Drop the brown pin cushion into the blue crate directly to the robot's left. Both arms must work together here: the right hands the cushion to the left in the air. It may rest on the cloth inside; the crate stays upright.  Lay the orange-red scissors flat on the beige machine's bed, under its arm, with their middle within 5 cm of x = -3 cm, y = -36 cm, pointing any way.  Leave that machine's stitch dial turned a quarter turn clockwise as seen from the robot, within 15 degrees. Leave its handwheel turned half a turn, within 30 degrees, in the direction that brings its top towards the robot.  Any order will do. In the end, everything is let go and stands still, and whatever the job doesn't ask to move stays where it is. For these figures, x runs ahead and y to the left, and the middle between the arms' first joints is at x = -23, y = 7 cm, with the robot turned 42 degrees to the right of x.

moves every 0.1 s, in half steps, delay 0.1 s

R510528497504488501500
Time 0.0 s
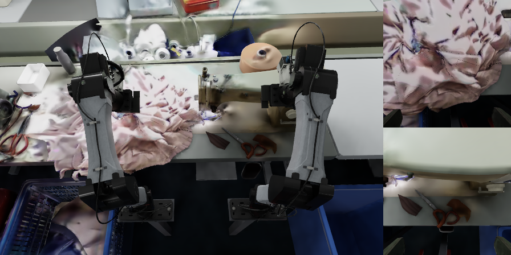C558 R565648367498587549600502500092 L439651366502589545600499499092

R519556495507476503500
R518556492509472504500
R510552491513462505500
R507552494517456505500
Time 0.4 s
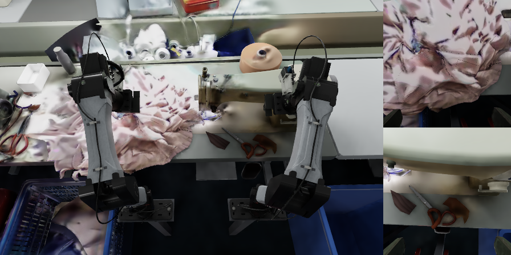C558 R570660366493587549600504507092 L439651366502589545600499499092

R504546495516458504500
R504550495517454505500
R507552498522452504500
R505546498519458505500
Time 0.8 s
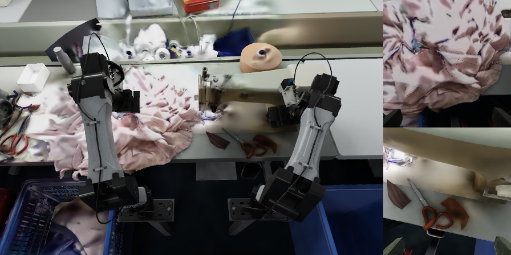C558 R574671364482585550597506524092 L439651366502589545600499499092

R504548500519456505500
R510556502522454504500
R510554502519458505500
R510556502520456504500
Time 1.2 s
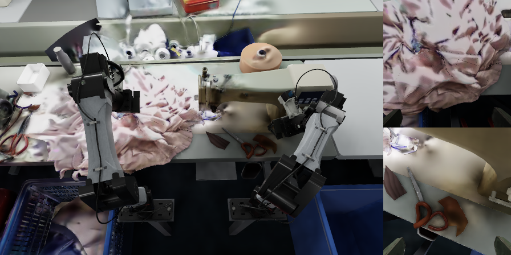C558 R577683362470582549591508541092 L439651366502589545600499499092

R514556503524454505500
R514552503522460504500
R514554503525460503500
R516550504525460501500
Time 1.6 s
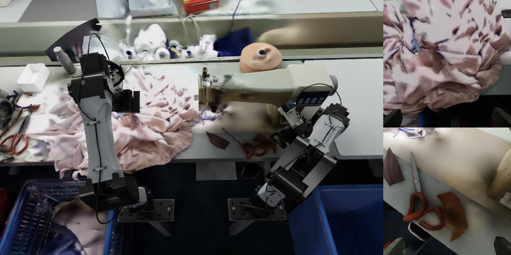C558 R580693361459578547581509557092 L439651366502589545600499499092

R516550502523462502500
R509530504519472501500
R507522505519476501500
R509518506519480501500
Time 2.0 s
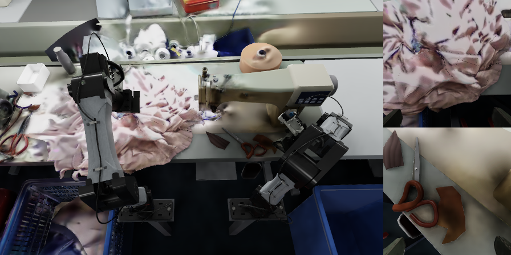C558 R582701360450575544571507570092 L439651366502589545600499499092

R512522507516482502500
R512516507514486501500
R512510509514488501500
R513506511514490501500
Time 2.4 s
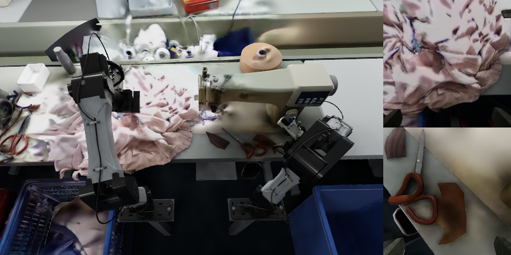C558 R583706359446573541566506575092 L439651366502589545600499499092

R515504512514492501500
R516502513513492501500
R516502513513492499500
R516496515513494499500
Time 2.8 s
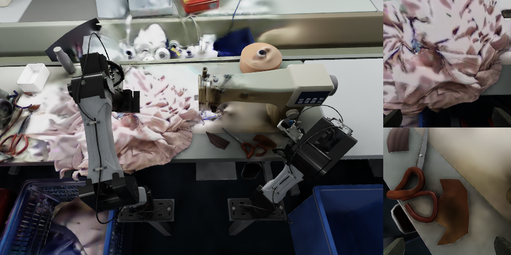C558 R583710359443572540562506579092 L439651366502589545600499499092

R516490515512498498500
R515486517512500498500
R515484517511502500500
R515484517509502499500
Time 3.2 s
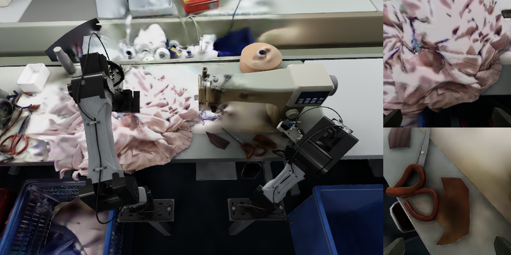C558 R583710359442571540560505580092 L439651366502589545600499499092

R515484517509502499500
R512488513506502500500
R505494509
R501496503
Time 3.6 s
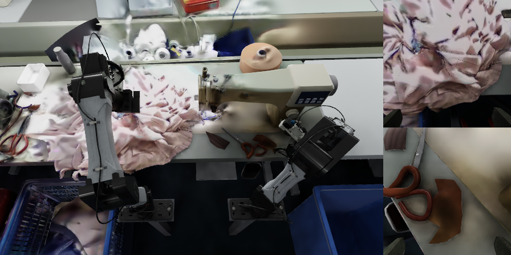C558 R585709361443570543561501579092 L439651366502589545600499499092

hold
hold
hold
hold
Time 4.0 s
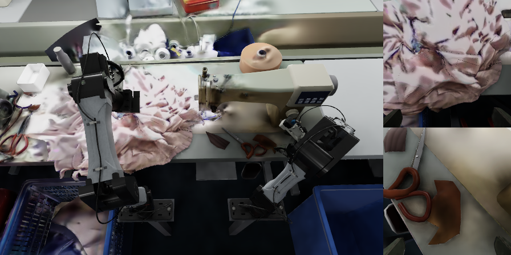C558 R585708361443570543561502579092 L439651366502589545600499499092

hold
R499522502
R497544503
R494556500
R481560493496500505500
R476554490495500507500
R476548490495500507500
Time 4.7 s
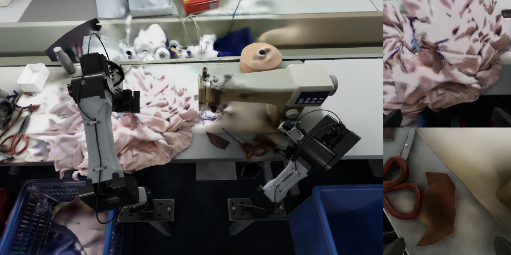C558 R587716362445570545561498579092 L439651366502589545600499499092

R469538492495500507500
R462532494495500507500
R454522497493500508500
R446514500493500508500
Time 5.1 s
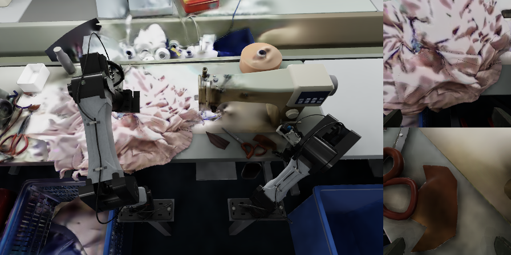C558 R585720362445570545561498579092 L439651366502589545600499499092

R445510502493500506500
R448504501496502505500
R461498500
R464496499
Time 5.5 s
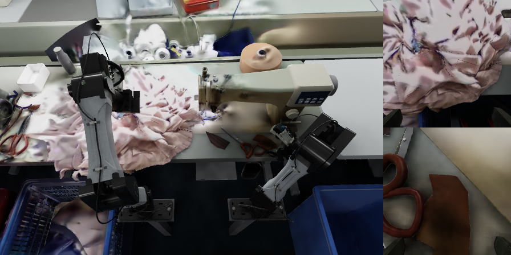C558 R580722364443570544561500579092 L439651366502589545600499499092

R464498499
R461500500
R465500497
R472500495
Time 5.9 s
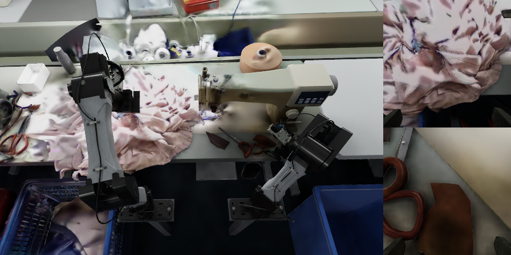C558 R578721365443570544562500579092 L439651366502589545600499499092

R477500493
R484500496
R490502498
R494502500
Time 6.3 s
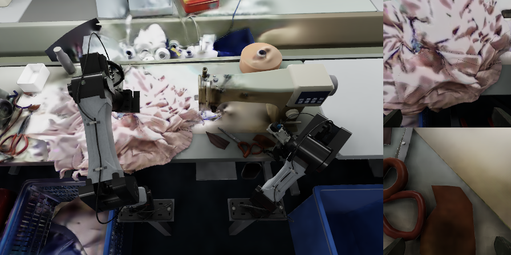C558 R577721365443570544562501579092 L439651366502589545600499499092

R496500500
R496500500
R496500500
R495500502
R495500502
R496500500
R496500500
R496500500
R496500500
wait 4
R502500501498500499494
R506502502498500499494
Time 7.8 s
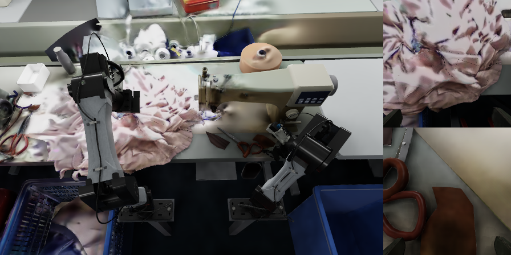C558 R577721365443570544561501579089 L439651366502589545600499499092

R507502505500500500488
R507500509500500500488
R504502512500500500488
R499504514500500500488
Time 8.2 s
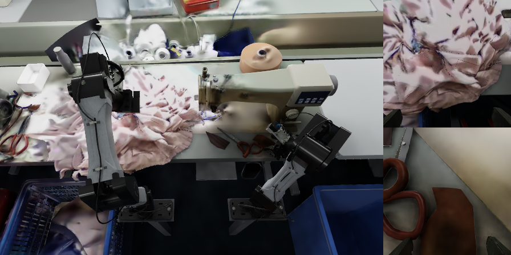C558 R577721365443570544561501579072 L439651366502589545600499499092

R498504510497500501490
R502504507497502501495
R505504504497502501488
R505504504500502500488
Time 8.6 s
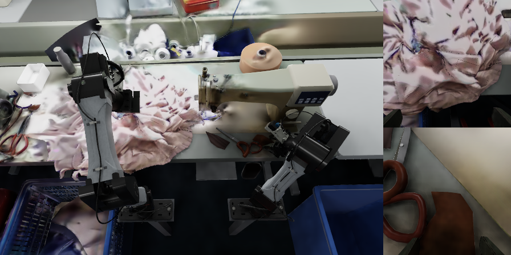C558 R576721366443570543561501579056 L439651366502589545600499499092

R505504504500500500488
R506504502500500500488
R504504501499500502488
R504504501500500500488
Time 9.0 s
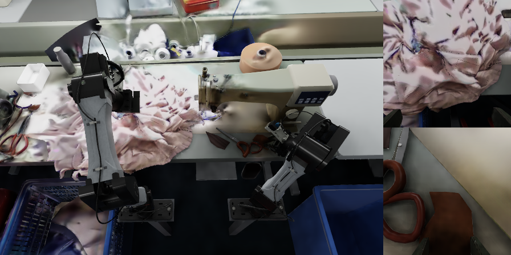C558 R576721366443570543561501579040 L439651366502589545600499499092

R504502501500500500488
R503502499500500500488
R503502499500500500494
R503500499500500500494
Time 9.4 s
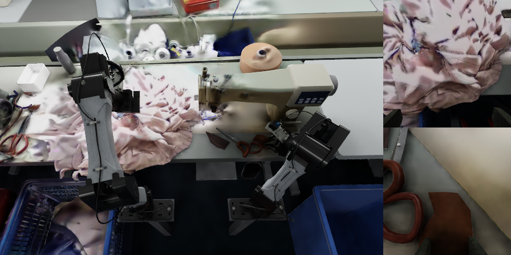C558 R576722367443570543561501579039 L439651366502589545600499499092

R503500499500500500494
R502500501501500498504
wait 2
R502474494 L520506497500502485468
R507450492 L541510495500502468468
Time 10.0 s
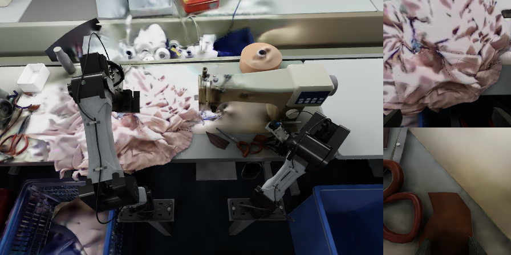C558 R576721366442569543561503579039 L439652366502589545600498499075

R502426494 L561514494501504455485
R502412501509498495500 L569510493503504448500
R478414500510496495500 L571502494506502446500
R457424500510494497500 L571496494506502446500
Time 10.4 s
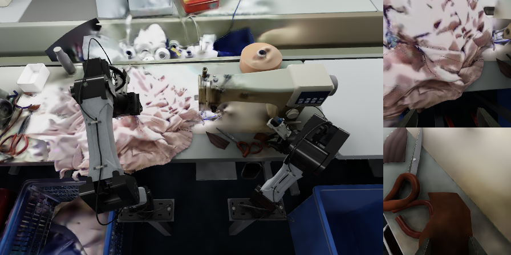C558 R575711365441569541560505580039 L447656365522588542597477498061

R457442500509496499500 L558492495506502457500
R440448500507494505500 L553492495505502459500
R427450495503494510500 L551492496507502460500
R420452490502494512500 L550492494507502460500
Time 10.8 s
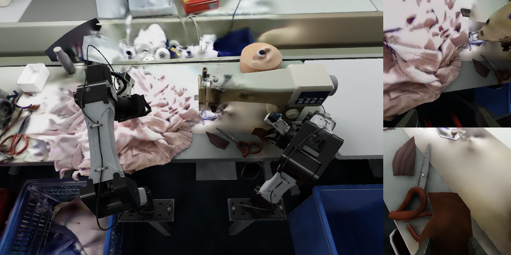C558 R568702366441569542556499583038 L455658364538582543591459498061

R415452488501496513500 L552492493505502459500
R410456484499496514500 L554492493504504458500
R410458484496496516500 L552492493504504458500
R412456484496498516500 L554490493504504458500
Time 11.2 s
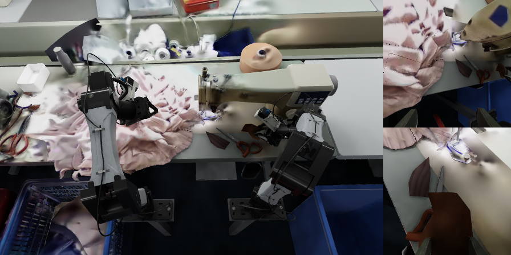C558 R556695366437567540552497586038 L461660364552574543582443497061

R412456484496498516500 L555490492504504457500
R415458481496498516500 L554488489504504458500
R416458484497498514500 L556488488502504458500
R414460483496498516500 L558488489502504456500
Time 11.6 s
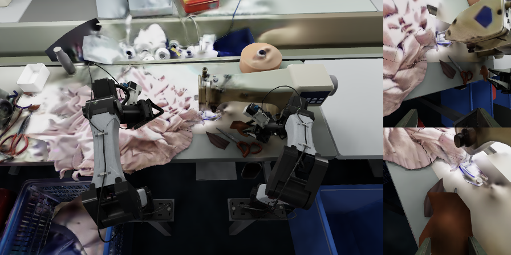C558 R544687366433564538548497588038 L467662364564563544571430497061

R417462482494498515500 L557488486502506458500
R417464480492498514500 L557490482498506456500
R417464480492498514500 L558488484498506456500
R423464483493498512500 L557490482498506456500
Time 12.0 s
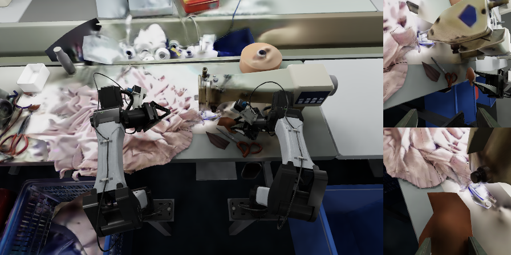C558 R530680365428560536543497590038 L473663364574549545558419494061

R425464483491500512500 L556490479494506455500
R428462487492500510500 L554492476492508456500
R433460489494500509500 L550492477489508457500
R455466493496504505500 L537492476485508466500
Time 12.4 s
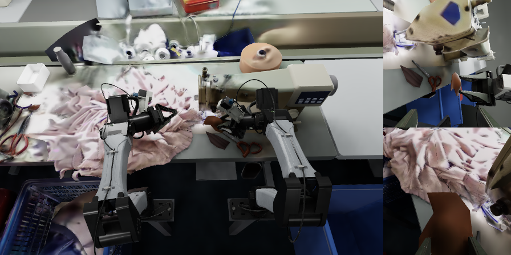C558 R517675363424557531539501592038 L480664364582533546542410489061

R464462499500504504500 L533494476484506470500
R468462500 L531492482491506475500
R466460499505502504500 L529494481492508477500
R470464499 L524496482489506479500
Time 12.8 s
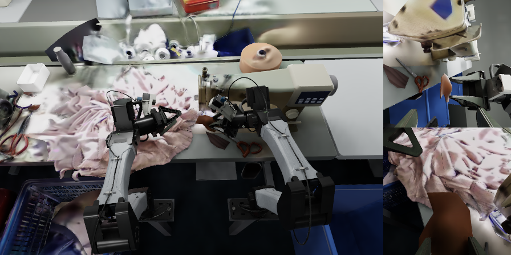C558 R512673363423557530538503592038 L484664362586524545531405491061

R477466499505502504500 L521496485491506484500
R481468499 L519496484491506486500
R481468499505500504500 L519494486494506487500
R481468499505500504500 L519494486496508488500
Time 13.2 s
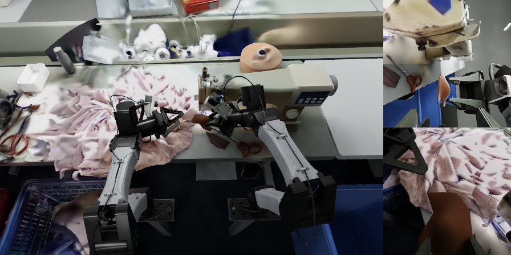C558 R508671363423556530538503592038 L486664362587520544525403494061

R480468501507500505500 L517494485496508488500
R483472500506500502500 L516496487497506490500
R487478499 L512496485497506492500
R493480502 L510494487498506495500
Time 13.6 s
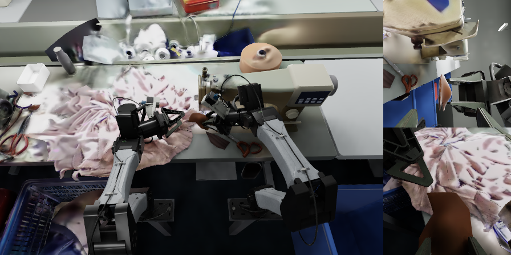C558 R506669363422555529537502593038 L487665362588516544521402495061

R496484500 L508492490499506497500
R496484500 L508492490501506498500
R496484500 L508490490503506499500
R496484500 L506492491503506499500
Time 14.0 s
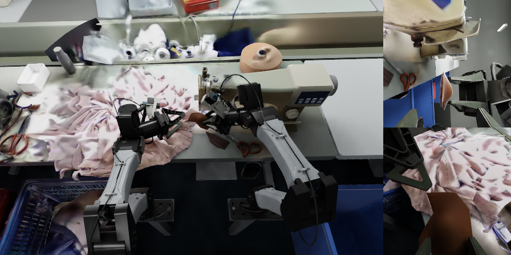C558 R506668363422555530537502593038 L488664361589516543520402496061

R496486499 L505492493
R498492499 L503494497
R501494498 L501496498
R501494498
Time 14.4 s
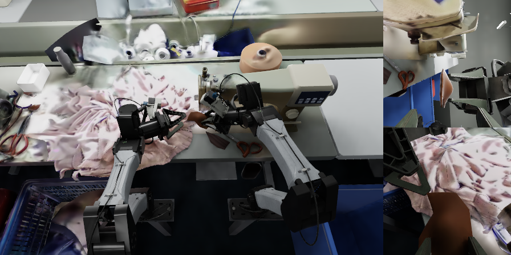C558 R506667363422555530537502593038 L488664360590516541519402495061

R501494498 L499496502
L499496502
L499496502
L499496502
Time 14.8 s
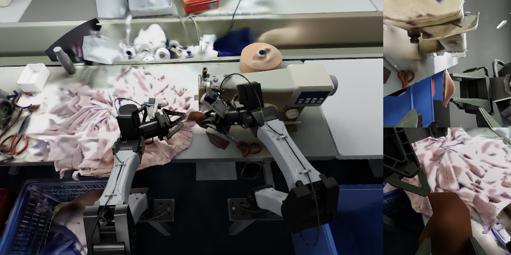C558 R506667363422555531538502593038 L489664360590516541519402495061

L499496502
L499496502
L499496502
L522500511
L538502519
L540510524496496499500
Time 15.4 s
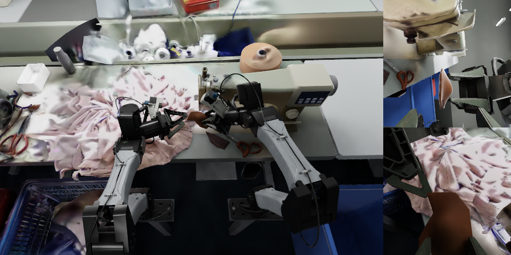C558 R506667363422555531538502593038 L492662360591513538519403488061

L531522530487490499500
L524524527486488499500
L520526525486490499500
L515524523487490499500
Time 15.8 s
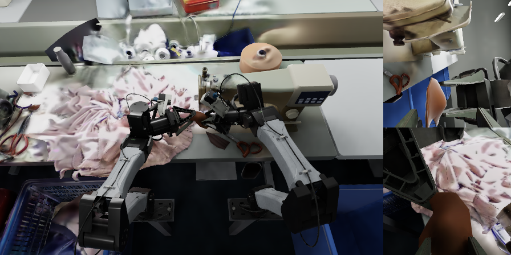C558 R506667363422554531538501593038 L498662362591513538519402488061

L509526521487490499500
L508522518489492500500
L510522517489492500500
L512520518489492500500
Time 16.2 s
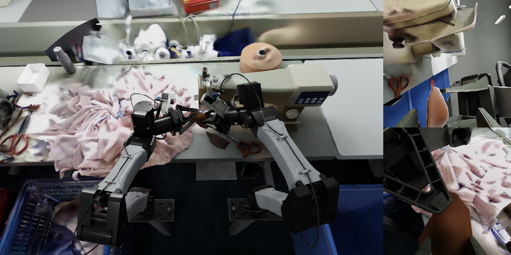C558 R506667363422554531538501593038 L500664364591514539519402491061

L510516517492492499500
L504516517492492499500
L501514513492492499500
L497514512491494501493
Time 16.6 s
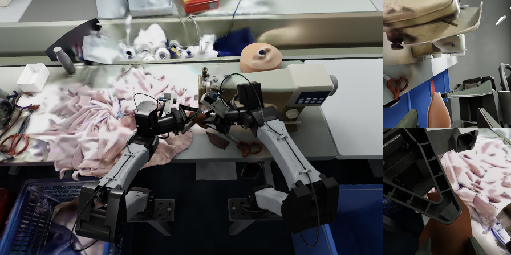C558 R506667363422554531538501593038 L502664365591514540519402491061

L498514510493494502493
L498514510494494500486
L498512510494494500486
L499510508494496500486
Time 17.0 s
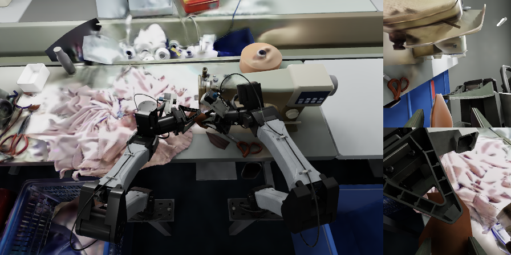C558 R506667363422554531538501593038 L502665365590514541519402493042

L499510504496498500486
L499506502497498501486
L500504500498500499486
L501504498498500499486
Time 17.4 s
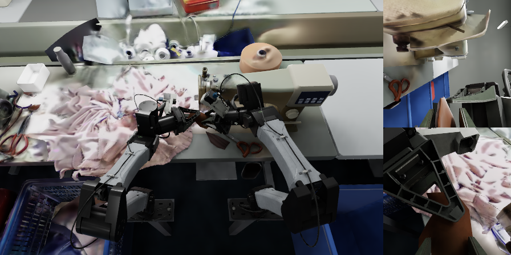C558 R506667363422554531538501593038 L501665366590515542519402494021

L501504498498500499488
L501502498500500500490
L501504498500500500493
L501504498500500500494
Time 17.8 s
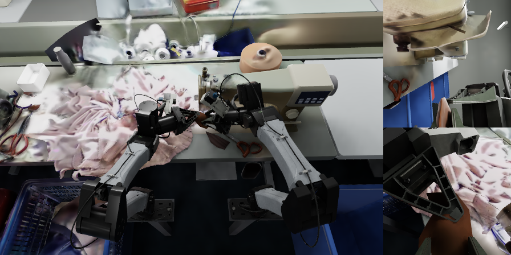C558 R506667363422554531538501593038 L502665366590515542519402495009

L501504498500500500495
L501504498500500500495
L499504497
L499504497
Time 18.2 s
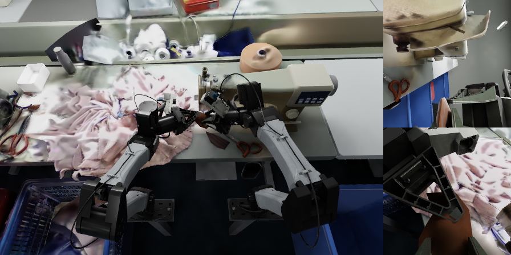C558 R506667363422554531538501593038 L502665366590515542519402494009

L501504498
L501504498
hold
L499504497
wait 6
R499500502500500500532
R499502502500500500532
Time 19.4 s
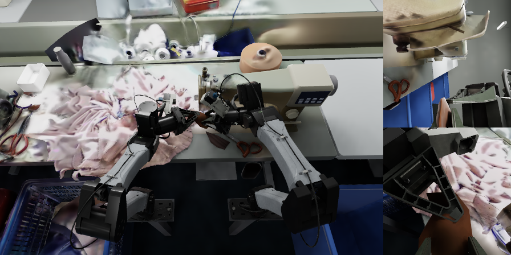C558 R506667363422554531537502593053 L501667366589515542519402495009

R499500502500500500517 L502494501
L501486503
L500486504
L500486504
R517492494 L472478511507490498491
R537482489 L443470514509480499491
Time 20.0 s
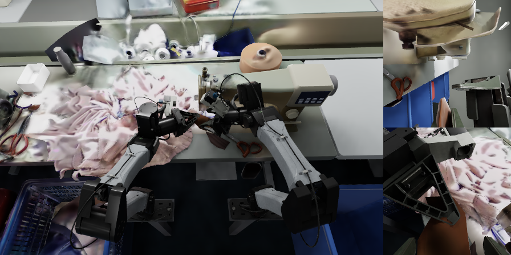C558 R506667362422554530537502593070 L501667365589516542519402496009

R547472484 L422462517513472499491
R555474487506500500500 L416464516513468499491
R558484489508498501500 L414478516511468500491
R558496489507498498500 L414490516504468500491
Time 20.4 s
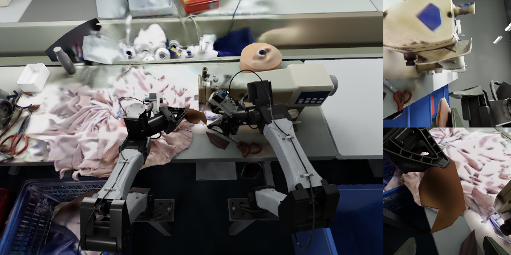C558 R515665360423556530540505591070 L488660369581511558519402492009

R558514495508496497500 L412500515502468501491
R558526499508496497500 L413502513502468501491
R558538501506496496500 L416502510502468501491
R556550499502496494494 L415504507501468503491
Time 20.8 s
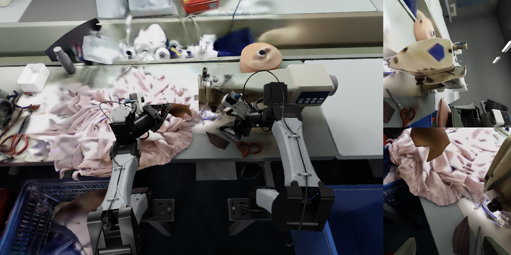C558 R525668361425558533542503591070 L473659372568510573521402494009

R557562497500496494494 L413506507499468502491
R556570494498498495488 L414506505501468503491
R555578492493498495488 L416506501501468503491
R556580490493498495488 L413508498501468503491
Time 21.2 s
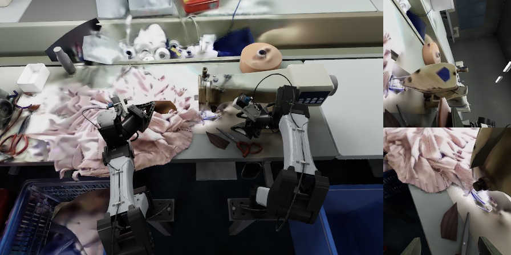C558 R536675363429560535544499590054 L459658374553509584522403497009

R556580490493498495488 L413508496501468503491
R555582487491500494488 L414512494499468502491
R555584485492500493488 L414512490499466502491
R555584485490500492493 L415510488499466504491
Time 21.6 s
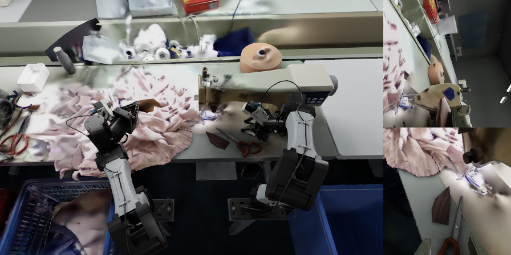C558 R546685364431563535545500589035 L444658374536509593523403501009

R557584486490500492500 L413512485497466503491
R556582488492502493500 L409514486497464503491
R557584486492502493500 L405512484497464503491
R553582485490502494500 L404516482496464500491
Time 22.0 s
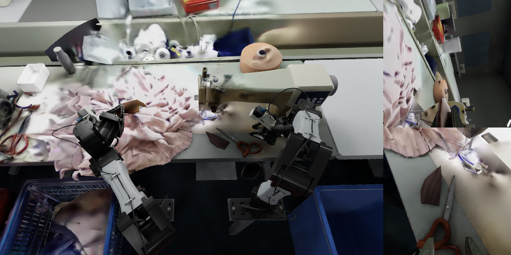C558 R556696365435567536547499588033 L430659372519510598522403506009

R552582484490502494500 L403518479494464500491
R552580482490502494500 L404516477494464500491
R534560479491500496500 L431510484495474502491
R513540477492498499500 L432508482493474502491
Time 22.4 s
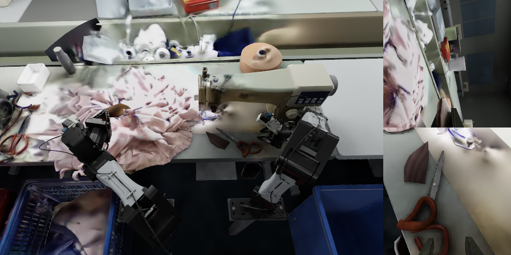C558 R565706366438570535549499587033 L416662368502514599518402513009

R501522481494498500500 L423506476493472502491
R498516484493500502500 L407504470495466502491
R496516483492502503500 L427494478496474505491
R496516483492502503500 L429496474497474503491
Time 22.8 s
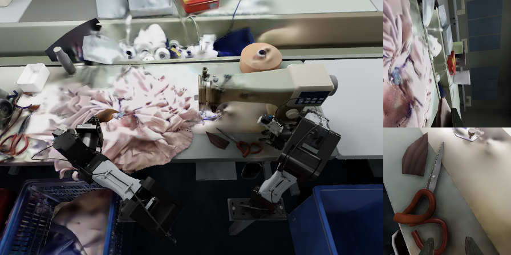C558 R566707365439571535548499588033 L406666364489518598512403520009

R496514483494502504500 L423496467497472503491
R496512488 L410502460493468502491
R497506492 L428496470494474504491
R497502497 L430498464494474504491
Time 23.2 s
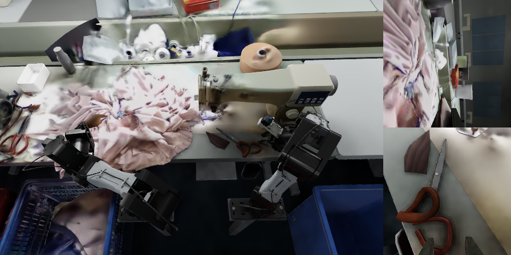C558 R565709364438571533549502587033 L395668360477522595506403524009

L426502458493472502491
L417508450492468499491
L432502460493476502491
L434504455493476502491
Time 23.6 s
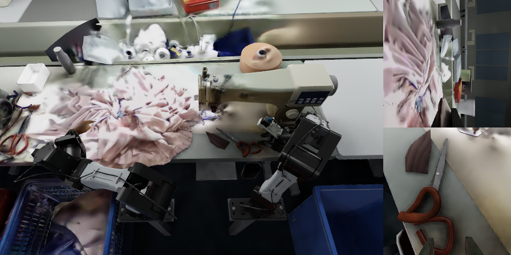C558 R565709363438571533549502587033 L385671353465526590499404528009

L432506449491474501491
L425512440490470498491
L439506452491476501491
L441506449491476501491
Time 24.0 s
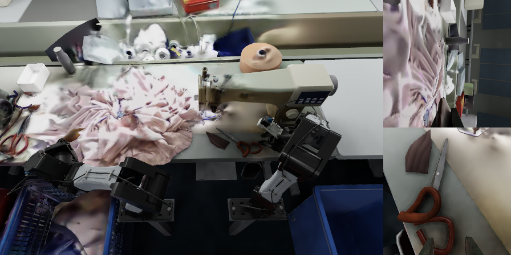C558 R565709363438571533549502587033 L376675346455532584491405531009

L437508441492474499491
L430514432490472498491
L444510446492478499491
L447512443490478498491
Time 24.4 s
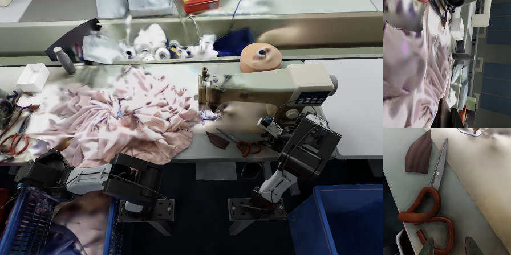C558 R565709363438571533549502587033 L368679337447536577483407533009

L448514436491476496491
L440520423489472496491
L451514438490478498491
L456516437490478498491
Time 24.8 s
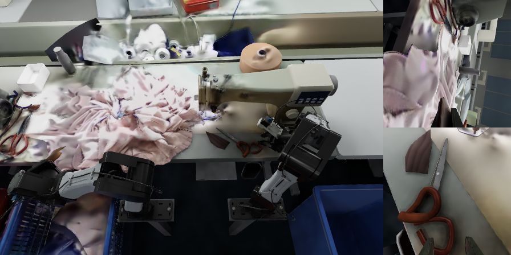C558 R565709363438571533549502587033 L362683328441542569474409533009

L456518431489478496491
L451526418488474493491
L458518432489480496491
L463518431491480496491
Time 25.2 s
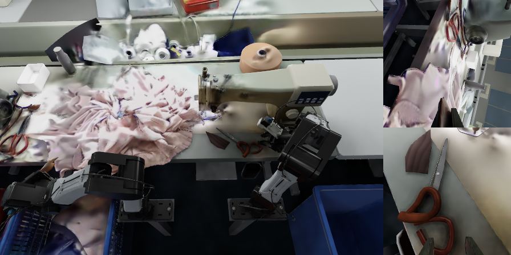C558 R565709363438571533549502587033 L357688318436548560465412533009

L465520426489478496491
L463528414488476491491
L470522430490480494491
L471526431490482494491
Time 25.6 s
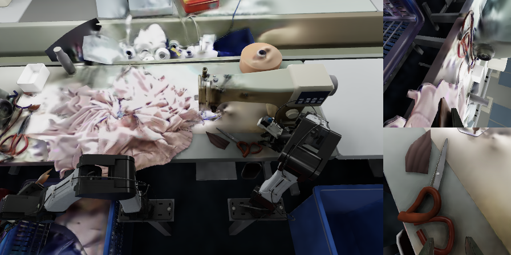C558 R565709363438571533549502587033 L353694308433554552456416531009

L473532427488482491491
L471540415487478489491
L476530430488482491491
L481536434487484489491
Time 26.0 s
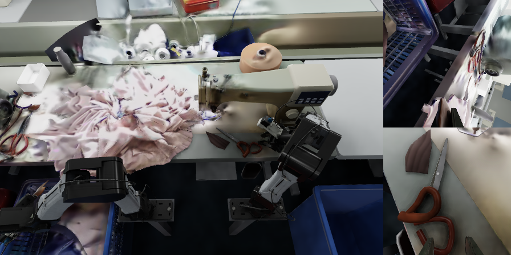C558 R565709363438571533549502587033 L351700298433560544447420529009

L481544432486486486491
L483558424483484483491
L486546437486488486491
L490550444484492485491
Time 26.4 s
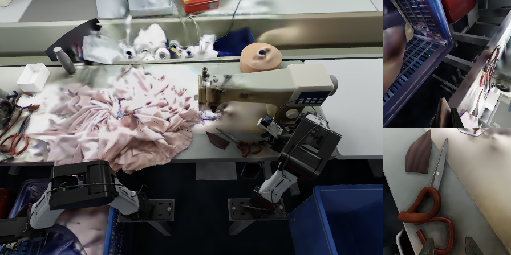C558 R565709363438571533549502587033 L349709290437569537437428529009

L490558449484494481491
L493574448482494476491
L496560455484496481491
L499560459483498483491
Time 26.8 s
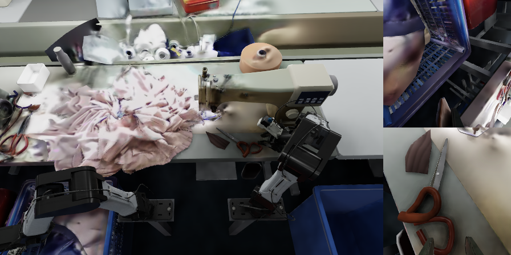C558 R565709363438571533549502587033 L350720285446578532428438531009

L501566460482500480491
L505576459482500476491
L506562464485500479491
L505550465485502483491
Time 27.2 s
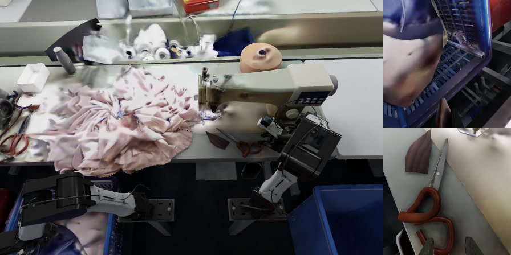C558 R565709363438571533549502587033 L351731282457586528421449535009

L502540467485502488491
L504540467486502486491
L507538471488502487491
L505532472489500489491
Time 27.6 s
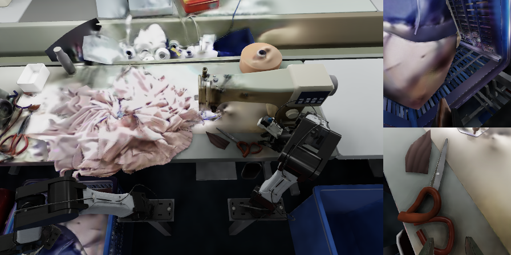C558 R565709363438571533549502587033 L353736281464590526419456539009

L502526473490500492491
L503524475492500493491
L502522477492500493491
L502522477492500493491
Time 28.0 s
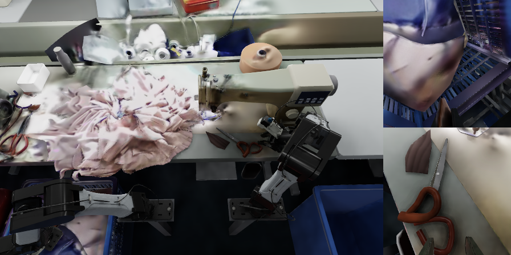C558 R565709363438571533549502587033 L353740279467591524418460540009

L502524477492500493491
L502518479494500493540
L501512481493498495540
L498508482494498498527
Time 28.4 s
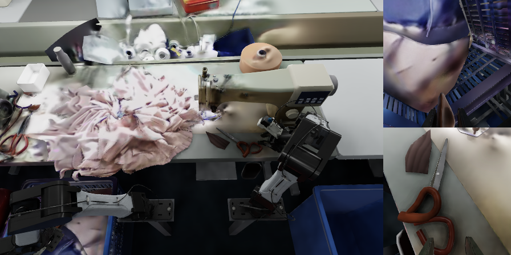C558 R565709363438571533549502587033 L354742279470592523417462541048

L498506482
L498506482
L498506482
L500506485
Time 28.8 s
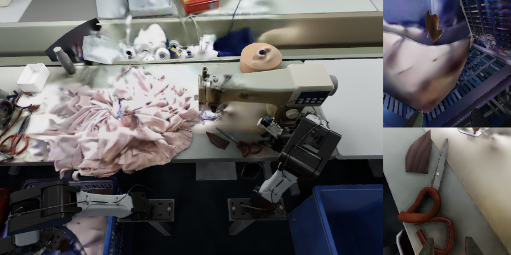C558 R565709363438571533549502587033 L353742278469593522417463541050

L502506490
L501504496
hold
hold
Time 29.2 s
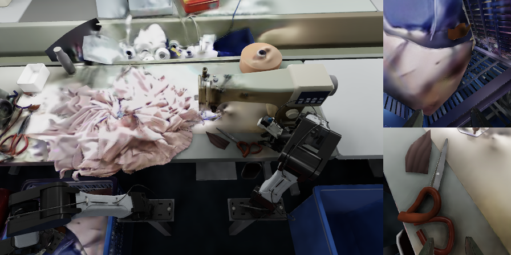C558 R565709363438571533549502587033 L354743277470593521416464541050

hold
hold
R499520502
R497538503500502500500
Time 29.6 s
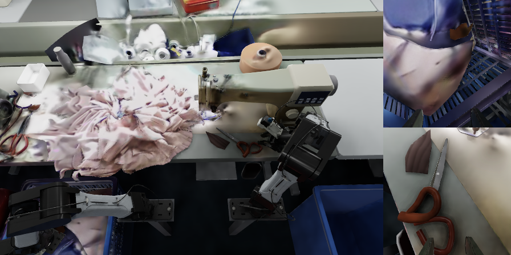C558 R566709364438571534549500587033 L354743277470593520416464541050

R494536500
R489540496492502503500
R490540498492502503500
R491536496491502505500
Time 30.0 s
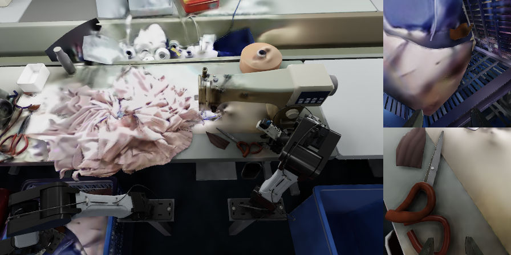C558 R566714365440571537550497587033 L354743277470593520416464541050

R489534496491502505500
R490530498491502505500
R489528496491500505500
R488528497491500505500
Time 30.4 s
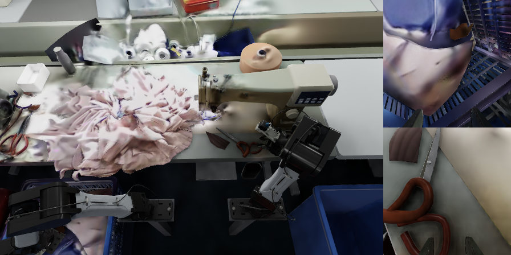C558 R566718364440571537551498586033 L354743277470593520416464541050

R488528497494498504500
R486528497494498504500
R486522497494498504500
R486516497494498504500
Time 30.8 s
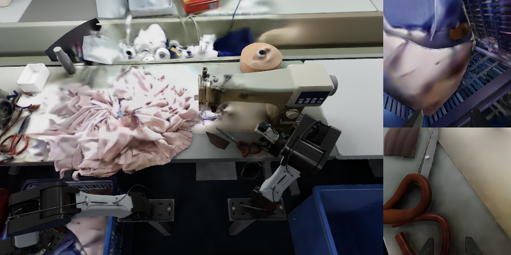C558 R566721365440571537551498586033 L354743277470593520416464541050

R486512497494498504500
R486512497494498504500
R486512497494498504500
R488512497494498504500
R491510496494500504500
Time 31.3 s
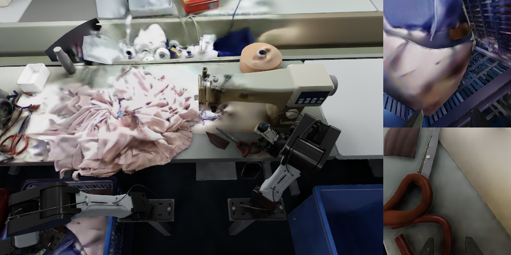C558 R565721365439570536551499586033 L354743277470593520416464541050

R494508498
R499506497
R500506496
R501506496
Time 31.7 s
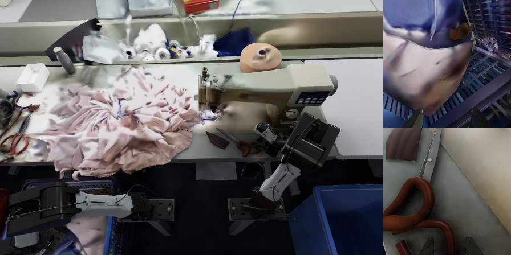C558 R564722365438570536551501586033 L354743277470593520416464541050

R501506496
R501506496
R501504496
R501504496
R501504496
R501504496
R501504496
R501504496
R501504498
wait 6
R501502498498498499495
R501502498498498499495
R503502499499498497491
R504502500500500496491
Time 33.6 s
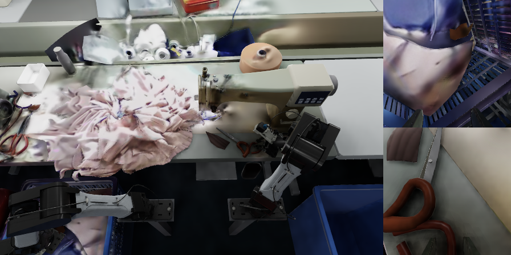C558 R563722364437569535551502586025 L354743277470593520416464541050

R506502500501500496491
R506500500501500496491
R508500501500500496491
R508500501500500496493
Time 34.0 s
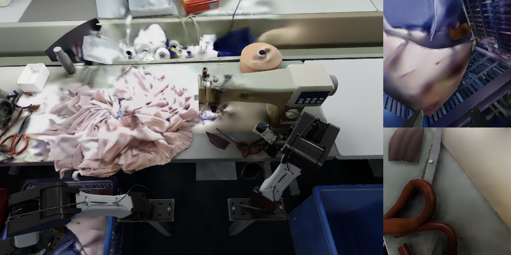C558 R563722364437570535551503586012 L354743277470593520416464541050

R507500503501500496494
R506500502501500496495
R506498502501500496495
R511476500501500496506
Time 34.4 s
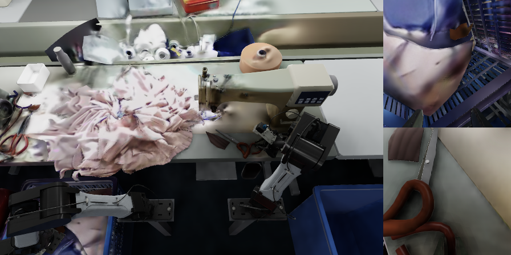C558 R563722364437570535551503586012 L354743277470593520416464541050

R514452497
R518430498
R523408513512500496500
R522416530520502499500
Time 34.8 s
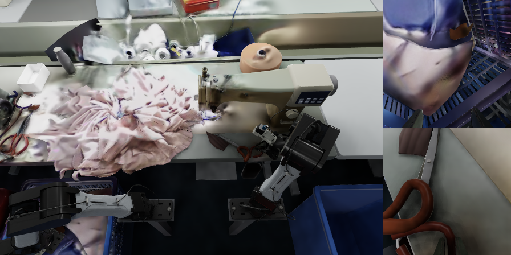C558 R564719359439575526549510587012 L354743277470593520416464541050

R515432538525504503500
R506448535521504506500
R500450532520506508500
R500450532520506510500
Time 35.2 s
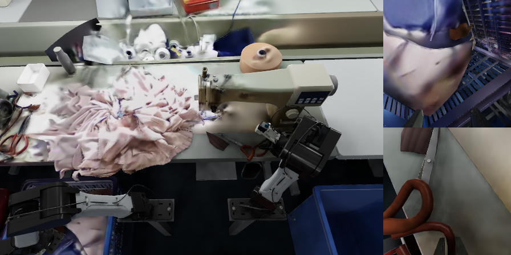C558 R566717359441577526548507588012 L354743277470593521416464541050

R499448534522506511500
R498454532519506512500
R494464526517504511500
R490476515513504511500
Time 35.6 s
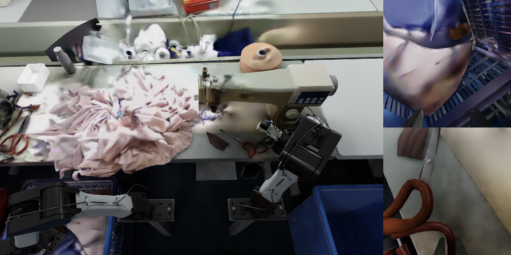C558 R567713362441575531549502587012 L354743277470593521416464541050

R490484509507502509500
R493490506503502508500
R497496503
hold
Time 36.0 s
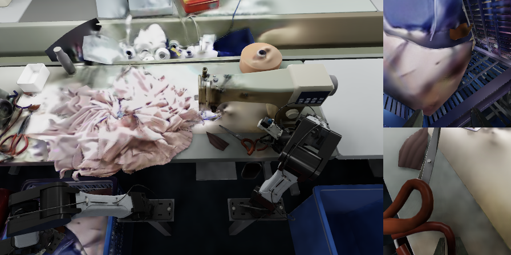C558 R566710363439571534550501587012 L354743277470593521416464541050

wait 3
R501504498
R501504498
R501504498
R501504498
R500504500
R500504500
R491506507498516499500
R483506515498534499500
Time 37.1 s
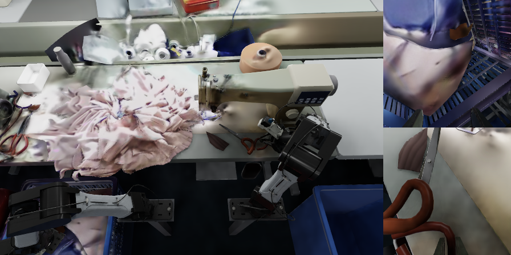C558 R567710365440571536551500586012 L354743277470593521416464541050

R470504512497548503500
R455502504490552509500
R454506503487556512500
R458512503484560513500
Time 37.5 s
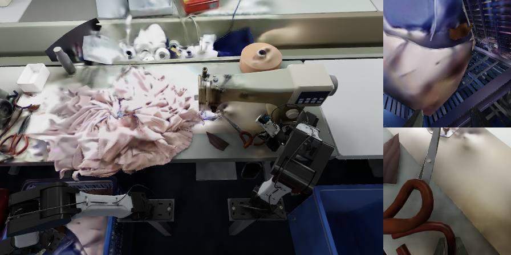C558 R564710370453570554570492571012 L354743277470593521416464541050

R461516502483562515500
R467518502484564513500
R471520502485566511500
R477520504487568510500
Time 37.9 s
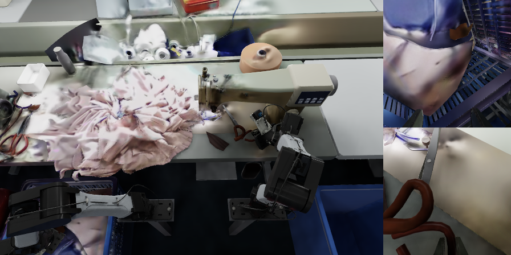C558 R558710373466570563586496551012 L354743277470593521416464541050

R483520504488570508500
R489520506489570506500
R494520509492572503500
R500518511496572500500
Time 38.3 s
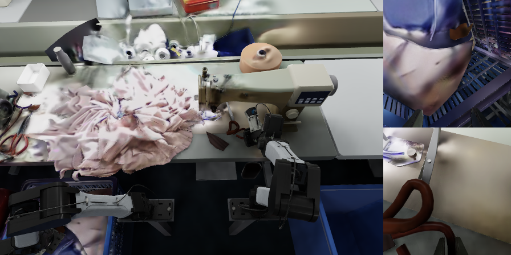C558 R552711376482572567597501525012 L354743277470593521416464541050

R504520512498574499500
R506524511497574497500
R511528515500572496500
R514518525505568493500
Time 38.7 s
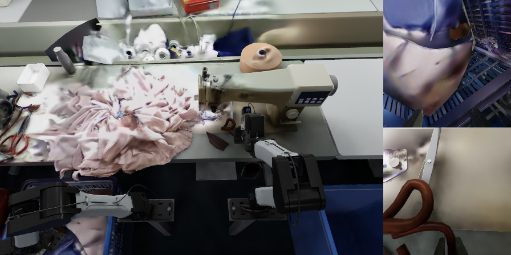C558 R548717376500576565600502497012 L354743277470593521416464541050

R518496531513552494500
R521490530516536493500
R521496523514524493500
R513500522511514494500
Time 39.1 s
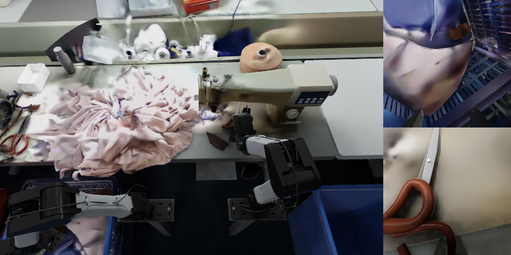C558 R549720379514576564598501478011 L354743277470593521416464541050

R508496518511508494500
R507496514509506495500
R507500514507506494500
R508504512507506494500
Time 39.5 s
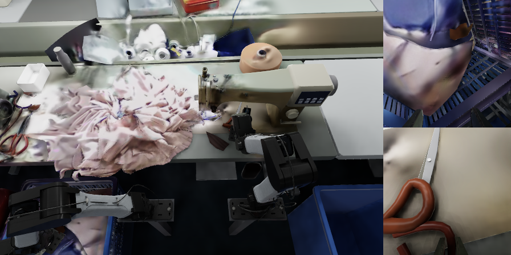C558 R549721381514574565597501477011 L354743277470593521416464541050

R510508513505506493500
R510508506503504493500
R510504502504504491500
R510504497502504490500
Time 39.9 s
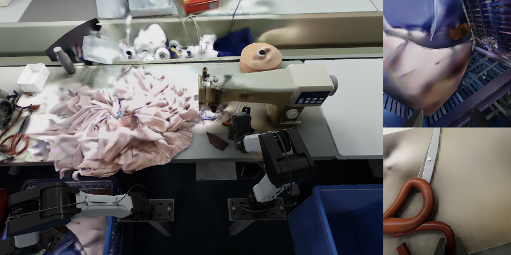C558 R549722383514573567597503476011 L354743277470593521416464541050

R512504496501504492500
R512502496501504492500
R512502496501504492514
R512502496501504492514
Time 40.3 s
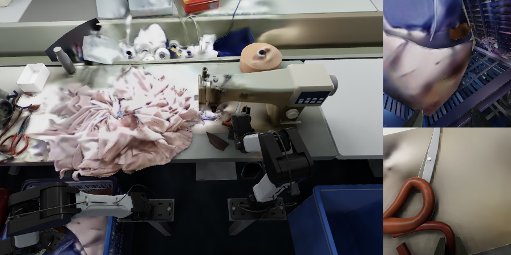C558 R549722383515573567597502476017 L354743277470593521416464541050

R510502495501502492508
R504502495
R501504492
R498506493
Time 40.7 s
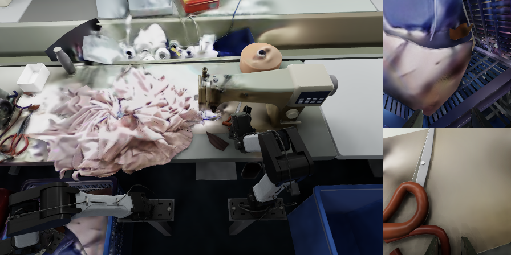C558 R551722384519572567596499474024 L354743277470593521416464541050

R497506492
R496504494
R497502497
hold
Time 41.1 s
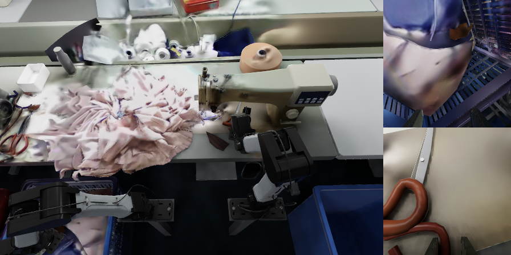C558 R551722383519572567597498474025 L354743277470593521416464541050

hold
R498494499
R497486501
R499476504
R498470506
R495456507
R491444505507500505500
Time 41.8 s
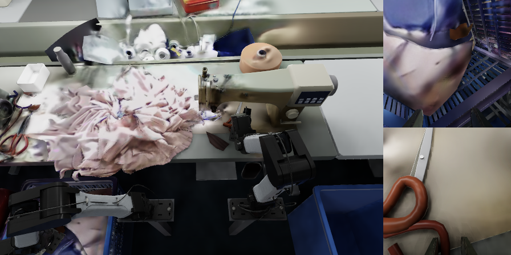C558 R551722380520575564597496475025 L354743277470593521416464541050

R490430503511500504500
R488424502514500503500
R517412505519494490537
R548406508523488479537
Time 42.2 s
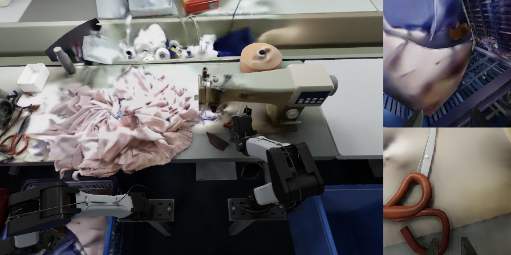C558 R550714377518573565597496477045 L354743277470593521416464541050

R575406506526482467517
R590422495521478459500
R585438493516474455500
R575444495515470456500
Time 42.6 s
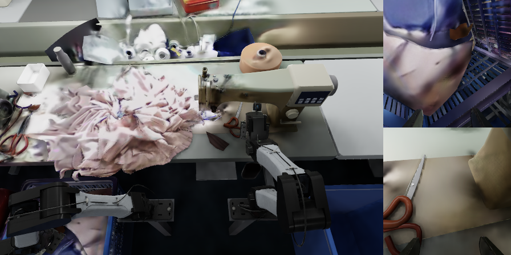C558 R564700377526559577597482481062 L354743277470593521416464541050

R550462498509474465500
R550472498509472465500
R557474497513470462500
R543480495509474471500
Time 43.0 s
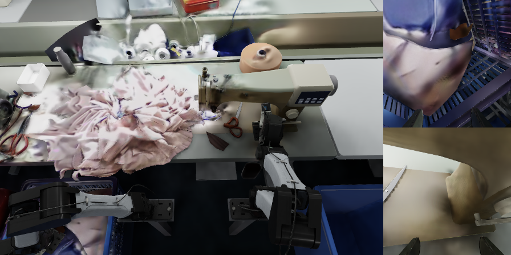C558 R577695376530547583593465487062 L354743277470593521416464541050

R540488496508470469500
R550490498514468465500
R560502496513468462500
R543518493507466466500
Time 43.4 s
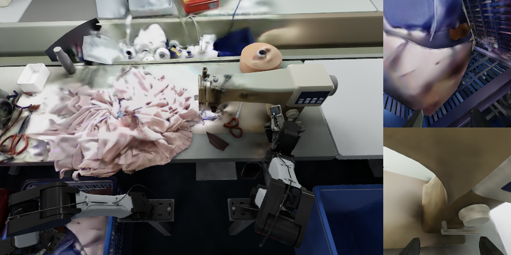C558 R589692375531533589585448490062 L354743277470593521416464541050

R529520497505468472500
R509512499502474484500
R507508498503476488500
R511500500507480488500
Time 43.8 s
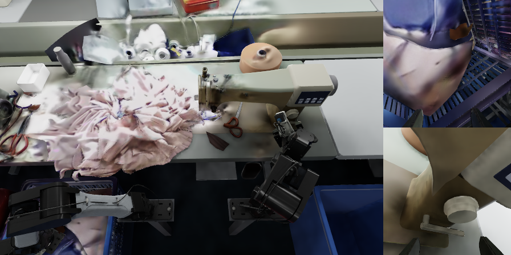C558 R594695375525528593579438498062 L354743277470593521416464541050

R516504498507484488500
R512506498504486491500
R512506496503488493500
R512502496505488493500
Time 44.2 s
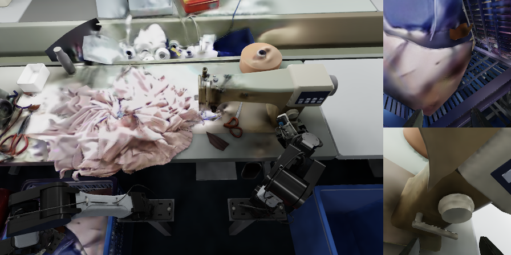C558 R597696375522524595574433500062 L354743277470593521416464541050

R514500497505490493500
R513500499505490493500
R511496500504492495500
R508494501503494497500
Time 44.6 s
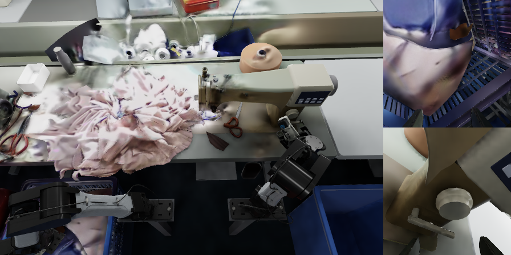C558 R599697374520522596572430501062 L354743277470593521416464541050

R506488502504494500500
R508488501
R508488501
R510488502
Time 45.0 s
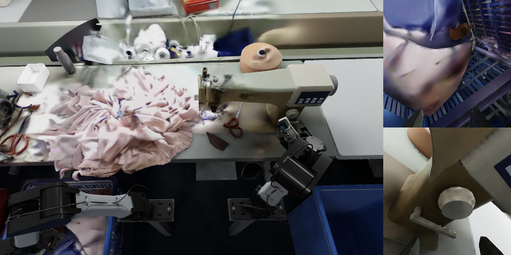C558 R599697374518522596572430502062 L354743277470593521416464541050

R507488505
R507488505
R507488505
R507492505
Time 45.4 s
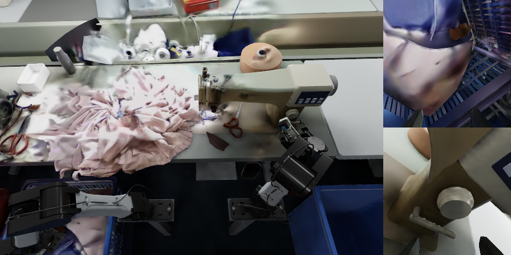C558 R599696374517521596572430503062 L354743277470593521416464541050

R504496501
hold
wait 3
R502496518
R504496534500502500500
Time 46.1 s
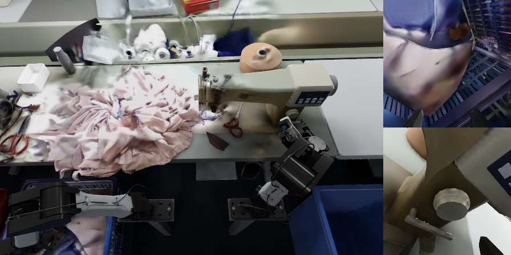C558 R600696374517520597572430502062 L354743277470593521416464541050

R506496535
R500500532
R500500528
R500500528
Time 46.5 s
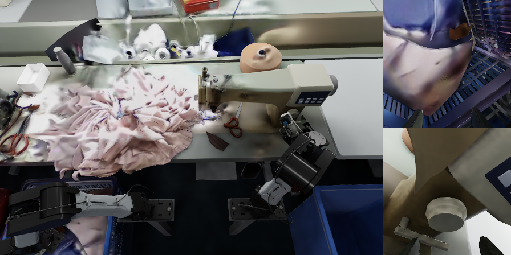C558 R601695379517520597572430501062 L354743277470593521416464541050

R499500525
R498502523
R497504518
R497506518
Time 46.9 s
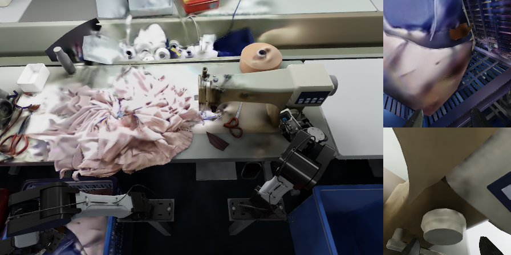C558 R601694383517520596571430501062 L354743277470593521416464541050

R496504520
R495502517
R495502513
R494504509
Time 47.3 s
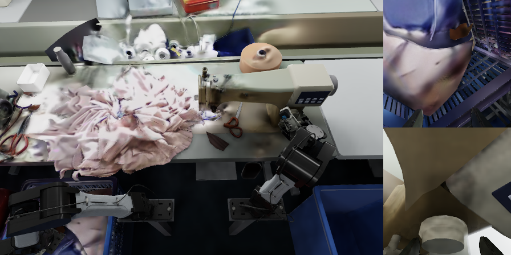C558 R601695384518520596572430501062 L354743277470593521416464541050

R495504507500502500495
R495502507500502500495
R495502507500502500490
R499498504500502500490
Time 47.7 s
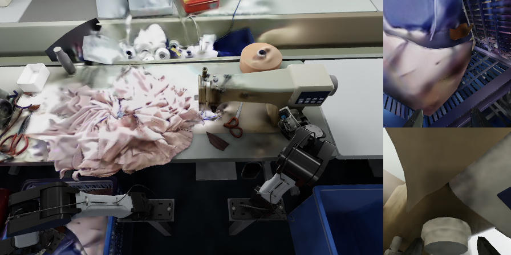C558 R600696385517520596572431502054 L354743277470593521416464541050

R502498501501502498490
R504494500501502498490
R504496500501502498495
R504494500501502498495
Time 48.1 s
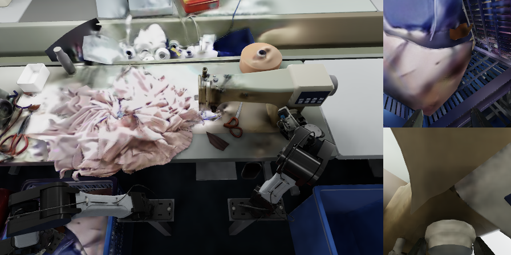C558 R600696385517521596572431502049 L354743277470593521416464541050

R504494500501502498495
R504494500501502498505
R504494500
R504494500
R504496500
R504494500
R503496499
R503496499
R503496499
R503496499
R503496499
R503496499
R502496501
R502496501500502515500
R502496501500502532500
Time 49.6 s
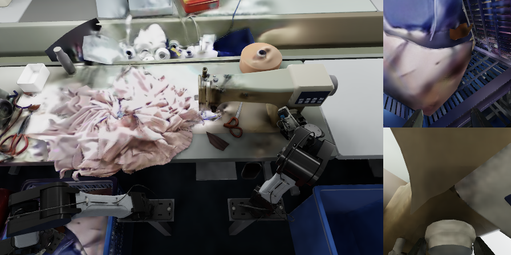C558 R600696385518522596572431502049 L354743277470593521416464541050

R499496502503500546500
R497496503505498553500
R497496503506498561500
R497496503505498564500
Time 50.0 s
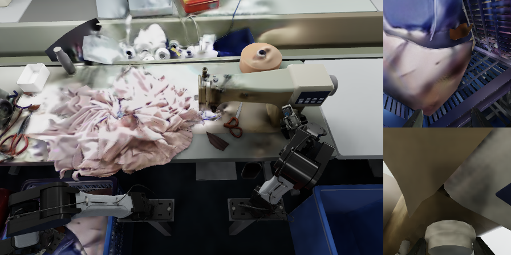C558 R600696385514526596585447502049 L354743277470593521416464541050

R497496503506498567500
R497496503505500569500
R495496502505500569500
R497496503505500569500
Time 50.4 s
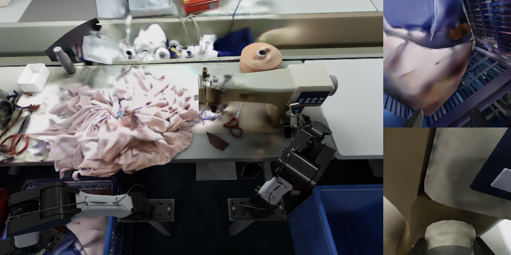C558 R600696385507528596596473501049 L354743277470593521416464541050

R495496502503498568500
R495496502504498571500
R495496502504498571500
R495496502504496571500
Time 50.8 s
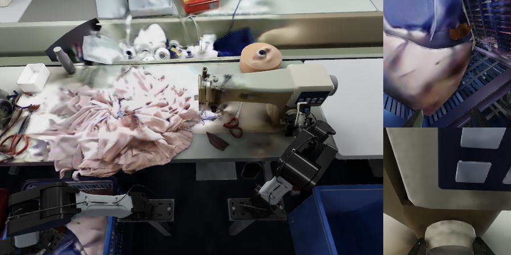C558 R600696385501529596600500499049 L354743277470593521416464541050

R495496502504496571500
R497494503504496571500
R495494502504496571500
R495494502503496570500
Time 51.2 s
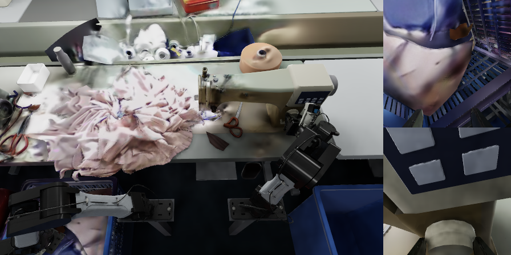C558 R599696385494527596596529498050 L354743277470593521416464541050

R495494502503496570500
R497494503503496570500
R497494503503496570500
R497494503503494570500
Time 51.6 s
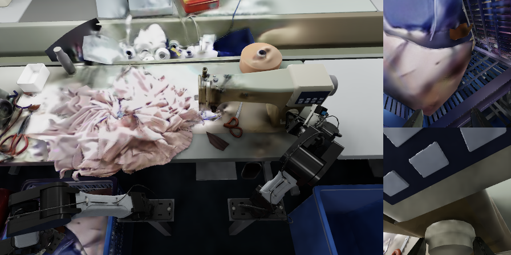C558 R599696385488524596583555497050 L354743277470593521416464541050

R497494503503494553500
R497494503503494536500
R497496501502494522514
R497496501502494516511
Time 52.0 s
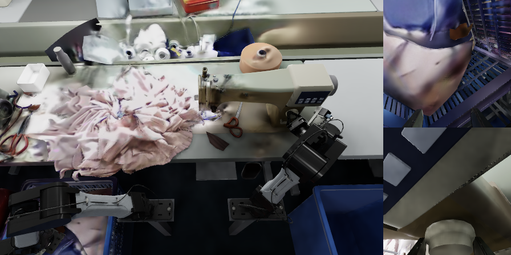C558 R600695386486520597572570496055 L354743277470593521416464541050

R494502500502492512505
R485514494497490512500
R483516493498490510500
R484516496497490507500
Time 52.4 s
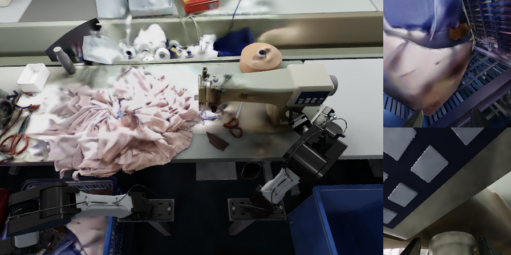C558 R601693386485518597570571497060 L354743277470593521416464541050

R488516497498492506500
R493510497499496504500
R496506499
hold
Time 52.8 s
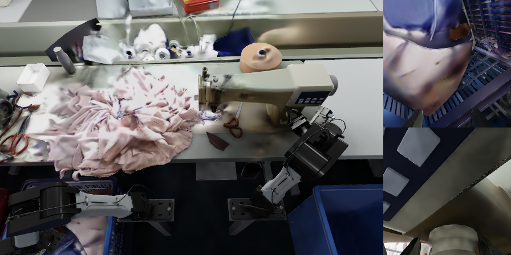C558 R599695386481518597568573499060 L354743277470593521416464541050

hold
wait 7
R499502470
R500502440
R522484429491502507500
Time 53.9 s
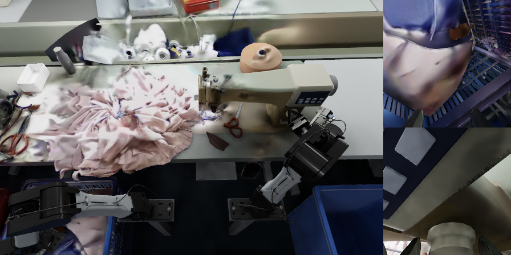C558 R601696382484520597566575496060 L354743277470593521416464541050

R539454440487502512500
R567416473489502511531
R591390497491504505531
R598390507489506506514
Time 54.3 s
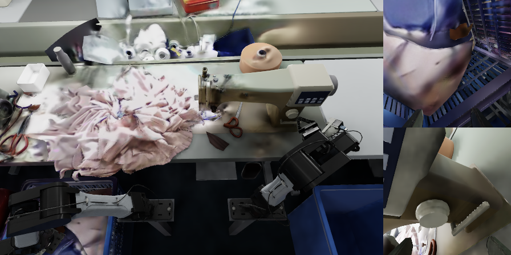C558 R609693374483533593547586479090 L354743277470593521416464541050

R598398507486508509500
R598414508481508514500
R598426508477510519500
R592430517476512518500
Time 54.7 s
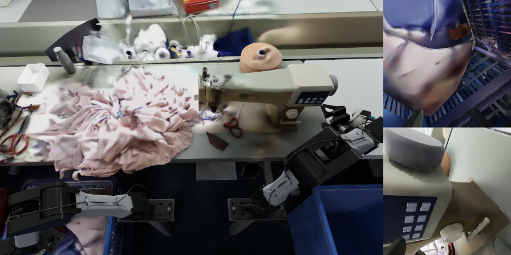C558 R624679374481542589530588464091 L354743277470593521416464541050

R587432526476512516500
R567438543475514520500
R550450554474514522500
R529466546480512518500
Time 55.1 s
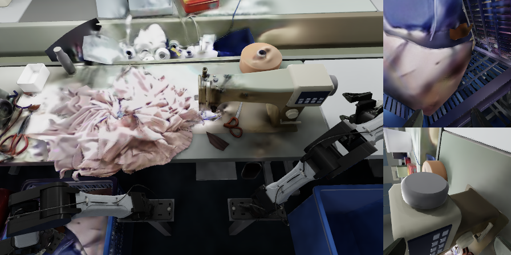C558 R638669379482553583515585449091 L354743277470593521416464541050

R506476550485508516500
R494482547488506515500
R491484546489506513500
R488486541489504511500
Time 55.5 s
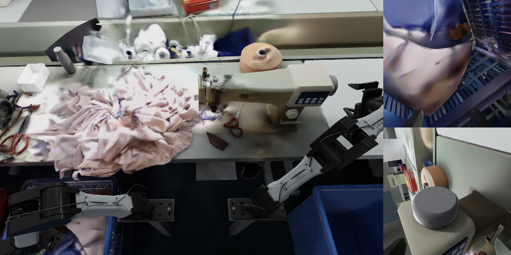C558 R639667386481557580507582443091 L354743277470593521416464541050

R489488534492504510500
R491488529494504509500
R490490526494502509500
R488490525495502507500
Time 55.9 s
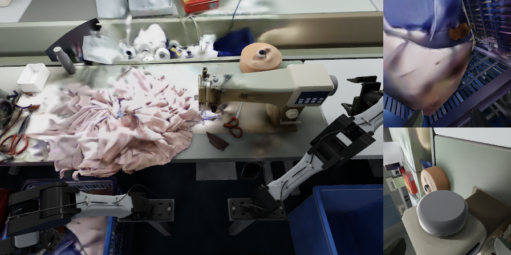C558 R639666389480559578501580439091 L354743277470593521416464541050

R489490528496500505500
R488490525496500505500
R488490519
R489492513
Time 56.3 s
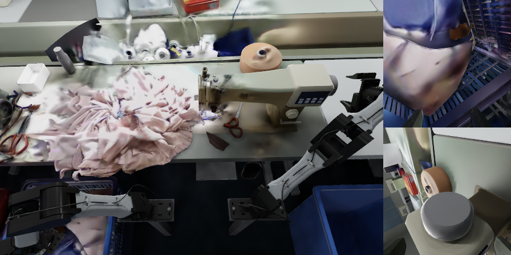C558 R639665392479560577498578438091 L354743277470593521416464541050

R489492511
R489492511
R489494511
R487494510
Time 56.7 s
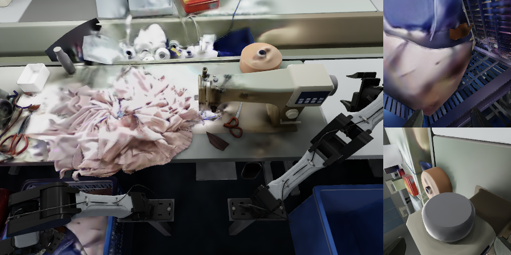C558 R639665392479561577498578438091 L354743277470593521416464541050

R490494509
R494496504
hold
hold
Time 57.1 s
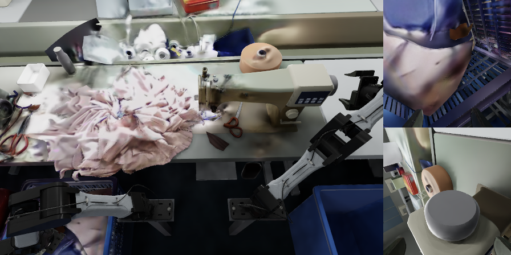C558 R637664393479561577498578438091 L354743277470593521416464541050

hold
R492512514493500502500
R483524528487500501500
R478534541483500500500
R478536541480502501500
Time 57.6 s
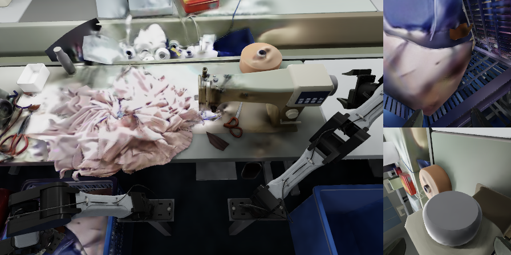C558 R635667397477564573499575434091 L354743277470593521416464541050

R491526522485504500500
R500522517488504497500
R505522515490504498500
R501518513492502499500
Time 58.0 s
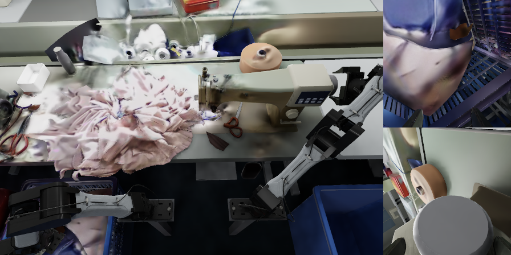C558 R633671402478569569499571429091 L354743277470593521416464541050

R499520514494502500500
R501518513
R504514512
R505514509
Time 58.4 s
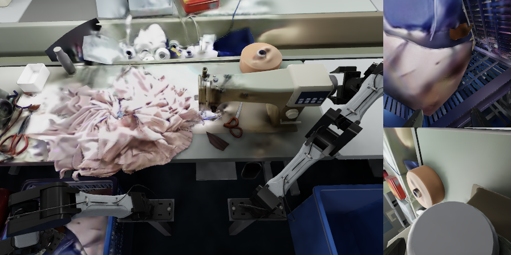C558 R632673404478570567498569428091 L354743277470593521416464541050

R505518510496502499500
R504520512
R503522514496500499500
R506514513
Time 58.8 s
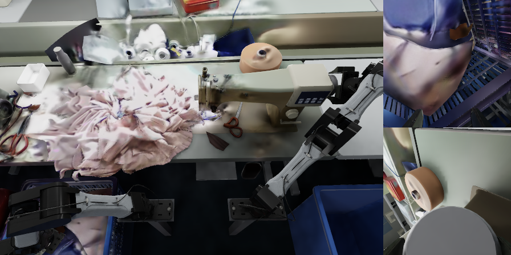C558 R632675405477572566498567426091 L354743277470593521416464541050

R505506509
R505502504
R503500503499500497495
R503500503499500497495
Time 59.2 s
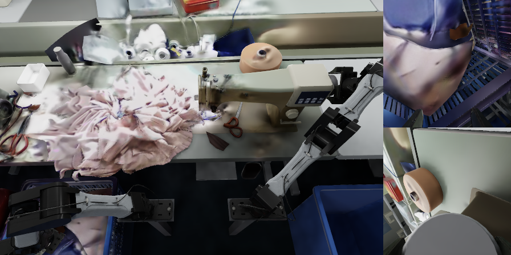C558 R633676406478572566498567426089 L354743277470593521416464541050

R502502501498500499490
R500504500500500500490
R501500503500500500490
R499502502500500500495
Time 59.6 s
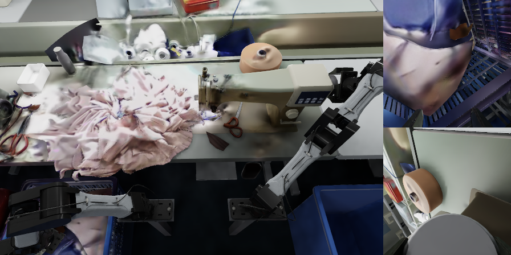C558 R633676406478572565498567426084 L354743277470593521416464541050

R499500502500500500495
R499500502500500500495
R499500502500500500505
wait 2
R501500503515500500500
R500498504530500499500
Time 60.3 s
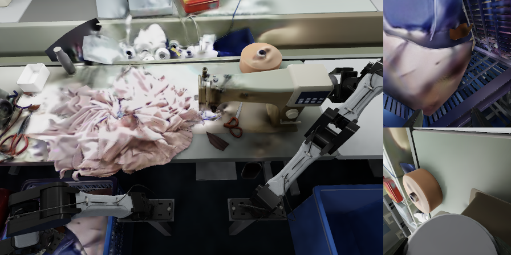C558 R633676406478571567498568427084 L354743277470593521416464541050

R497498503540500501500
R497496503542500502500
R497496503544498502500
R497494503544498502500
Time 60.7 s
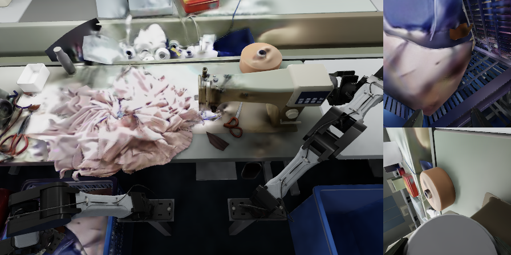C558 R633675407479553582498584446084 L354743277470593521416464541050

R497494503544500502500
R497494503540502503500
R497494503538502502500
R499494504536504501500
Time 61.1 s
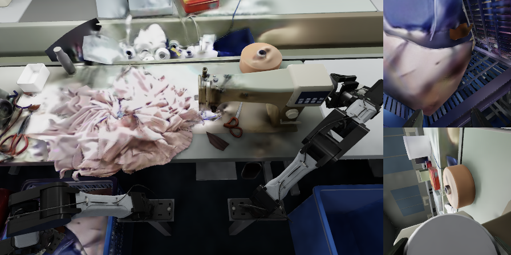C558 R633675407476527593499596472083 L354743277470593521416464541050

R499492504536508501500
R501492503533508502500
R501492503535508503500
R501492503537506504500
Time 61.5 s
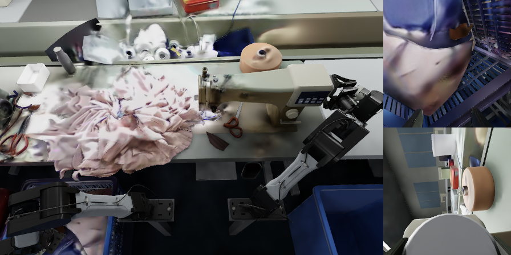C558 R633674407476503597499600496083 L354743277470593521416464541050

R501492503537506504500
R503490503539506505500
R503492503524506505500
R505494504511506504500
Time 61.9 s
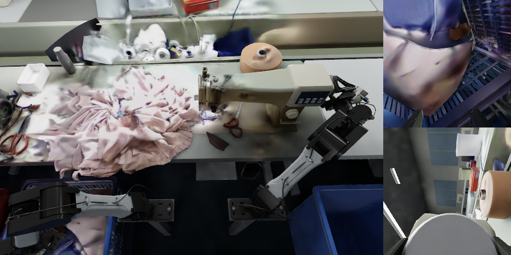C558 R633673407478482596499598518083 L354743277470593521416464541050

R502494505503504503514
R502494505503504503509
R503494503502504501506
R509494499
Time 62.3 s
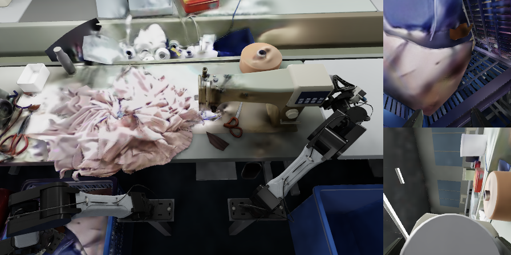C558 R632673408477481596498598519091 L354743277470593521416464541050

R512496498
R510496497
R515500478489502500500
R521504457478502500500
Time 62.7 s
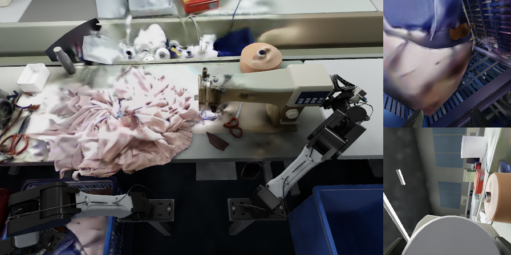C558 R633674409479482596496598517091 L354743277470593521416464541050

R512494453468500494500
R510492452463500490500
R501486460464498482500
R502482468468494472500
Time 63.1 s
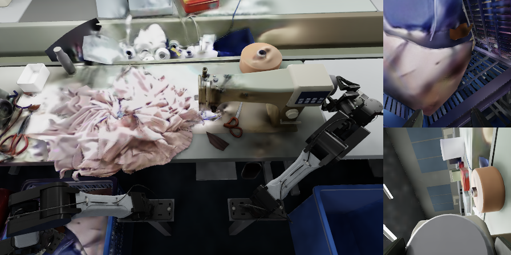C558 R634675405480506598484598490092 L354743277470593521416464541050

R503480475469492469500
R505480483471492465500
R504480489471492465500
R504480495470492467500
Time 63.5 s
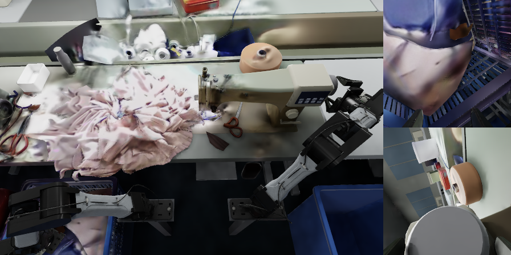C558 R634674401477532592485592465092 L354743277470593521416464541050

R506484500469492470500
R508492507465492473500
R500500515463492479500
R498504521462492481500
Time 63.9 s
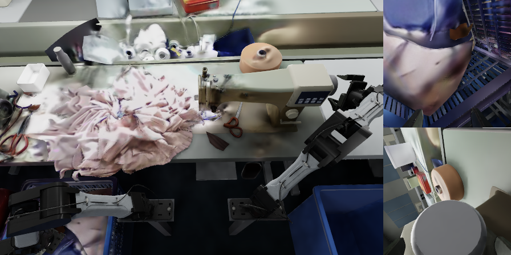C558 R634672400477553581491582444092 L354743277470593521416464541050

R499510523469494486500
R502514522477494487500
R500516517482496491500
R497512512490498494500
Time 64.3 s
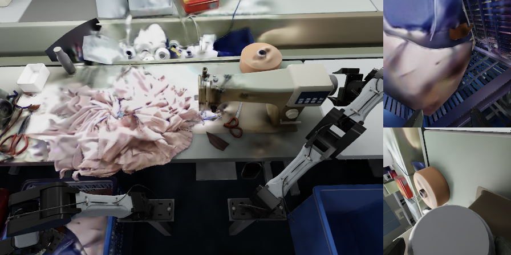C558 R634674403478567570496572430092 L354743277470593521416464541050

R496508511493498495500
R491506512494496500500
R490508515493496502500
R489512517495496502500
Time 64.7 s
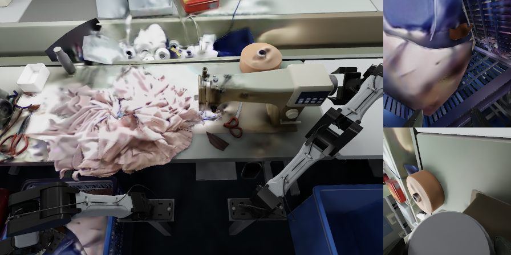C558 R634675405480571567498568427092 L354743277470593521416464541050

R489508513
R489502506
R490496503501498503495
R490496503501498503495
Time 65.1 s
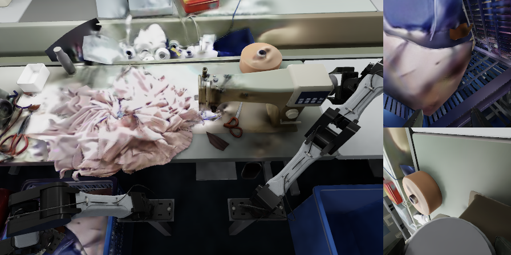C558 R634677406480573565498567425090 L354743277470593521416464541050

R490496505501498503490
R490496503501498503490
R491498501501498503490
R493498502501498503495
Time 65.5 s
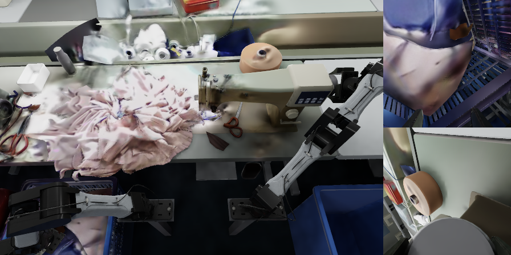C558 R634676406480573566499567426084 L354743277470593521416464541050

R491498501500498504495
R493498502501498503495
R493498502501498503505
R493498502
R493498502
R493498502
R493498502
R495498502
R495498502
R495498502
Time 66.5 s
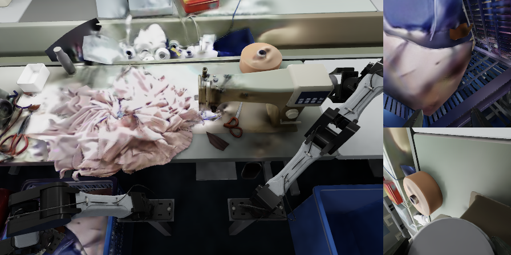C558 R634676406480573566499567426084 L354743277470593521416464541050

R495498502
R495498502
R495498502
R495498502
R495496502516498502500
R496496505532498502500
R492496503540498503500
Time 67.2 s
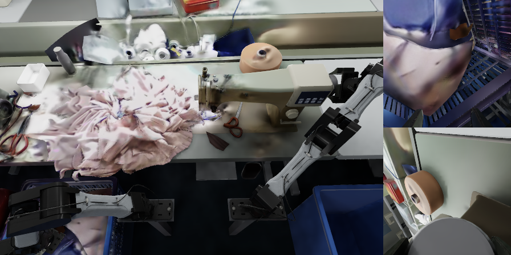C558 R634676407479568571499572431084 L354743277470593521416464541050

R490494503542500504500
R491494501542500502500
R493494502542500502500
R493494502542500502500
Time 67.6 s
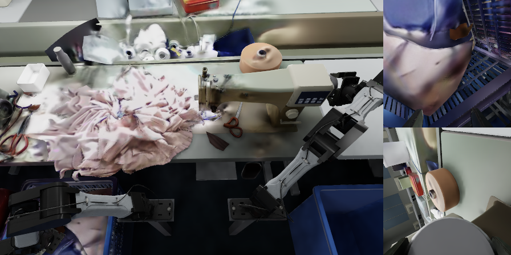C558 R634675407479547586499587451084 L354743277470593521416464541050

R493494502542500502500
R493494502540502503500
R493494502538504502500
R493492502538506502500
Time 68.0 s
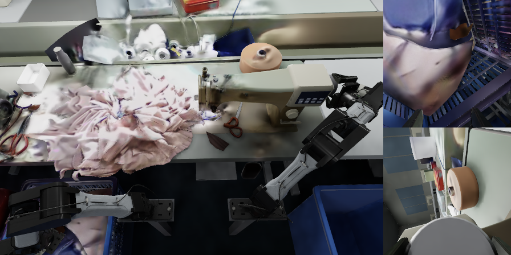C558 R634674408477522595499597477084 L354743277470593521416464541050

R496492500538506502500
R496492500538506502500
R496492500540504503500
R496492500542504504500
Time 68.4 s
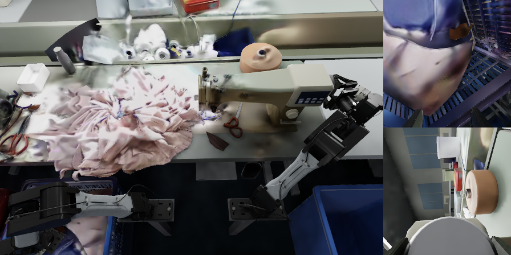C558 R634673408478499598499600501084 L354743277470593521416464541050

R496490500542504504500
R497492501526504504500
R497492501514504503500
R497492503507502503514
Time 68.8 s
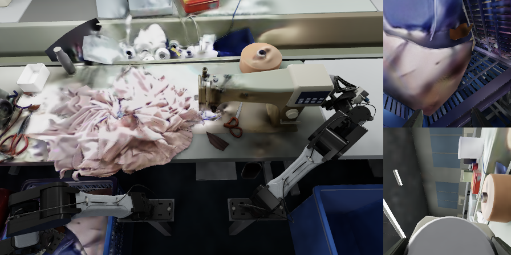C558 R634673408479483596499599517084 L354743277470593521416464541050

R497492503506504502508
R501492503506504502506
R519490495508512501500
R522490494507514503500
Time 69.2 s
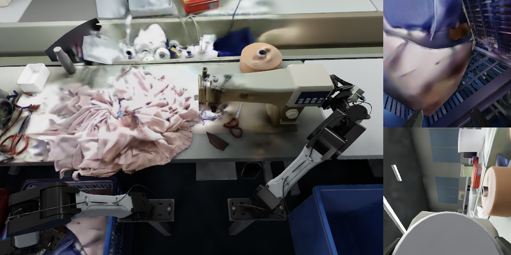C558 R630673409474483595499598517091 L354743277470593521416464541050

R522492494505512504500
R527500474492510503500
R528504455480508501500
R521498452467504496500
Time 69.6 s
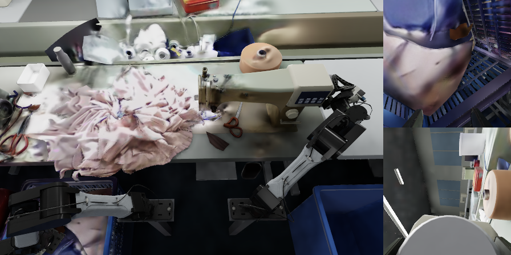C558 R632674408477486596494599513092 L354743277470593521416464541050

R519490452463504490500
R512484459465500480500
R507482471469498470500
R511478478471496465500
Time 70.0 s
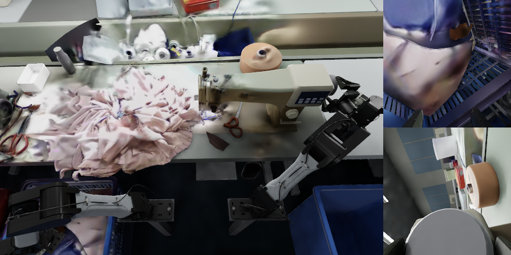C558 R633675404477513597482597483092 L354743277470593521416464541050

R513480484472496463500
R513480490470494462500
R510482495467494463500
R511484504468492466500
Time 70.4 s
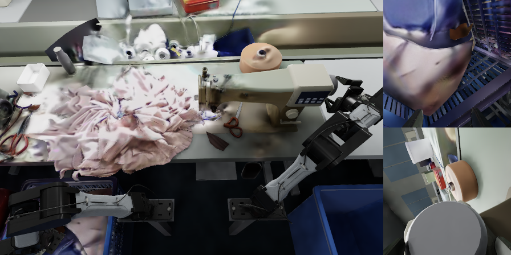C558 R633673400476537590485590459092 L354743277470593521416464541050

R515490510467492470500
R506494517465490473500
R500498522464490477500
R499502523469492479500
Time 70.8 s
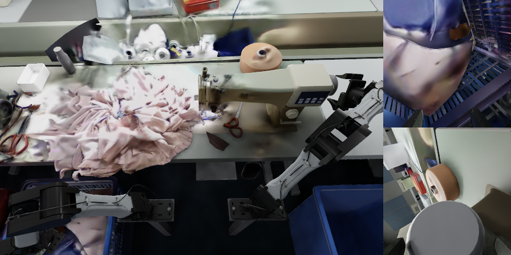C558 R634673401476558578490578438092 L354743277470593521416464541050

R501508524478494480500
R501510520484496487500
R499508513488496491500
R497506512492496493500
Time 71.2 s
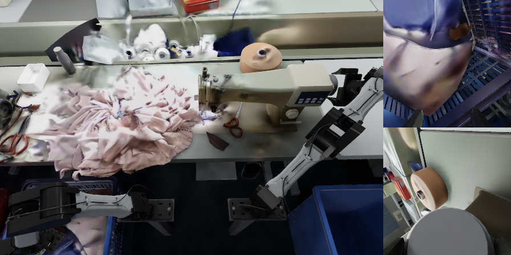C558 R634675404478569569495570429092 L354743277470593521416464541050

R493504512494494493500
R490504515495494496500
R489506517495494496500
R491502512499494497500
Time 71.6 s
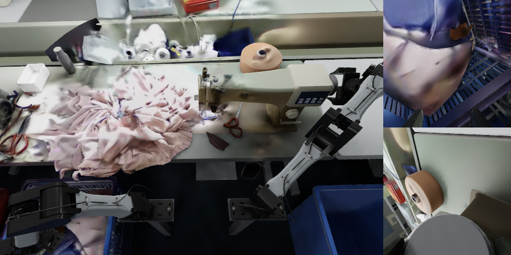C558 R634676405479572566496567426092 L354743277470593521416464541050

R493498508
R491494505501496498495
R492492503503496499495
R492494503503496499490
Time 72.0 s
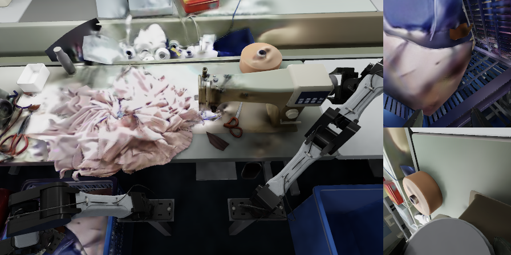C558 R634677406479573566497567426088 L354743277470593521416464541050

R491496501502496501490
R492498499500496500490
R494498500500496500495
R494496500500496500495
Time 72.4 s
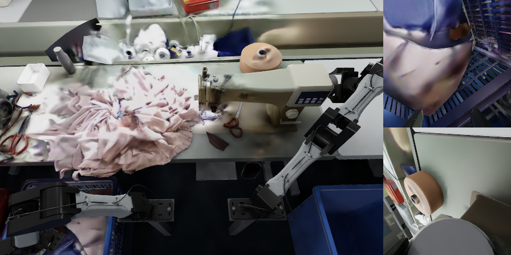C558 R634676406480572566498567426084 L354743277470593521416464541050

R494496500500496500495
R496498500500496500505
R496496500
R496496500
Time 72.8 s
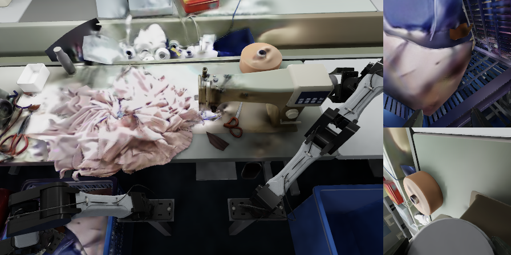C558 R634676406479573566498567425084 L354743277470593521416464541050

R496496500
R496496500
R496496500
R496496500
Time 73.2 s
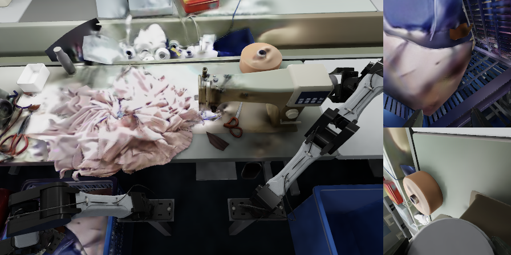C558 R634676406479573565498567425084 L354743277470593521416464541050

R496498500
R496498500
R496498500
R496496500
R496498500
R495496502518498498500
R494494504532498500500
R491494501540498501500
R491494501542498502500
R491494501542498502500
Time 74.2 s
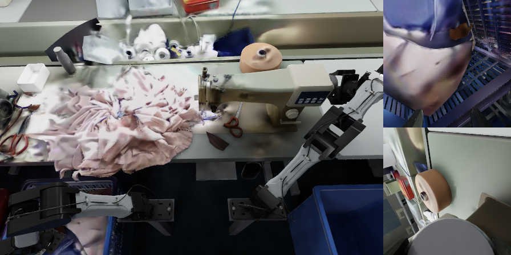C558 R634676407479558579498580440084 L354743277470593521416464541050

R491494501542498502500
R491494501542498502500
R491494501542498502500
R491492501542498502500
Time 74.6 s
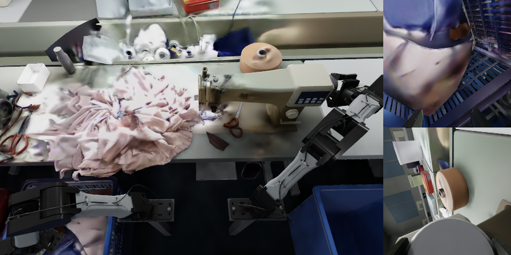C558 R634675408479535591498593463084 L354743277470593521416464541050

R491492501540500501500
R492492499540502501500
R492492499540502501500
R494492500540502503500
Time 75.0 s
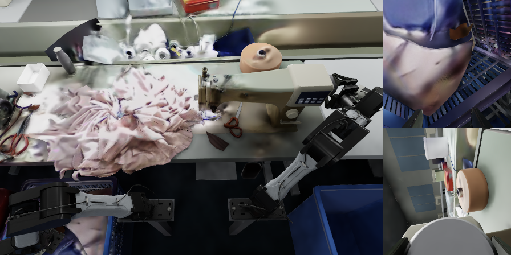C558 R634674408479511597499599489083 L354743277470593521416464541050

R494492500540500503500
R494492500540500503500
R496492500542500504500
R496492500526502504500
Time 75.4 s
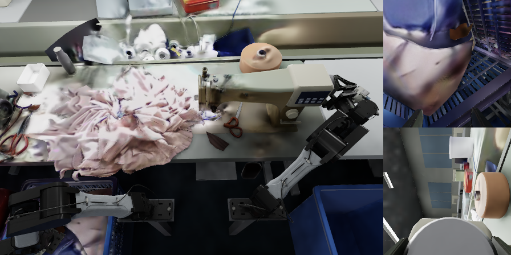C558 R634673408479486597500599514083 L354743277470593521416464541050

R497494501513502505500
R496494500505500504514
R496494500503500503509
R496496500503500503506
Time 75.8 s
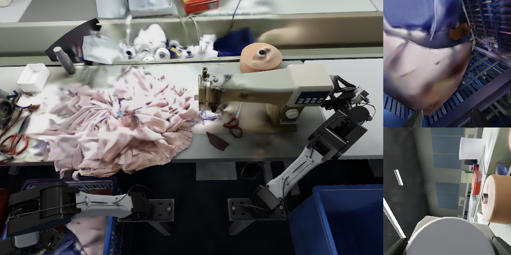C558 R633673408479482596500598518091 L354743277470593521416464541050

R501496498
R503496497
R504502500502502507500
R504502500500502506500
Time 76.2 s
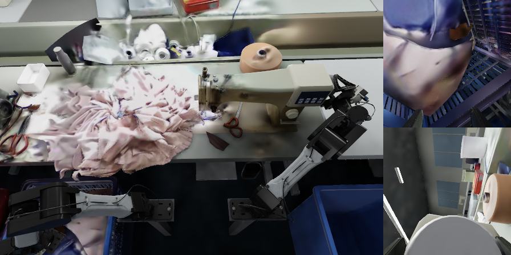C558 R632672408478481596501598520091 L354743277470593521416464541050

R504502500
R504502500
R504502500
hold
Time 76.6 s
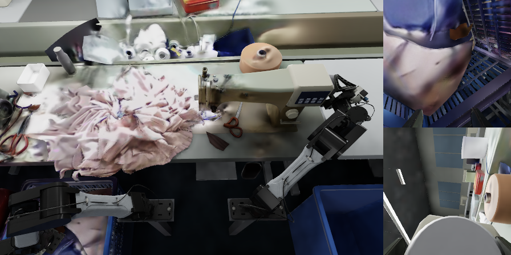C558 R633672408479481596499598520091 L354743277470593521416464541050

hold
R510506480
R518510460497500501500
R520514437491500501500
R524514423487500501500
R518506427487498499500
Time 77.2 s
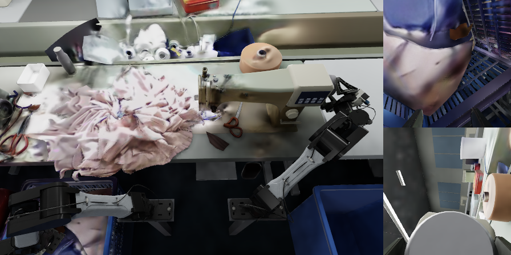C558 R636675402481483597496599517092 L354743277470593521416464541050

R508492436489496496500
R497480447493494491500
R492470454494494487500
R493468458497494486500
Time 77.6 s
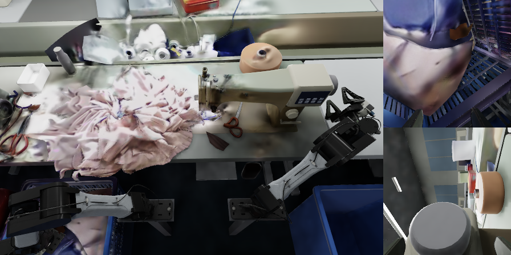C558 R638678395481489598492599510092 L354743277470593521416464541050

R493470463497496486500
R494474465497496486500
R492474465497496486500
R494474465500496485500
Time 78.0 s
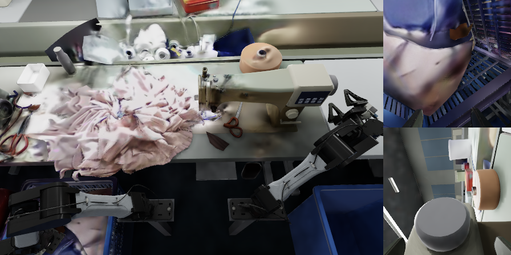C558 R639677392480492598492599506092 L354743277470593521416464541050

R494474465500496485500
R491476473501496487500
R489474479501496487500
R490472483503498488500
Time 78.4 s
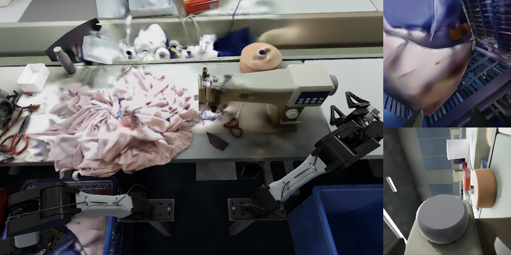C558 R639678389480494598493600505092 L354743277470593521416464541050

R490472483503498488500
R491472484503498488500
R491472484503498488500
R494476487502498490500
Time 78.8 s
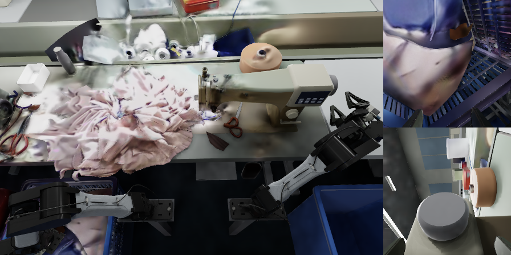C558 R639675388479494598496600505092 L354743277470593521416464541050

R497488492
R497502497
R499506497
hold
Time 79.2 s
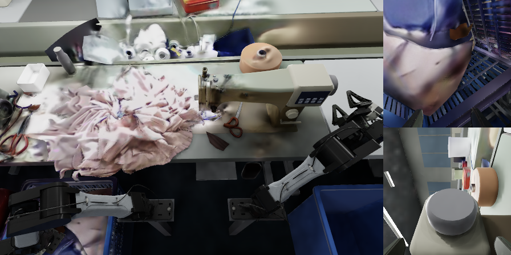C558 R638674387478494597499600506092 L354743277470593521416464541050

hold
hold
hold
hold
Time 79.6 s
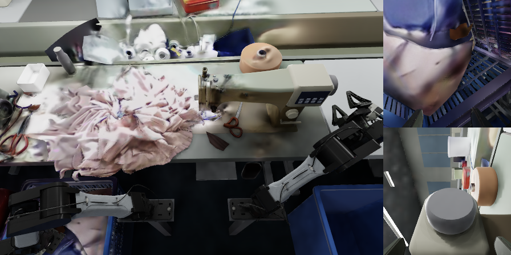C558 R638674387478494597499600506092 L354743277470593521416464541050

hold
hold
hold
hold
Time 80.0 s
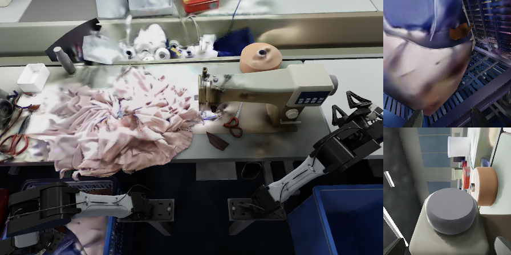C558 R638674387478494597499600506092 L354743277470593521416464541050

hold
hold
hold
hold
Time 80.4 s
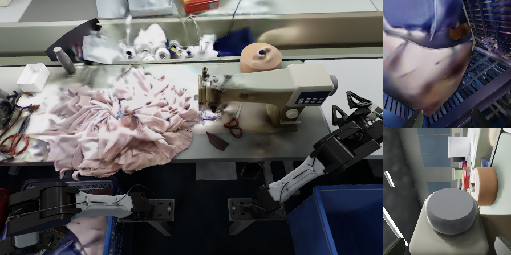C558 R638674387478494597499600506092 L354743277470593521416464541050

done
